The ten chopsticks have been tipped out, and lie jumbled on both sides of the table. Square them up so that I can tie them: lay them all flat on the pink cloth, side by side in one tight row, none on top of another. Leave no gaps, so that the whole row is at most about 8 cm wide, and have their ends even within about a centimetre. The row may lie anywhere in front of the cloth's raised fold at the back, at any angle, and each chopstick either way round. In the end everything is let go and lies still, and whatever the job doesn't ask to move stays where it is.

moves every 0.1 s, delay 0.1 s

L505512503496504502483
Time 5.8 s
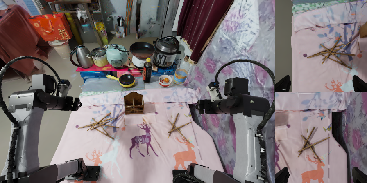C550 R588632330501587549600499499093 L412633334502588548600500497093

L509524507491508503483
L515543512485513505474
L518555516481517507482
L521564518478521509473
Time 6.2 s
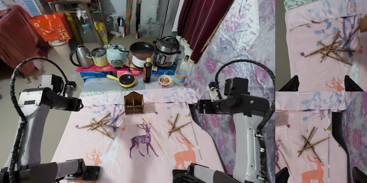C550 R588632330501587549600499499093 L417644336504594535599501486060

L522566520477523511482
L522568520476524511474
L521569520476524511483
L519565517477523511491
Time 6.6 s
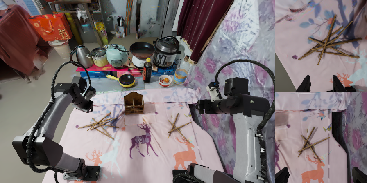C550 R588632330501587549600499499093 L426666343500600508592503462026

L518561515478523510500
L515548512482520509500
L512537512485517507500
L506524509491512505500
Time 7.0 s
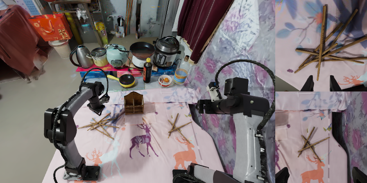C550 R588632330501587549600499499093 L432686348491599488582500443026

L501517506495507503500
L498510501497504502500
L498507500498502501500
L498507498497502501500
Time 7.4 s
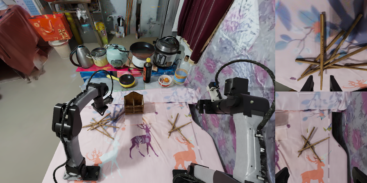C550 R588632330501587549600499499093 L433690351489599487579501439026

L498506495495502502500
L498506493495501502500
L497505493495501502500
L498503493495501501500
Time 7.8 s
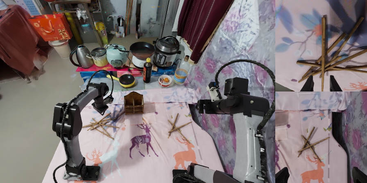C550 R588632330501587549600499499093 L433691351489599488579501439026

L498503492495501501500
L498503492495501501500
L498501493496501501500
L498500494497501501500
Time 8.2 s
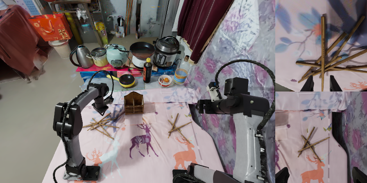C550 R588632330501587549600499499093 L433692351489598486579500438026

L499499496
L499499498
hold
hold
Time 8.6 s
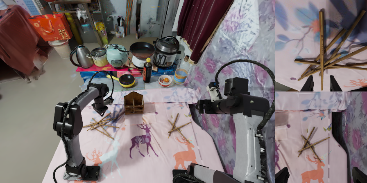C550 R588632330501587549600499499093 L432692349488598484578499438026

hold
hold
R499517502496509503481 L501512501
R497534504492518506481 L501524501
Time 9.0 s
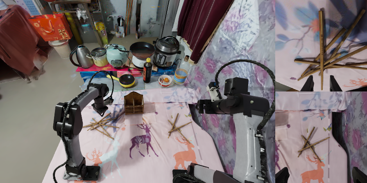C550 R588633330501587549600500498085 L432692349488598484578499438026

R495559506486531510470 L501534501
R495572508483542512480 L501539503
R497582512480551513470 L502532507
R498587514479557513480 L502526509504499500500
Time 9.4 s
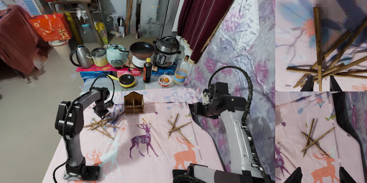C550 R584655331502596529594508467046 L432702347487597480578497438026

R497586514480558513483 L502517509504499500500
R496583512481557512493 L502513507504499500500
R495569510485551510500 L502509505503500499500
R493559509487544509500 L502506504
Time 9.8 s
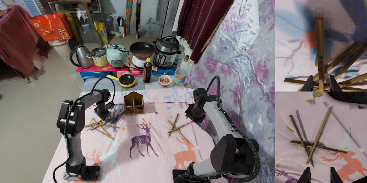C550 R583683335500600504564503423030 L432706348487597482578499438026

R495540507493530506500 L502504503
R497528505496519504500 L501504502
R498517501498510502500 L501504502
R498513499498506502500 L501504501
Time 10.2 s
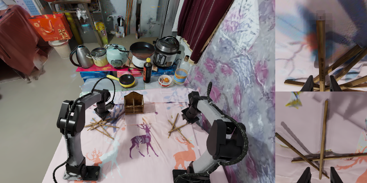C550 R582693339496600501544503410030 L432706349487598483578499438026

R498510496497503501500 L501503501
R498508493496502501500 L501502501
R498507492495502501500
R499506490495502501500
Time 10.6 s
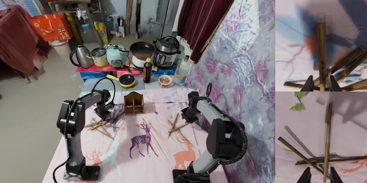C550 R582694340496600503543505410030 L432707349487598483578500438026

R499506490495502501500
R499506490495501501500
R499505491495501501500
R499504492496501501500
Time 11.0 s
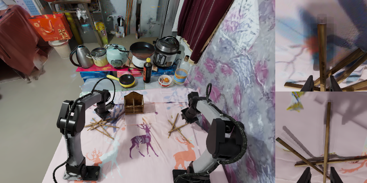C550 R582695340496600502542503409030 L432707349488598484578500438026

R499501494497500501500
R499500496
R500499498
hold
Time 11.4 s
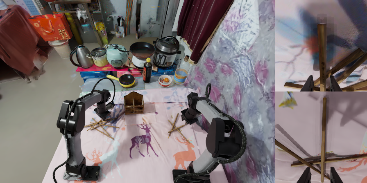C550 R581695338495600499541501409030 L432707349488598484578500438026

hold
hold
hold
L500500500500499500473
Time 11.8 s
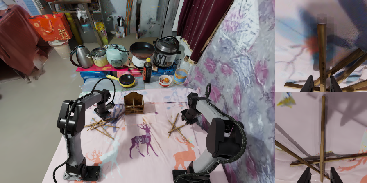C550 R581695338495600498541501409030 L432707349488598484578500438026

L500500500500499500473
L500500499500500500490
L500500499500500500493
L500500500500500500493
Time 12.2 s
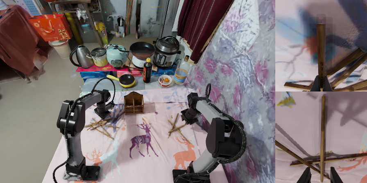C550 R581695338495600498541501409030 L432707349487598484578500438007

L500499500500500500493
R502510500 L500491500
R504520499499501500500 L500483500
R504530499 L500469500
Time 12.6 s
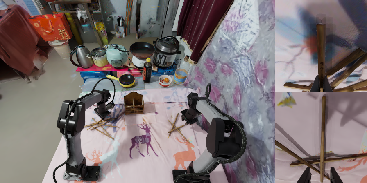C550 R581697338495600498542501409030 L432707349487598483578499438007

R504535499 L500455502
R503529501 L513450489503496500493
R503522504 L526450473504492499493
R503515506503501500500 L544459455506486498493
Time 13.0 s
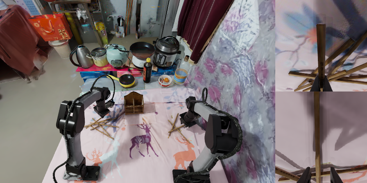C550 R582706336494600495541498409030 L435698347487598483579500439007

R503512505 L555470447506480497493
R503509502 L564484445507474496493
R502506500 L569492449508470496493
R502505499 L573498455510467495493
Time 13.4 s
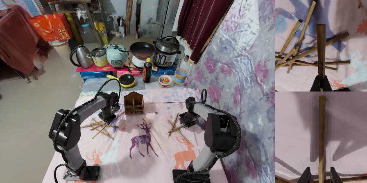C550 R582708338494600497541500409030 L454692328489598485587502450007

R501504499 L575501461512465494493
R501504498 L572503469513464493493
R501504498 L569504475512465493493
R501503498 L560505487511468493493
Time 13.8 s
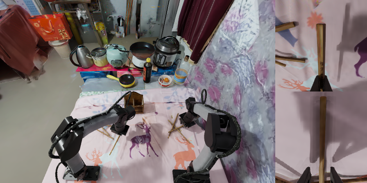C550 R582709337494600497541500409030 L476695312493599492596504472007

R501502500 L551508495509471493493
L539517504507478495493
L531523510506485495493
L525523512505491495493
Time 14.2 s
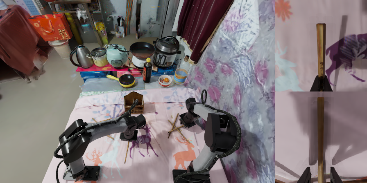C550 R582709337494600498541500409030 L487702308496600495600504492007

L522522511505495496493
L517517509504497496493
L514514507504498497493
L510509506503498498493
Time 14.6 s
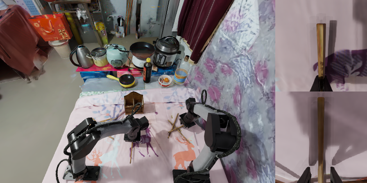C550 R582709337494600498541500409030 L491708310498600497600502495007

L508506505503498498493
L506503504503499499493
L505501504503499499493
L503500503
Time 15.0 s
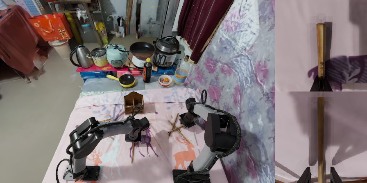C550 R582709337494600497541500409030 L493710310499600497600501496007

L503500504
L502500504
L502500504
L502500503
L501500502
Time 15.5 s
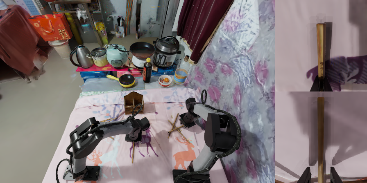C550 R582709337494600497541500409030 L493710311500600499600500497007

L501500502
hold
hold
hold
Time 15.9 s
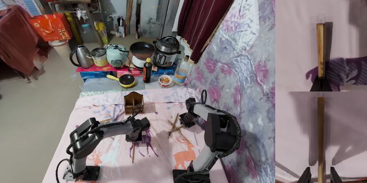C550 R582709337494600497541500409030 L493710311500600500600500497007

hold
R500500499500500500470 L500499500499500500517
R500500499500500500470 L500499500499500500517
R500500500500500500489 L500499500499500500514
R500499500500500500495
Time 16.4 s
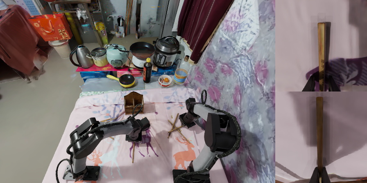C550 R582709337494600497541500409006 L493710311499600500600501497023

R500499500500500500495
R500499500500500500495
R500492500 L501491499
R500485500 L501483499
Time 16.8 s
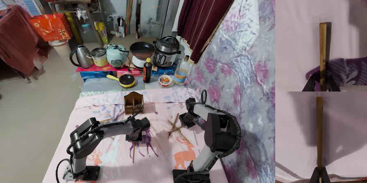C550 R582709337494600497541500409006 L493710311499600499600501497023

R500471500 L500471499
R500458502 L499462499
R489453501504495500495 L487456497500511500500
R477454495504490500495 L475452496499522500500
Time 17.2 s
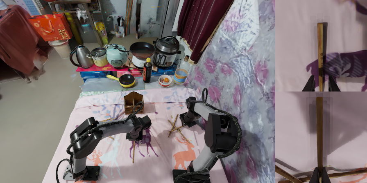C550 R582703337494600496541498409006 L494703311498600499600502495023

R460464485503483499495 L458457500499537501500
R447472481502478499495 L446466507498548502500
R439480477503474499495 L435478512497559504500
R436486472502472499495 L429487515496568506500
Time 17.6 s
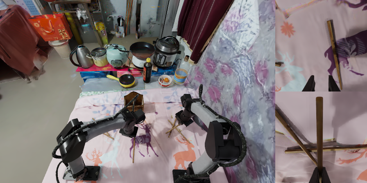C550 R567694332495600497558500419006 L481692315498600498592501461023

R433490470502470499495 L428492520496574506505
R430492471503469499495 L429493524497577505505
R429495471504469499495 L433495527497577504500
R429496471505470499495 L435496530498576504500
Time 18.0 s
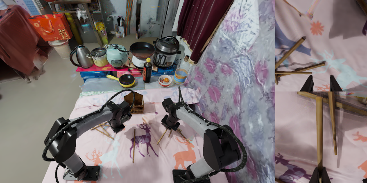C550 R543693322497600495584500445006 L460691324492600496553501415027

R431498474505472499495 L444500531498569503500
R432500480506473499495 L452502532499562503500
R435502486506476500495 L473507524500545501500
R438502489506478501495 L490513516501530500500
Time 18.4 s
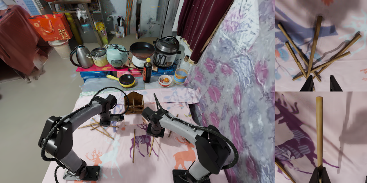C550 R521695311500600494597499476006 L443692334488599499503499400027

R447502492506481501495 L501515509500518500500
R453503494506483501495 L502514506501510499500
R465512499506489502495 L502509503501506499500
R473521504505493502495 L501505501501504499500
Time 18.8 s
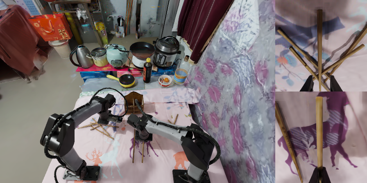C550 R507698306501600495600499494006 L444695336488599500489499401027

R479524507505497502495 L501503500
R481525507505498502495 L500503499
R484519506504498502495 L500503499
R486515504504498502495 L500503499
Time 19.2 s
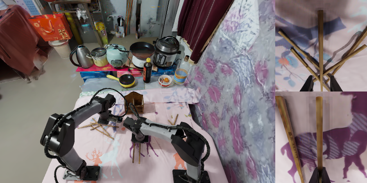C550 R503706307501600496600499496006 L444695337488599501488499401027

R489510504504499501495 L501503499
R490507503504499501495 L501502499
R493504502503499501495
R494502502503499501495
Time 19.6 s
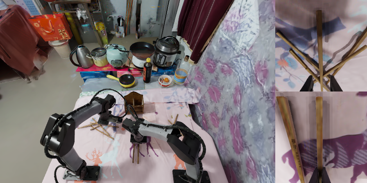C550 R501709308500600497600500496006 L444696336488599501487499401027

R495501502503499500495
R496501502
R496501501
R496500501
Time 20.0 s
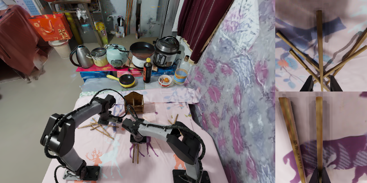C550 R501709308500600497600500497006 L444696336488599501487500401027

R496500501
R497499502
R498499503
R498499502
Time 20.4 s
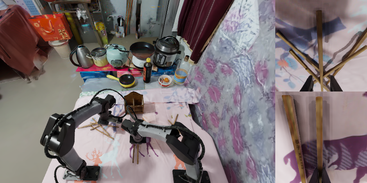C550 R500710308500600499600500498006 L444696336488599501487499401027

R498499502
R498499501
R498498501
R498498501
R498498501
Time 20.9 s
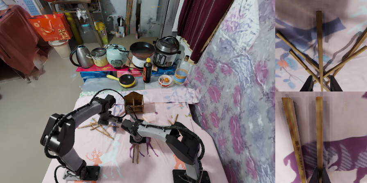C550 R500710308500600499600500497006 L444696336488599501487499401027

hold
hold
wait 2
R501500499500500500517
R501500499500500500517
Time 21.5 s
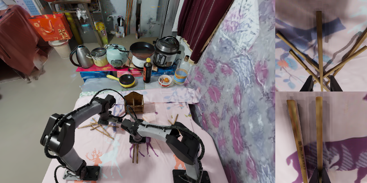C550 R500709308500600500600500497009 L444696336488599501487499401027

R500500499500500500513
hold
hold
hold
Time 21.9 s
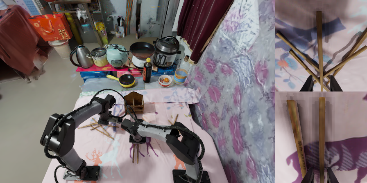C550 R500709308500600500600500497022 L444696336488599501487500401027

R501492499 L499508500500499501500
R501484499 L498518501500498501500
R501471500 L498525502
R500459500 L499529504
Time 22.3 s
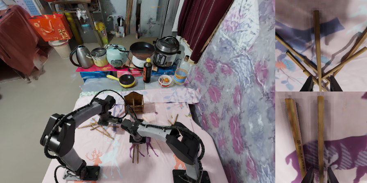C550 R500708308501600499600499497022 L443699335488599501487499401027

R512454507500503502500 L500528506
R527454512500505501500 L500527506
R547462519499508500500 L500521506
R560469527498511500500 L500517506
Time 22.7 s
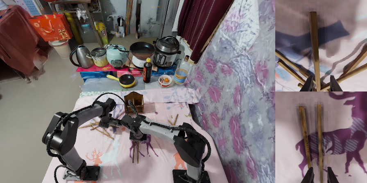C550 R504696312499600500600501492022 L444705335488599501487500401027

R572479530497512500500 L500512505
R578486529496511499500 L499511503
R580491529495511500500 L499510502
R579493530495510501500 L499510501499498502500
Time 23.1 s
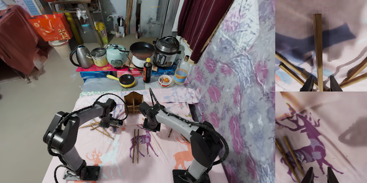C550 R528691325500600499596500473022 L444706336489599503487501401027

R576495529496509502505 L499509501498498502500
R574496528496508502505 L498509501498498502500
R566497526497507502500 L497507501
R560499527497506503500 L499503502
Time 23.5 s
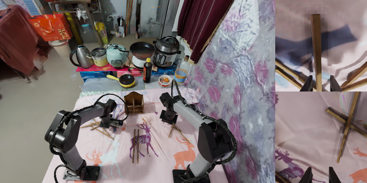C550 R554690336499600497590499456026 L444708336488599500488498401027

R549503524497504503500 L500499503
R541507520497503503500 L500499503
R523511511497500502500 L500499502
R509513507498498502500
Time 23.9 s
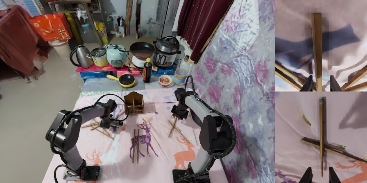C550 R569692343499600495586499449026 L443708336487599500489499401027

R501512504499497502500 L501499502
R499510505500498503500 L501499502
R498507504500498503500
R498505502500498503500
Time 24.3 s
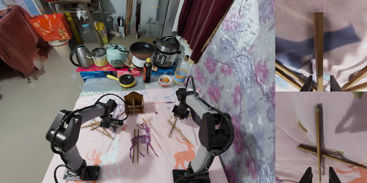C550 R570694344499600495586498450026 L444708336487599501489499401027

R498504500
R498503500
R499503499
R499503499
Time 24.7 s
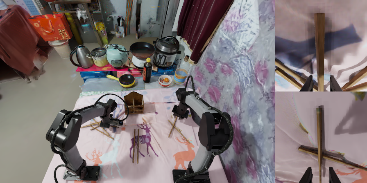C550 R570695345499600495587499450026 L444708337487599501489500401027

R499503498
R500503498
R500503498
R501502498
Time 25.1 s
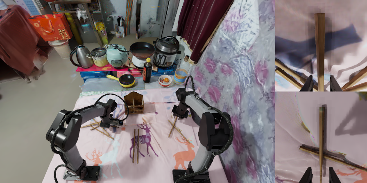C550 R569695345497600495588500452026 L444708337487599501489500401027

R501501499
hold
hold
hold
L499500499500500500472
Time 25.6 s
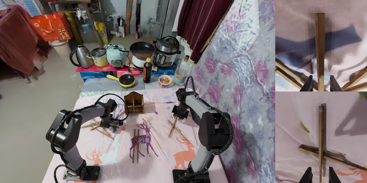C550 R569695345497600494588500452026 L444708337487599501489500401027

L500500499500500500472
L500500499500500500489
L500500499500500500493
L499500499500500500493
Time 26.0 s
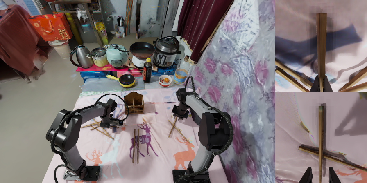C550 R569695345497600494588500452026 L444708337487599501489500401007

L499500499500500500493
R501510500 L500492499
R501521501499502500500 L500485499
R501529501 L500471499
R500532503 L500458500
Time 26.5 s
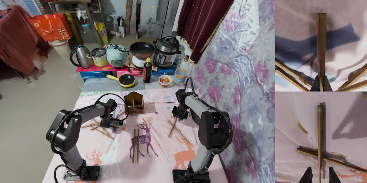C550 R569700344497600492587499451026 L444707336487599500489498401007

R500525505 L509453488502490499493
R500519507503501500500 L517455474502479499493
R499512507504501500500 L529468459501464498493
R499509506503501500500 L537478454500452497493
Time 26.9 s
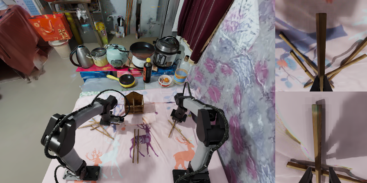C550 R569708344497600492587499451026 L449694333487599502502502400007

R500505504 L544488455501440495493
R500503504 L547493456502432494493
R500501503 L550498459503427494493
L550501462504424493493
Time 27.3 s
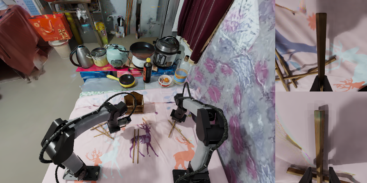C550 R569709344497600493587500451026 L464693319491600498553503415007

L548505469504425494493
L546508476504427494493
L541512487503436494493
L536515496503444495493
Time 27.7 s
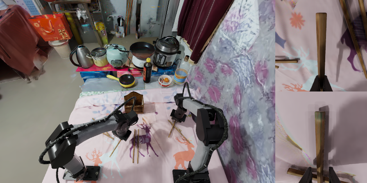C550 R569709345497600493587500451026 L478695308496600497593503464007

L529522503503461496493
L526527506503476496493
L522528506503487497493
L518527505502493497493
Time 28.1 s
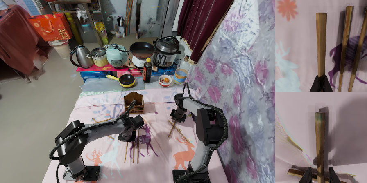C550 R569709345497600494587500451026 L485702308498600498600502493007

L513523503502496498493
L509519502502498498493
L506514501
L504511500
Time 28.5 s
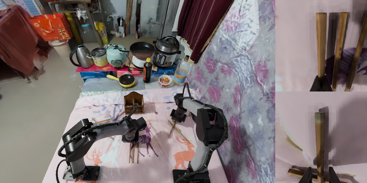C550 R569709345497600494587500451026 L488708309500600499600500496007

L502508500
L500507499
L498506498
L498506498
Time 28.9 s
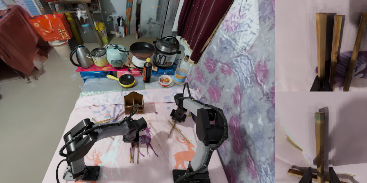C550 R569709345497600494587500451026 L489709309501600500600499497007

L498504498
L499502500
hold
hold
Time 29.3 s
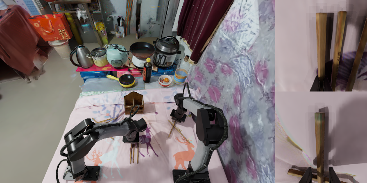C550 R569709345497600494587500451026 L489710309500600499600500497007

hold
L499500502
L499499504
L499499504
L499499503
L500499502
L500499502
L500499502
L500499502
L500499502
L500499502
L500499502
L500499502
L501498502
L501498501
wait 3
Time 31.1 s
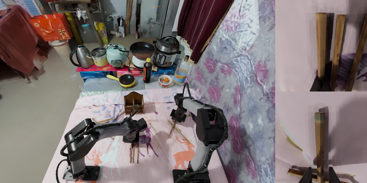C550 R569709345497600494587500451026 L489710309500600500600500496007

hold
R500500499500500500474 L500500500499500500514
R500500499500500500474 L500500500499500500506
R500500500500500500490
R500500499500500500494
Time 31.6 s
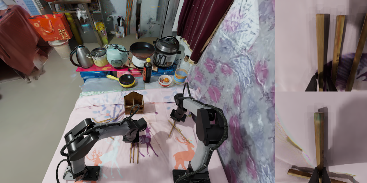C550 R569709345497600494587500450007 L489709310500600499600500496013

R500500500500500500494
R500500500500500500494
hold
R500493499 L500492499
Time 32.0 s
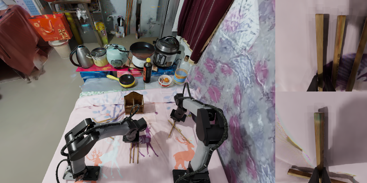C550 R569709345497600494587500450007 L489710310500600499600500496013

R500486499 L500484499
R500472500 L501472500
R500459500 L501462500
R486451495502497500494 L487457505501495499500
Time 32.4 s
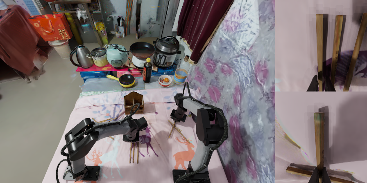C550 R570706344497600491587498450007 L490706310498600498600501496013

R473449487504494500494 L471455510500491498500
R455458473504490500494 L451461518499485499506
R440468464504486500494 L440468523499481499506
R431481455502485499494 L429479525498478500507
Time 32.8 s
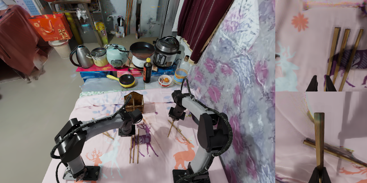C550 R558695339497600495592500460007 L479694318501600499599499512018

R429489452502485499494 L423486524497477500500
R427494454503485500494 L420491526496476499505
R427496455505486500494 L420493528497476499500
R430498461506488501494 L422495528498477498500
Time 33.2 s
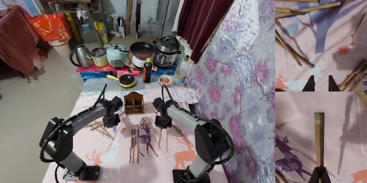C550 R533695322500600493598498482007 L452691330502600496591500542024

R433499466507489502494 L426495528498478498500
R444503474506492501494 L434497529499481498500
R452507480506493501494 L440500530499482498500
R464516493505497501494 L451505523498486498500
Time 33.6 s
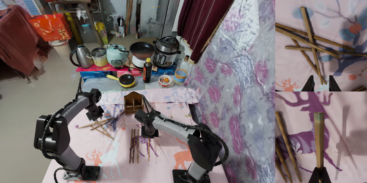C550 R514697309501600495600499497007 L427690341504600495575500566024

R472521503505500502494 L459506519498488498500
R478522509505502502494 L478509512499493499500
R481522510505502502494 L492512508
R484517508505501502494 L501511505
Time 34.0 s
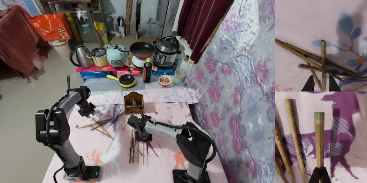C550 R508705309501600495600499497007 L416693346505600493567502575024

R487513506505501502494 L503510506
R490509504504500501494 L503507505
R492507503504500500494 L503505504
R494504503503500500494 L503504502
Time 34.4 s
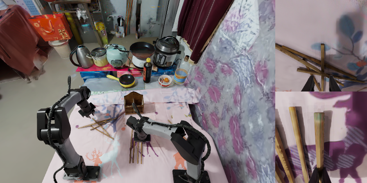C550 R506709310499600497600500496007 L416695347506600493567501575024

R496501502503500500494 L503504501
R496500502 L504504501
R497499502 L504503500
R497499501 L503502499
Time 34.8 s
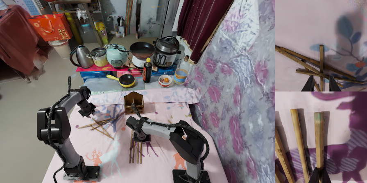C550 R505709310499600498600501496007 L416696347506600494567500574024

R498499501 L502501500
hold
hold
hold
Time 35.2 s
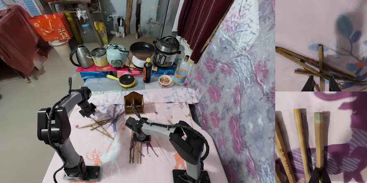C550 R505709310500600499600500496007 L416696347506600494567500574024

hold
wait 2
R499499500500500500514
R499499500500500500507
R499499500500499500505
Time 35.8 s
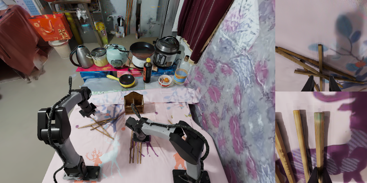C550 R505709310500600499600500496017 L417696347506600494567500574024

hold
hold
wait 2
R499491501 L502499498500510500500
R500484500 L505498497501520500500
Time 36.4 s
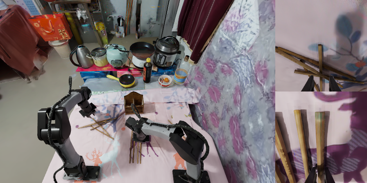C550 R505709310500600500600500496014 L417696347506600494568500573024

R500472500 L509498496502533500500
R502463499 L511497494503543500500
R517457503500496500500 L512494494505552499500
R532454508501492501500 L512490495507559499500
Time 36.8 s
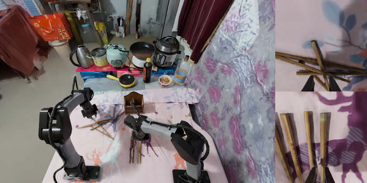C550 R504702311500600499600500497014 L421698345506599491589499545024

R553461513500485500506 L513487497510565499500
R569470520500481499506 L515487498510569499500
R583483522499476497507 L515488498510571499500
R587490521498472497500 L515489499510573499500
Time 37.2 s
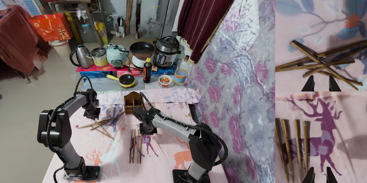C550 R521691318498600501600501508021 L426696343505600494598494483024

R587494522499468498505 L514489498510571499505
R585496522499466499500 L514489498510570498500
R578499520499465500500 L513489499510565498500
R573501519500465500500 L513489500509561498500
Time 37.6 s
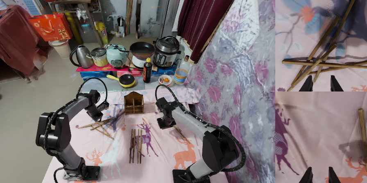C550 R550690328500600500595500530025 L431695341504600496567494426029

R560504514500468501500 L512490501508553498500
R550507511500472501500 L511490501507546498500
R527512508500479501500 L508497503506531498500
R511518506499485502500 L505503505505519498500
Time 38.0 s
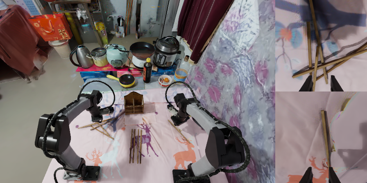C550 R569690333502600500586498551025 L434694340504600497527496404029

R501519503499490502500 L503505507505510498500
R499517501499494502500 L503505508504505498500
R498511499500497502500 L503503507503503498500
R499507499 L503502505503502498500
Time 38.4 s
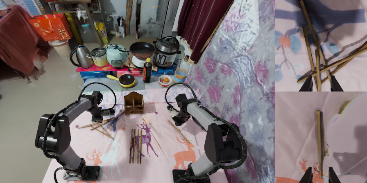C550 R569694334502600500582498557025 L434695341505600500520499402029

R499506497 L503502503502502498500
R499505496 L502502502
R499505496 L502501502
R499505495 L502500502
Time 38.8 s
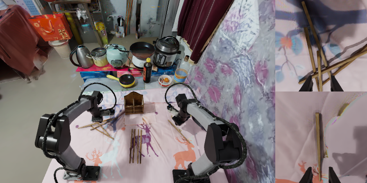C550 R569694335502600501582498557025 L434696342505600501519500402029

R499504496 L502500502
R498502498 L502500501
R498500500
hold
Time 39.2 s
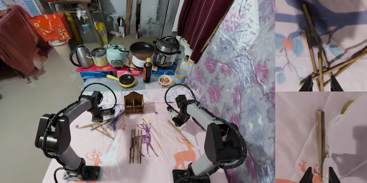C550 R569695334502600500582499558025 L435696342506600501518500402029

hold
hold
hold
hold
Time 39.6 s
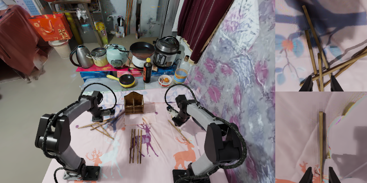C550 R568695334500600500581500558025 L435696342507600501518500402029

hold
R501511500 L499507501500498499500
R501522500 L499514502500496497500
R501531500 L499520502500496497500
R500534503 L498523504500495497500
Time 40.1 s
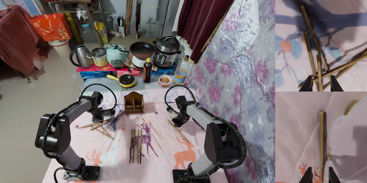C550 R569700332500600498582501558025 L435699341508600501519499402029

R500529506 L499521505501496498500
R499523507 L499517505501497498500
R499515507 L500512505502497499500
R500511506 L499508505501497499500
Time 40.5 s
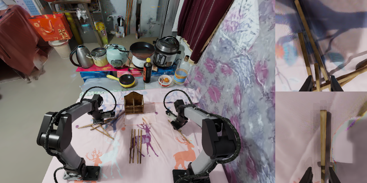C550 R569708333500600498582501558025 L435704341510600501520499402029

R500507504 L499506504
R500505502 L499504503
R500503500 L499503502
R500503500 L498503501
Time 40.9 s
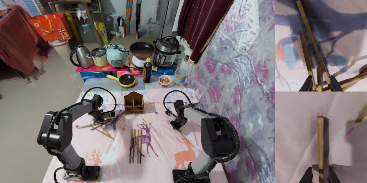C550 R569709334500600500582500558025 L435705342510599502520500402029

R500503499 L498503501
R500503499 L499502501
hold
hold
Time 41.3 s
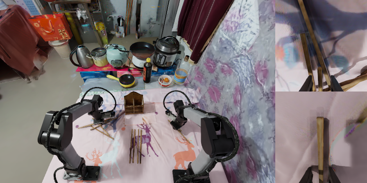C550 R569710334500600500582500558025 L435706342510599502522499402029

hold
hold
L500499501500500500471
L500499501500500500471
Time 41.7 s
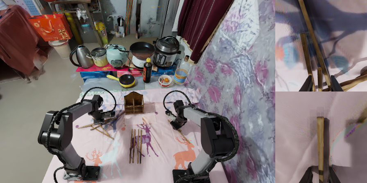C550 R569710334500600500582500558025 L435706342510599501523499403011

L500499501501500500488
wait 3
L500492501
L500484501
L500470501
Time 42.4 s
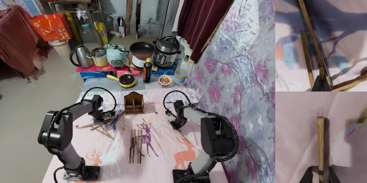C550 R569710334500600500582500558025 L435706342510599501523499403004

L500457500
L513453487500490501496
L526454472498479501496
L544469459495464502496
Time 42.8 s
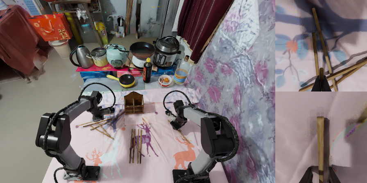C550 R569710334500600500582500558025 L438694342511599504529501404004

L554481455494452503496
L559497457493440504496
L559506460492432505496
L557511469493428506496
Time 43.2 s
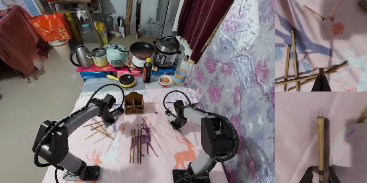C550 R569710334500600500582500558025 L460690329508600502565496424004

L557516477494427506496
L551518490496433506496
L545517500498440506496
L530521507501457504496
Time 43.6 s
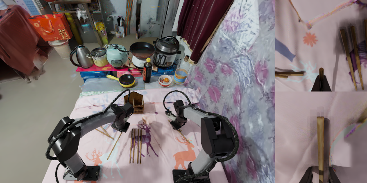C550 R569710334500600500582500558025 L478697321502600496596497473004

L518526510503473503496
L510527508503486503496
L508527508504493503496
L506523505503497503496
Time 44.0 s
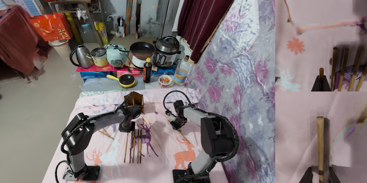C550 R569710334500600500582500558025 L484704323502600496600498496004

L504519504503499503496
L501514503503500503496
L499511502503500503496
L497508500503500503496
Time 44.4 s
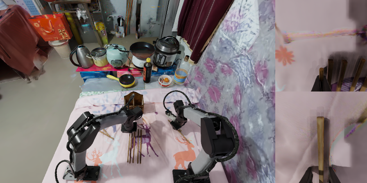C550 R569710334500600500582500558025 L486708324503600497600497497004

L495506499502501504496
L494506499502501504496
L494505499502501504496
L494505499502501504496
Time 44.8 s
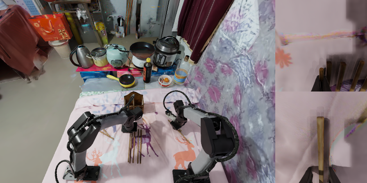C550 R569710334500600500582500558025 L486709324503600498600497498004

L495504499501501504496
L497502500
L498501500
hold
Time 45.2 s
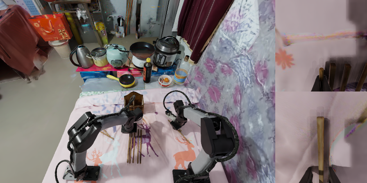C550 R569710334500600500582500558025 L485710324500600499600500497004

hold
hold
hold
R500500500500500500475 L500499499499500500514
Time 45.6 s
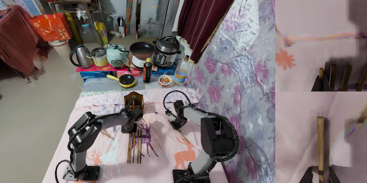C550 R569710334500600500582500558025 L485710324500600499600500497004

R501500500500500500475 L500499499500500500509
R501500500500500500490 L500499499500500500506
hold
hold
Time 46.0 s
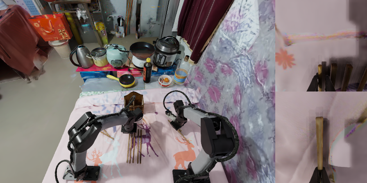C550 R569710334500600500582500558005 L485710324500600499600500496013

hold
hold
R500492500 L500491501
R500485500 L500483501
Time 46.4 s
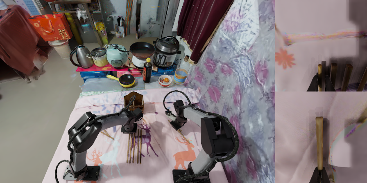C550 R569710334500600500582500558005 L485710324499600499600501496013

R500472500 L501471501
R500458502 L502459503
R484450498502505501496 L489454496501495498500
R469448490503510501496 L475453489501491497500
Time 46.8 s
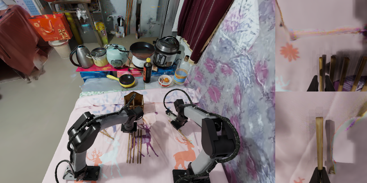C550 R569703333500600498582501557005 L485703324498600498600502497013

R447460476501518501496 L456460488499484498506
R432472466500525501496 L442470490498479499506
R424483462500532501496 L431481499496475499507
R421490461500538501496 L427487503496473498500
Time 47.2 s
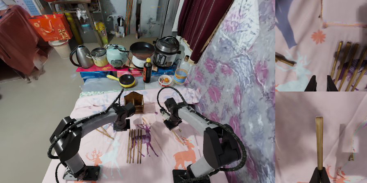C550 R548695325501600498588500547005 L469693322500600498599500516020

R423495463501541501496 L425490510496473497505
R425498466501542501496 L425491514497473497500
R434503475502539501496 L427494520497474497500
R442507480502535502496 L429496522497476497500
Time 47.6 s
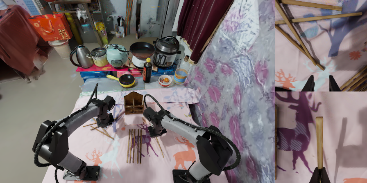C550 R524696312502600498598498520005 L443690329502600495587501549024

R459515492502527503496 L436498527498479497500
R470521501503519503496 L442500534498482496500
R476522507503512504496 L453503539499486497500
R479522508503507504496 L460505540499489497500
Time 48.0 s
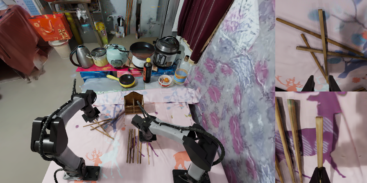C550 R514704309503600497600497501005 L422691339505600493570501571024

R483517506503504504496 L477508528500494497500
R485514504502502503496 L490511516
R489509502502502502496 L499510506
R490506501 L501509507
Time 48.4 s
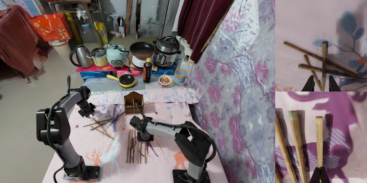C550 R511709310501600498600499498005 L416694346506599492566502575024

R492502501 L501508506
R494501500 L500506505
R495500501 L500504504
R496500500 L501504502
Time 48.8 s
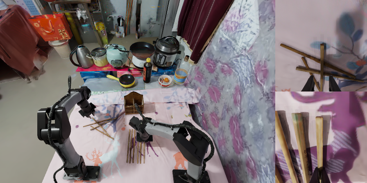C550 R510710311500600499600500497005 L416695347507599492566501575024

R496500500 L501504502
R496500500 L501504502
R497500500 L500503501
R498500500 L500503501
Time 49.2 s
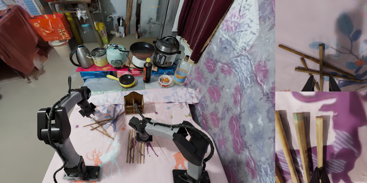C550 R510710310500600499600500497005 L417695347507599493567500575024

R498499501
hold
hold
hold
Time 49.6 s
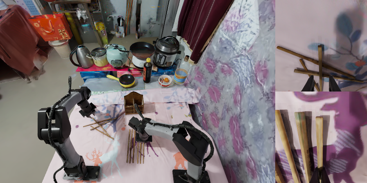C550 R509710310500600500600500496005 L417696347508599493567500574024

hold
hold
R500499501500499500514
R500499501500499500509
R500499501500500500506
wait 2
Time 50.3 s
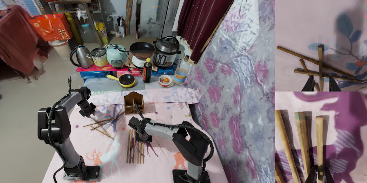C550 R509710310500600500600500496014 L417696347508599493567500574024

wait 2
R501492500 L500509499
R501484500 L500519500500500501500
R501472500 L499528500
R501462500 L499531503
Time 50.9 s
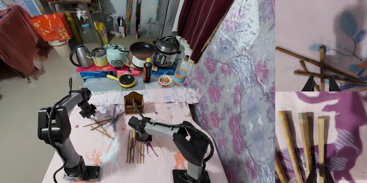C550 R509707311500600499600500496014 L417700346508599491567501574024

R517459499500500501523 L499525506503500502500
R532458499501500501523 L499519508504500502500
R554463498500499500536 L499511509504500502500
R570470498499499499524 L499508508503501502500
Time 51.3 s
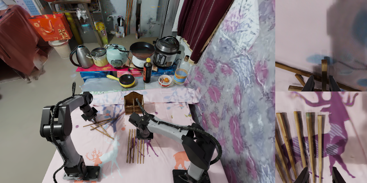C550 R513695312497600501600503496047 L417708346508599492567501574024

R581478497498498498535 L499505506
R583480496498497498524 L499503503
R579483496498496498520 L499502502
R575485495498494499508 L499501502
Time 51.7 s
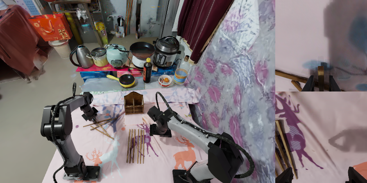C550 R539688314499600501600502491086 L417709347508599493567500574024

R564491493498493499505
R555495492498492499500
R532499491498492499500
R516501492498493500500
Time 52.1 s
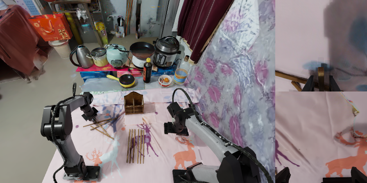C550 R558685314499600500600501492090 L416709347507600493567500574024

R505502492499494500500
R503501493499496500500
R502501493
R502501493
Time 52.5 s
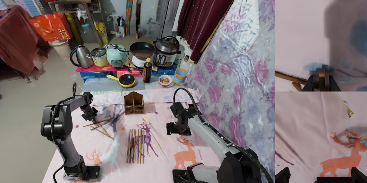C550 R559685313500600499600500497090 L416709347506600493567501574024

R501501494
R501500497
hold
hold
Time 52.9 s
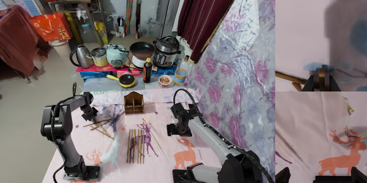C550 R559685312500600499600500498090 L416709347506600493567501574024

hold
L501500501500500499475
L501500500500500499475
L501500500500500500491
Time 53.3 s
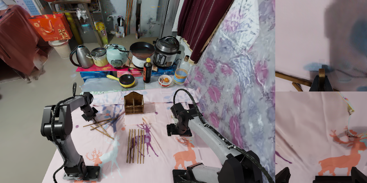C550 R559685312500600499600500498090 L416709347506600493567501574006

L501499500500500500494
L501500500500500500494
L501500501500500500494
L501492500
L500485500
L500472500
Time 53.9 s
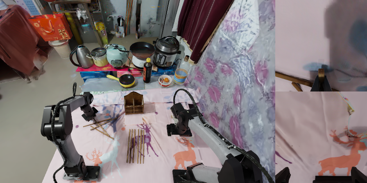C550 R559685312500600499600500498090 L416708347506600494567501574006

L500461498
L514456480501505500494
L528454461501510500494
L547462446501518500494
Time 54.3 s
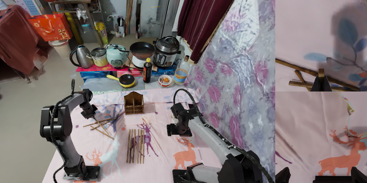C550 R559685312500600499600500498090 L419699346506600495570499571006

L557473442500524501494
L565488446500528501494
L568495451501530502494
L569500460502530502494
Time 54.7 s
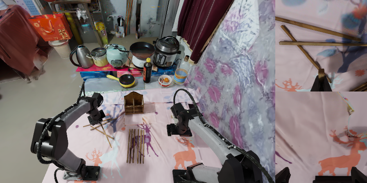C550 R559685312500600499600500498090 L442693329504600494589499545006

L570501469504529502494
L565504482505525501494
L562507491505523501494
L552510508505519501494
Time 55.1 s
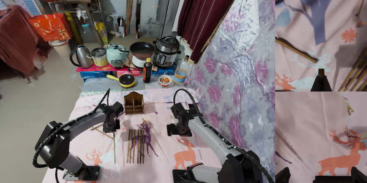C550 R559685312500600499600500498090 L465695318500600495599500510006

L546510519505516500494
L532516520505509499494
L521523515504505499494
L512526509503502500494
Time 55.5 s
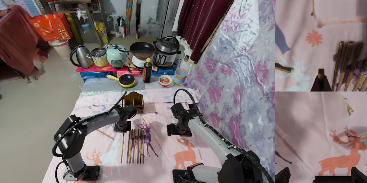C550 R559685312500600499600500498090 L477701322500600497600500499006

L511526507503502500494
L508521505
L505517504
L502512503
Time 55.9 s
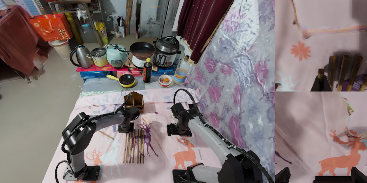C550 R559685312500600499600500498090 L481707323500600498600500496006

L500509502
L498507500
L497505499
L497504498
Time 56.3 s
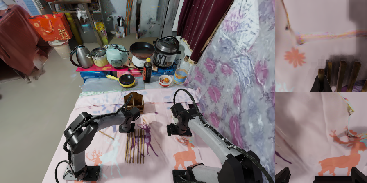C550 R559685312500600499600500498090 L482709324501600499600499496006

L497504498
L496504499
L497504499
L497503499
L498502500
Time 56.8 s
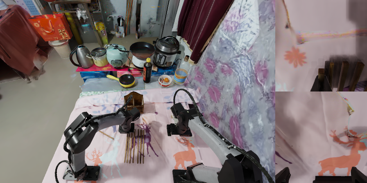C550 R559685312500600499600500498090 L481710324500600499600500497006

L499501501
hold
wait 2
L500500501500500500514
L500500502500500500507
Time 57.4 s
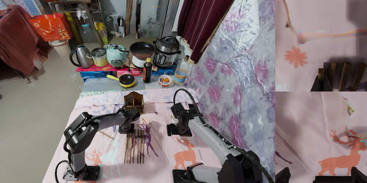C550 R559685312500600499600500498090 L481710324500600499600500497007

L500499501500500500505
hold
L500499498
L500499498
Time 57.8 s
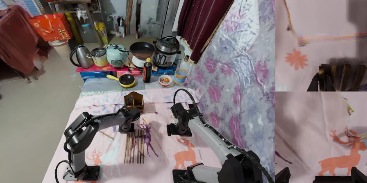C550 R559685312500600499600500498090 L481710324499600500600501497013

L500499498
L500491498
L500483497
L500470497
L502458499
L492452493501490497500
L479451485501480497500
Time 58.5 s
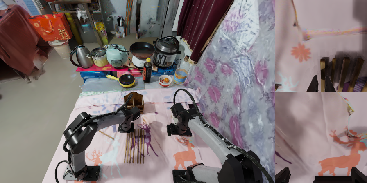C550 R559685312500600499600500498090 L481704324498600499600502497013

L461458482500465498506
L448468483499455499506
L437480491498444500507
L433485496498439499500
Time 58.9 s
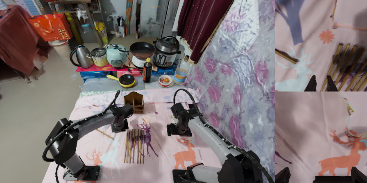C550 R559685312500600499600500498090 L467693320500600500594500534020

L431488504499435499506
L430490508500433499500
L432492514500433498505
L434495516500434498500
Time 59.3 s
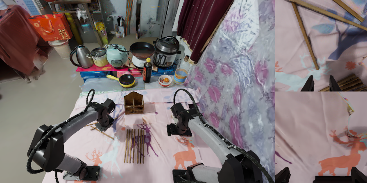C550 R559685312500600499600500498090 L444691325500600500551500586026

L440497521500439498500
L446498524500444499500
L457501532500452499500
L464502537501459499500
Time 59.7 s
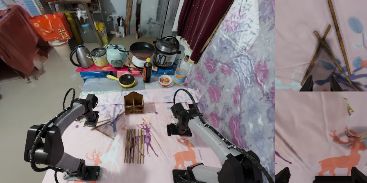C550 R559685312500600499600500498090 L424692333500600499493501600028

L479506528501473499500
L490509519502484499500
L498507510502492499500
L500506508502496499500
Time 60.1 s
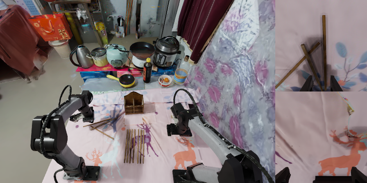C550 R559685312500600499600500498090 L419695340500600498472502596028

L501503505502497499500
L501502503
L501501502
hold
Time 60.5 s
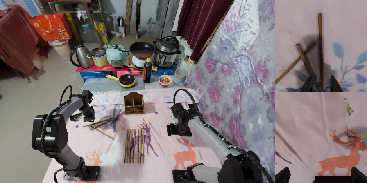C550 R559685312500600499600500498090 L419696341500600500471500596028

hold
hold
hold
hold
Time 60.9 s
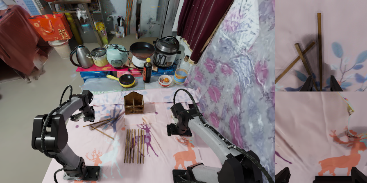C550 R559685312500600499600500498090 L419696341500600500470500595028

hold
hold
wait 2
L499511499
L499522499
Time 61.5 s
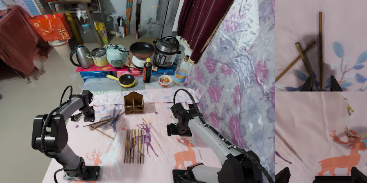C550 R559685312500600499600500498090 L419696341501600500469500595028

L499531499
L499532503
L499525507
L499519509503500500500
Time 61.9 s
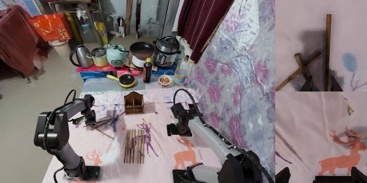C550 R559685312500600499600500498090 L419707339501600496469504595028

L499512509504500500500
L499509507
L499505504
L500502504
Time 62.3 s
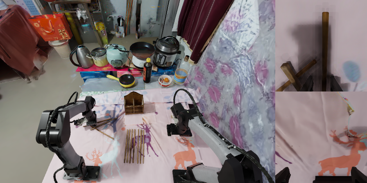C550 R559685312500600499600500498090 L419710340501600498469502595028

L500502504
L500502504
L499502503
L499502504
L500502504
L500502504
L499502504501500500472
L499502504501500500472
L500502501500500500489
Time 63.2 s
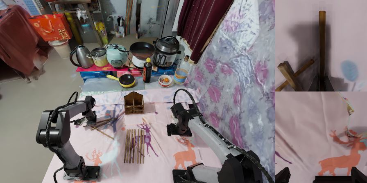C550 R559685312500600499600500498090 L419710341501600500469501595005

L500502500500500500495
L500502500500500500495
L500502500500500500495
L500494500
L500487500
L500473500
L500460501
L509453497501510500495
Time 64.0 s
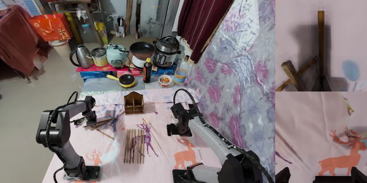C550 R559685312500600499600500498090 L419708340501600498469503595005

L519452490502520500495
L533462477500535500495
L544470471499546501495
L551479466499555501495
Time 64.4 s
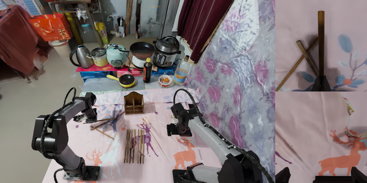C550 R559685312500600499600500498090 L427696338501600501493500600005

L553486460499561501495
L555490459499565501495
L556492460500568501495
L556495463501568500495
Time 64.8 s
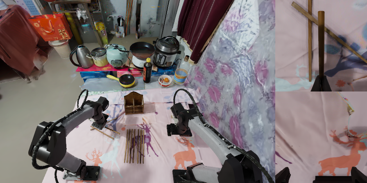C550 R559685312500600499600500498090 L446695325500600498554501584005

L554497464501567500495
L550498468501562500495
L547499472502559499495
L540502478502550499495
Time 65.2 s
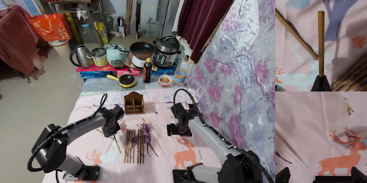C550 R559685312500600499600500498090 L463695313499600497594502534005

L535505483502544499495
L528515494502529499495
L523523502502517498495
L519526507503509497495
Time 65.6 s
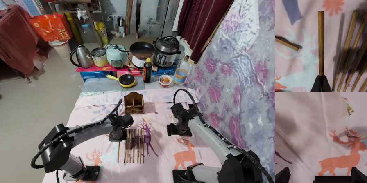C550 R559685312500600499600500498090 L471700307497600496600503501005

L517525507503505497495
L515518506503504497495
L516513506503504497495
L513508505503503497495
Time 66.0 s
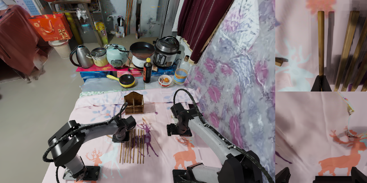C550 R559685312500600499600500498090 L474708308498600497600502500005

L510506503503503498495
L507502502502503498495
L505501502502503498495
L504500502
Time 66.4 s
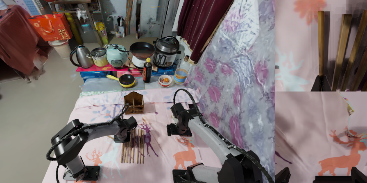C550 R559685312500600499600500498090 L475709309499600498600501499005

L504500501
L504499501
L504499501
L503499501
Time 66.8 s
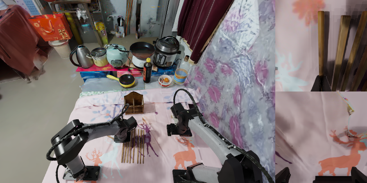C550 R559685312500600499600500498090 L476710309500600498600500499005

L502499500
hold
hold
hold
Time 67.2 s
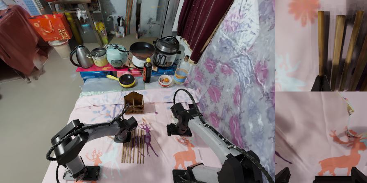C550 R559685312500600499600500498090 L476710309500600499600500497005

hold
hold
L500499501500499500514
L500499501500499500508
L500499501500499500506
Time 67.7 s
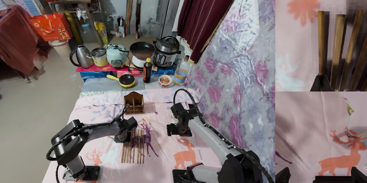C550 R559685312500600499600500498090 L476710309500600499600500497015

hold
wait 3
L501491501
L501483500
L501470501
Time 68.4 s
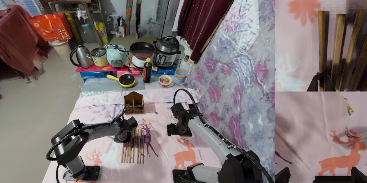C550 R559685312500600499600500498090 L476709309499600498600501497013

L501460501
L489454509501508500500
L476454516500516501500
L458464527499529503508
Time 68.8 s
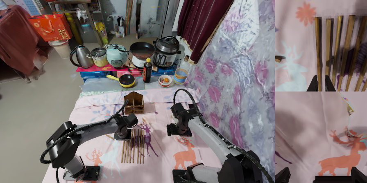C550 R559685312500600499600500498090 L476697312502600500600498492013

L448473535498539504508
L442483539498548504510
L441488542498555503505
L443494542498558503500
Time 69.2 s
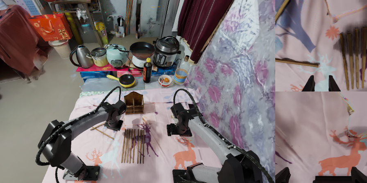C550 R559685312500600499600500498090 L458690326500600499592499461025

L446499542498558503500
L456506536498553503500
L463509530498547502500
L480513521498534501500
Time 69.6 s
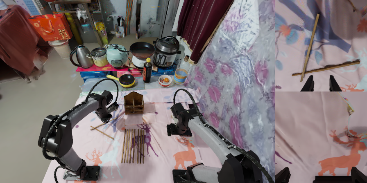C550 R559685312500600499600500498090 L442691339497600498565501424025

L493515515499522500500
L501514512501513499500
L503511511502508499500
L503508508501505499500
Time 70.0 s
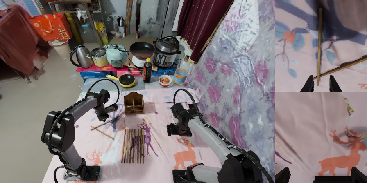C550 R559685312500600499600500498090 L440694342496600498552500414025

L502507505500503499500
L502506503
L502505503
L502505503
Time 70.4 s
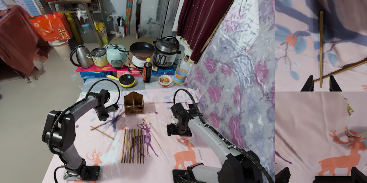C550 R559685312500600499600500498090 L440694343496600498550500414025

L502505503
L502504502
L502502501
L502501501
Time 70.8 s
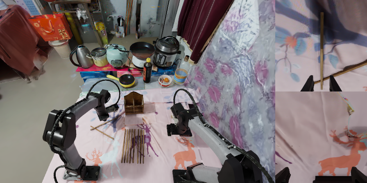C550 R559685312500600499600500498090 L440696343496600498550500413025

hold
hold
hold
hold
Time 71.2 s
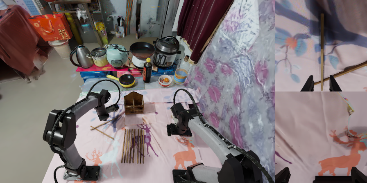C550 R559685312500600499600500498090 L440696344497600498549500413025

hold
hold
L501511500
L501521500
L501531499
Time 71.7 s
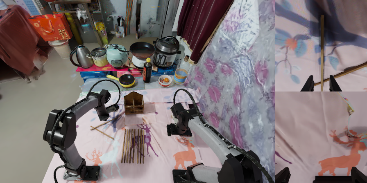C550 R559685312500600499600500498090 L440697344497600498549500413025

L500535498
L501529501
L502522503
L502514504
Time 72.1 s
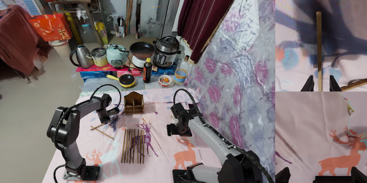C550 R559685312500600499600500498090 L440707343497600496549498413025

L501510502
L501507500
L500505498
L500504497
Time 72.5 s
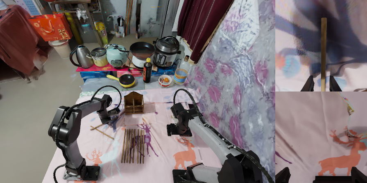C550 R559685312500600499600500498090 L441709345497600499549500413025

L500503496
L500503495
L500503495
L500503496
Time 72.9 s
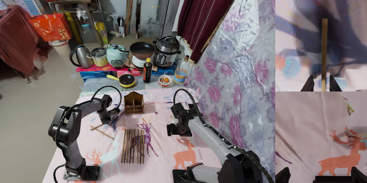C550 R559685312500600499600500498090 L440710344497600498549500413025

L500501498
hold
hold
hold
L500500500500500500474
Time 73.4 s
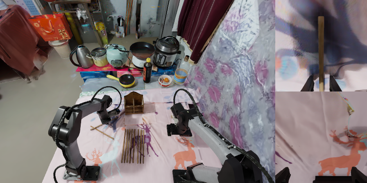C550 R559685312500600499600500498090 L441710344497600498549500413025

L500500500500500500474
L500500500500500500491
L500500500500500500495
L500500500500500500495
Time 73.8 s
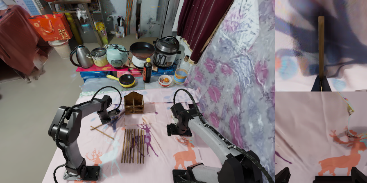C550 R559685312500600499600500498090 L441710344497600498549500413005

L500500500500500500495
L500493500
L500485500
L500472500
L500459501
L511451490502488499495
L522449475503477499495
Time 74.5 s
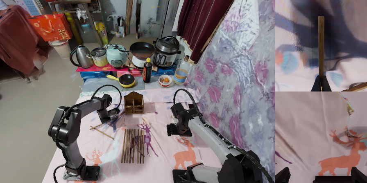C550 R559685312500600499600500498090 L441704343497600497551499414005

L536460453502461499495
L544474439501449499495
L545490430499439498495
L545496432500433498495
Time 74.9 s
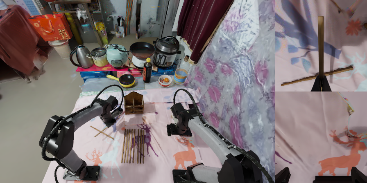C550 R559685312500600499600500498090 L455696326498600498577501436005

L538500445501436498495
L534502457503440498495
L526512479504455498495
L520520496504470498495
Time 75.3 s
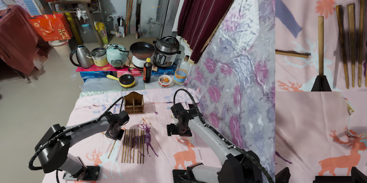C550 R559685312500600499600500498090 L467699307498600496598502481005

L515523508504482498495
L512525510503490499495
L510519509503494499495
L509514508504497498495
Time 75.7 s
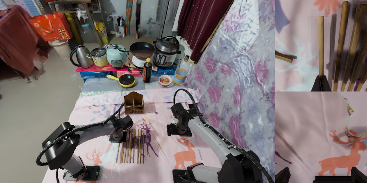C550 R559685312500600499600500498090 L470707308498600496600502495005

L507508507504498498495
L505506506503499499495
L503502505
L501501504
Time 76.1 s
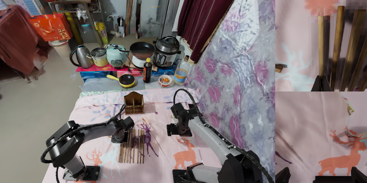C550 R559685312500600499600500498090 L472710308500600498600500496005

L500499503
L500499503
L500499503
L499499503
L499499503
L499499503
L499499503
L499499502
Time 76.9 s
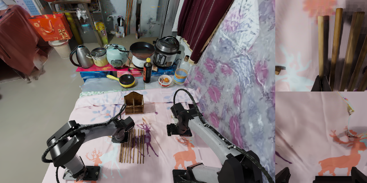C550 R559685312500600499600500498090 L472710309500600498600500496005

L500499502
hold
hold
hold
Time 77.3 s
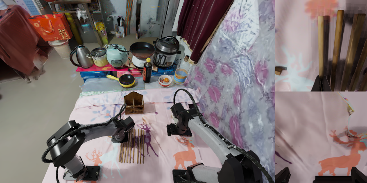C550 R559685312500600499600500498090 L472710309499600499600500497005

L501499501500500500514
L501499501500500500509
L501499501500500500506
hold
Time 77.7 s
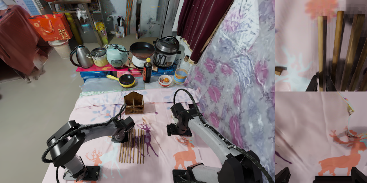C550 R559685312500600499600500498090 L472709309500600499600500497014

hold
hold
hold
L499492499
L499484499
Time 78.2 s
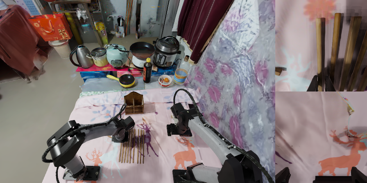C550 R559685312500600499600500498090 L472709310500600499600500497013

L499472499
L498463498
L481456503500487499506
L463455508500474499506
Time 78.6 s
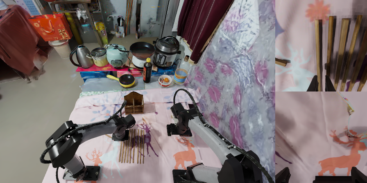C550 R559685312500600499600500498090 L473701311500600500600500498015

L438464514499457500510
L423474517498445501507
L418485517498439501508
L417494515497437501505
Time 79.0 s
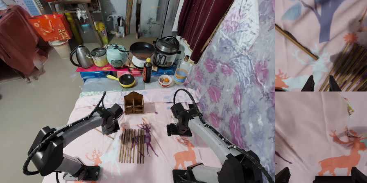C550 R559685312500600499600500498090 L452691320501600502587498549027

L428502510497445501500
L440505509498452500500
L466511503498470500500
L485516501498485500500
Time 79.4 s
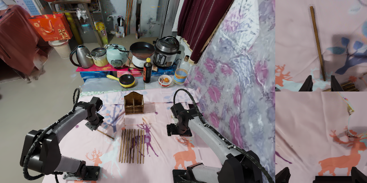C550 R559685312500600499600500498090 L431691326500600501549499587029

L497518500499494500500
L500516500
L500510500
L500506500
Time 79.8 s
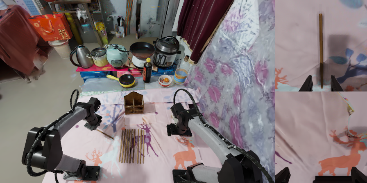C550 R559685312500600499600500498090 L431694326500600500545500589029

L500505498
L500505497
L499505496
L499505496
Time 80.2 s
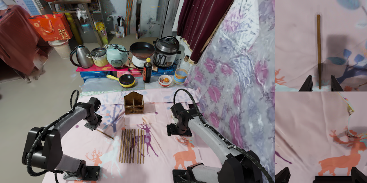C550 R559685312500600499600500498090 L431695327500600500545500590029

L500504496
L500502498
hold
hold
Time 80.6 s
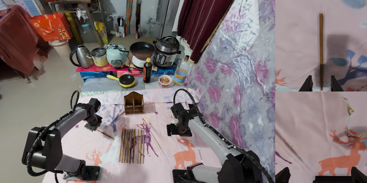C550 R559685312500600499600500498090 L431696326500600500544500590029

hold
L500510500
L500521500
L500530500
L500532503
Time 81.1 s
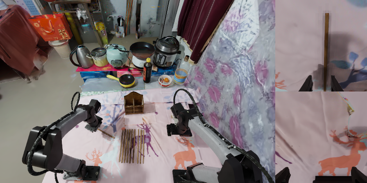C550 R559685312500600499600500498090 L430701324500600498544502590029

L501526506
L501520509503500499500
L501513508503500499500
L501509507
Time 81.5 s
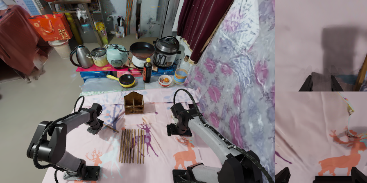C550 R559685312500600499600500498090 L430709325500600498544502590029

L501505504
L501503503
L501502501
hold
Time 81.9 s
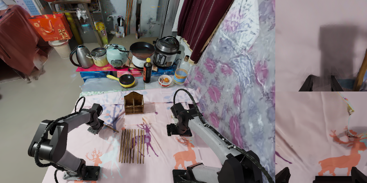C550 R559685312500600499600500498090 L431709326500600500544500590029

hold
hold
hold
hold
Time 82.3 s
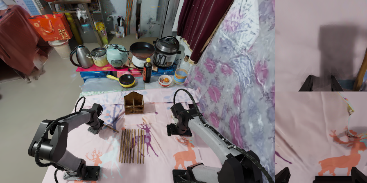C550 R559685312500600499600500498090 L431710326500600500544500590029

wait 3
L501491502
L502482504
L507475515
L513470526
L516480532
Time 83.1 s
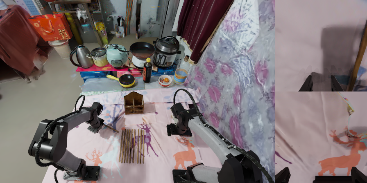C550 R559685312500600499600500498090 L432705330501600501545499590029

L517493528
L511507516496499500500
L507513509497498500500
L504512504
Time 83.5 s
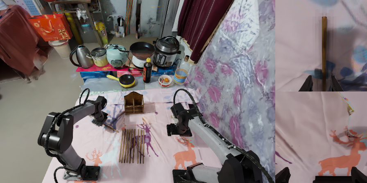C550 R559685312500600499600500498090 L436706337500600498545502589029

L504511505
L503508505
L502508503
L502505502
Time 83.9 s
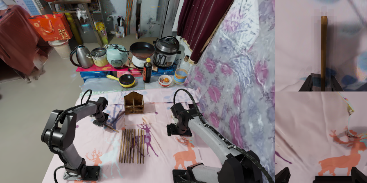C550 R559685312500600499600500498090 L436709338500600498544501590029

L502503502
L502501502
L502500501
hold
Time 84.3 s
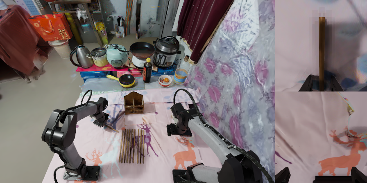C550 R559685312500600499600500498090 L437710338501600499544501590029

hold
L501500500500500500470
L501500500500500500470
L500500500500500500488
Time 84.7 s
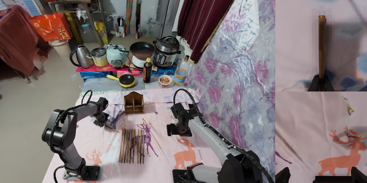C550 R559685312500600499600500498090 L437710338501600499544501590005

L500500500500500500495
L500500500500500500495
L500500500500500500495
L500493500
L500485500
L500472500
L500459501
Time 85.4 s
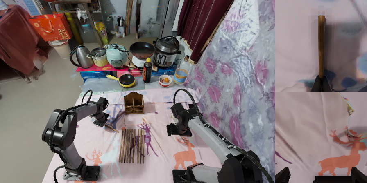C550 R559685312500600499600500498090 L437709338500600497544502590005

L511452491502513499495
L521450477502526499495
L535463457500544500495
L542475446499556501495
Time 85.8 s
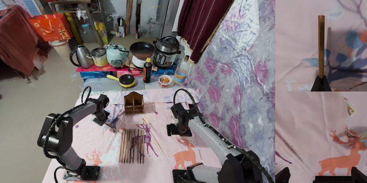C550 R559685312500600499600500498090 L444697334501600501560498580005

L544490439498564502495
L543498439498566502495
L536502450500560501495
L531504459501552499495
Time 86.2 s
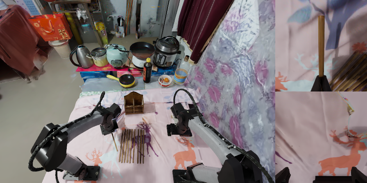C550 R559685312500600499600500498090 L459697314499600497597502526005

L522512480502534498495
L518519497503519497495
L515523507503508497495
L514525509503504498495
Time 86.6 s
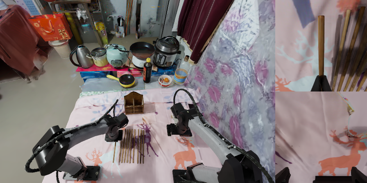C550 R559685312500600499600500498090 L464703308498600496600502500005

L512520508503503498495
L511514508503502497495
L508508507503502497495
L506505506503502498495
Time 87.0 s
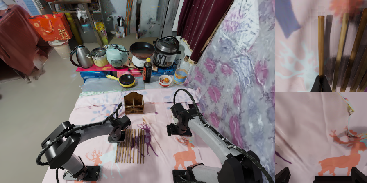C550 R559685312500600499600500498090 L467709309498600497600502498005

L504502504502502498495
L503501503
L502500502
hold
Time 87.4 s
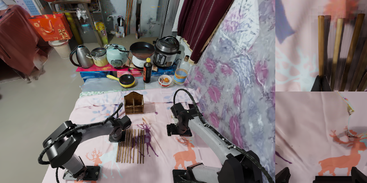C550 R559685312500600499600500498090 L468709310500600498600500498005

hold
hold
L500500501501501500514
L500500500501501500508
L500500500500501500505
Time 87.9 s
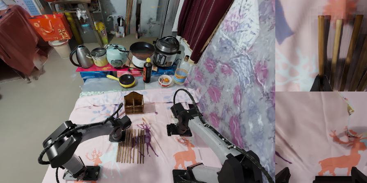C550 R559685312500600499600500498090 L468710310500600499600500498016

hold
hold
hold
hold
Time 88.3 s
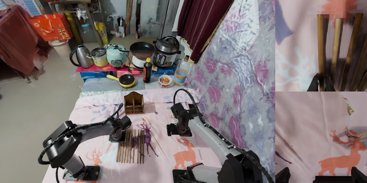C550 R559685312500600499600500498090 L468710310500600498600500497013

L500491501
L500483501
L500470501
L501459502
L498461500502509499519
L493470497501519500519
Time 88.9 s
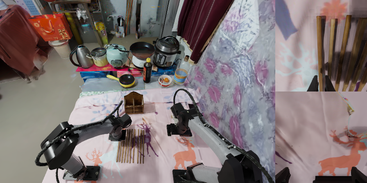C550 R559685312500600499600500498090 L469702311501600499600499495021

L487482493500534501530
L485489492499544502520
L483492493500554501530
L480496491500560501520
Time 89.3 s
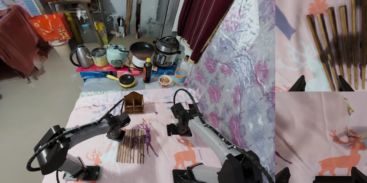C550 R559685312500600499600500498090 L466698309500600499591499459059

L479499491500565501530
L481501492501567500520
L483502493501565500511
L485502494501563499500
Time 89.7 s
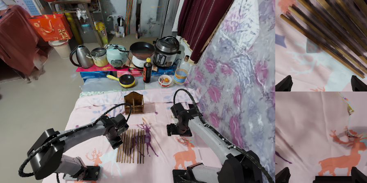C550 R559685312500600499600500498090 L460700306498600497550498414089

L489502498502555498500
L492502500502548498500
L499511502503532498500
L505519503503519497500
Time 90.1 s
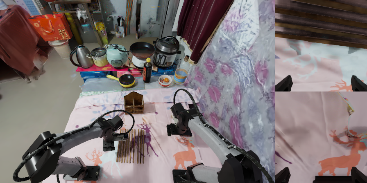C550 R559685312500600499600500498090 L456702304497600497504497400089

L511522504502509497500
L515521504502504498500
L518515505502502498500
L517510504502501497500
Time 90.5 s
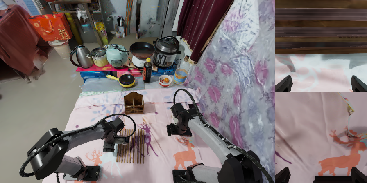C550 R559685312500600499600500498090 L459709304497600498495498400089

L512507504502499498500
L510505503502498498500
L507503503501497498500
L506503502501497498500
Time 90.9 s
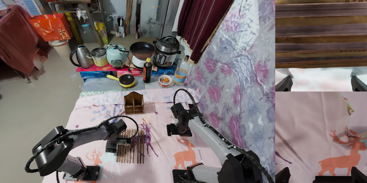C550 R559685312500600499600500498090 L461710305498600499494499400089

L505502502500497498500
L505502502500497498500
L504502501
L504502501
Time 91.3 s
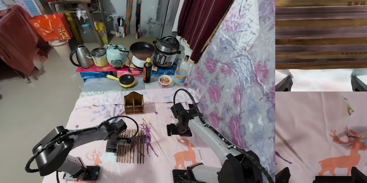C550 R559685312500600499600500498090 L461710305498600500495500400089

L503502501
L503502500
L502502500
L509499499
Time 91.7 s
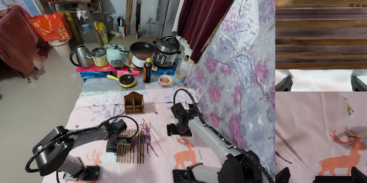C550 R559685312500600499600500498090 L462710305498600500496500400089

L515496499
L523496500
L528496500
L531496500
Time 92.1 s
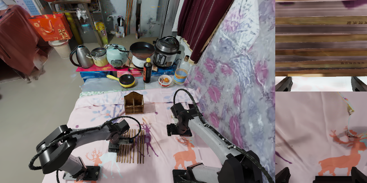C550 R559685312500600499600500498090 L467710305498600500495500400089

L532496499
L533496499
L534496499
L534496499
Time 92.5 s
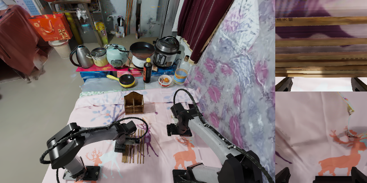C550 R559685312500600499600500498090 L477710305498600501494500400089

L533496499
L530496498
L528496498
L524496498
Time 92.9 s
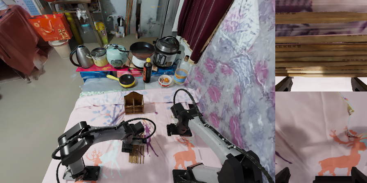C550 R559685312500600499600500498090 L487710305499600501495501400089

L522496498
L515496498
L510496497
L501493497
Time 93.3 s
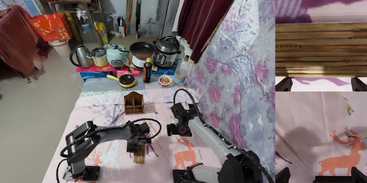C550 R559685312500600499600500498090 L493710305499600501496501400089

L496490498
L489477498
L484465498
L482442498
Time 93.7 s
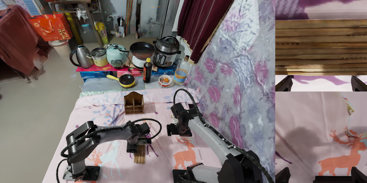C550 R559685312500600499600500498090 L491708304498600500496500400089

L480426500
L483421499
L483425497
L483451493497502502500
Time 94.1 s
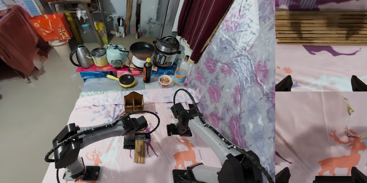C550 R559685312500600499600500498090 L489687307502600503498503400089

L483473492497502503500
L485487492497502503500
L490490494498501502500
L493489497
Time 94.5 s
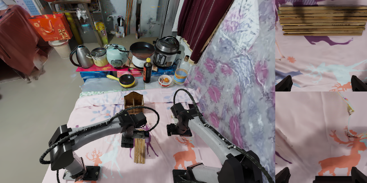C550 R559685312500600499600500498090 L486683305499600500497500400089

L495489498
L497490499
L499491500
L501494500
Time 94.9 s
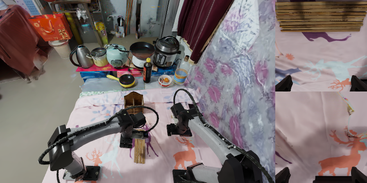C550 R559685312500600499600500498090 L485681304498600500497500400089

L501497500
hold
hold
hold
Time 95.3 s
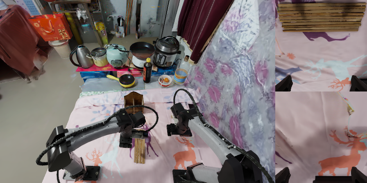C550 R559685312500600499600500498090 L485680304499600500496500400089

hold
hold
hold
hold
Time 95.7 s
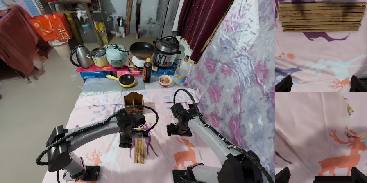C550 R559685312500600499600500498090 L485680304499600500496500400089

hold
hold
hold
hold
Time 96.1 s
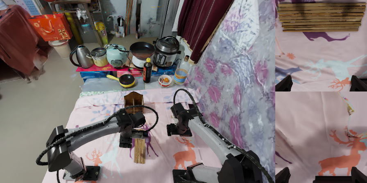C550 R559685312500600499600500498090 L485680304499600500496500400089

hold
hold
hold
hold
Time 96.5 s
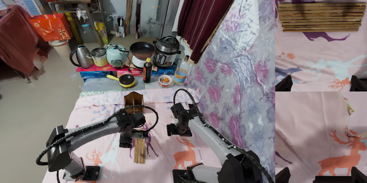C550 R559685312500600499600500498090 L485680304499600500496500400089

done
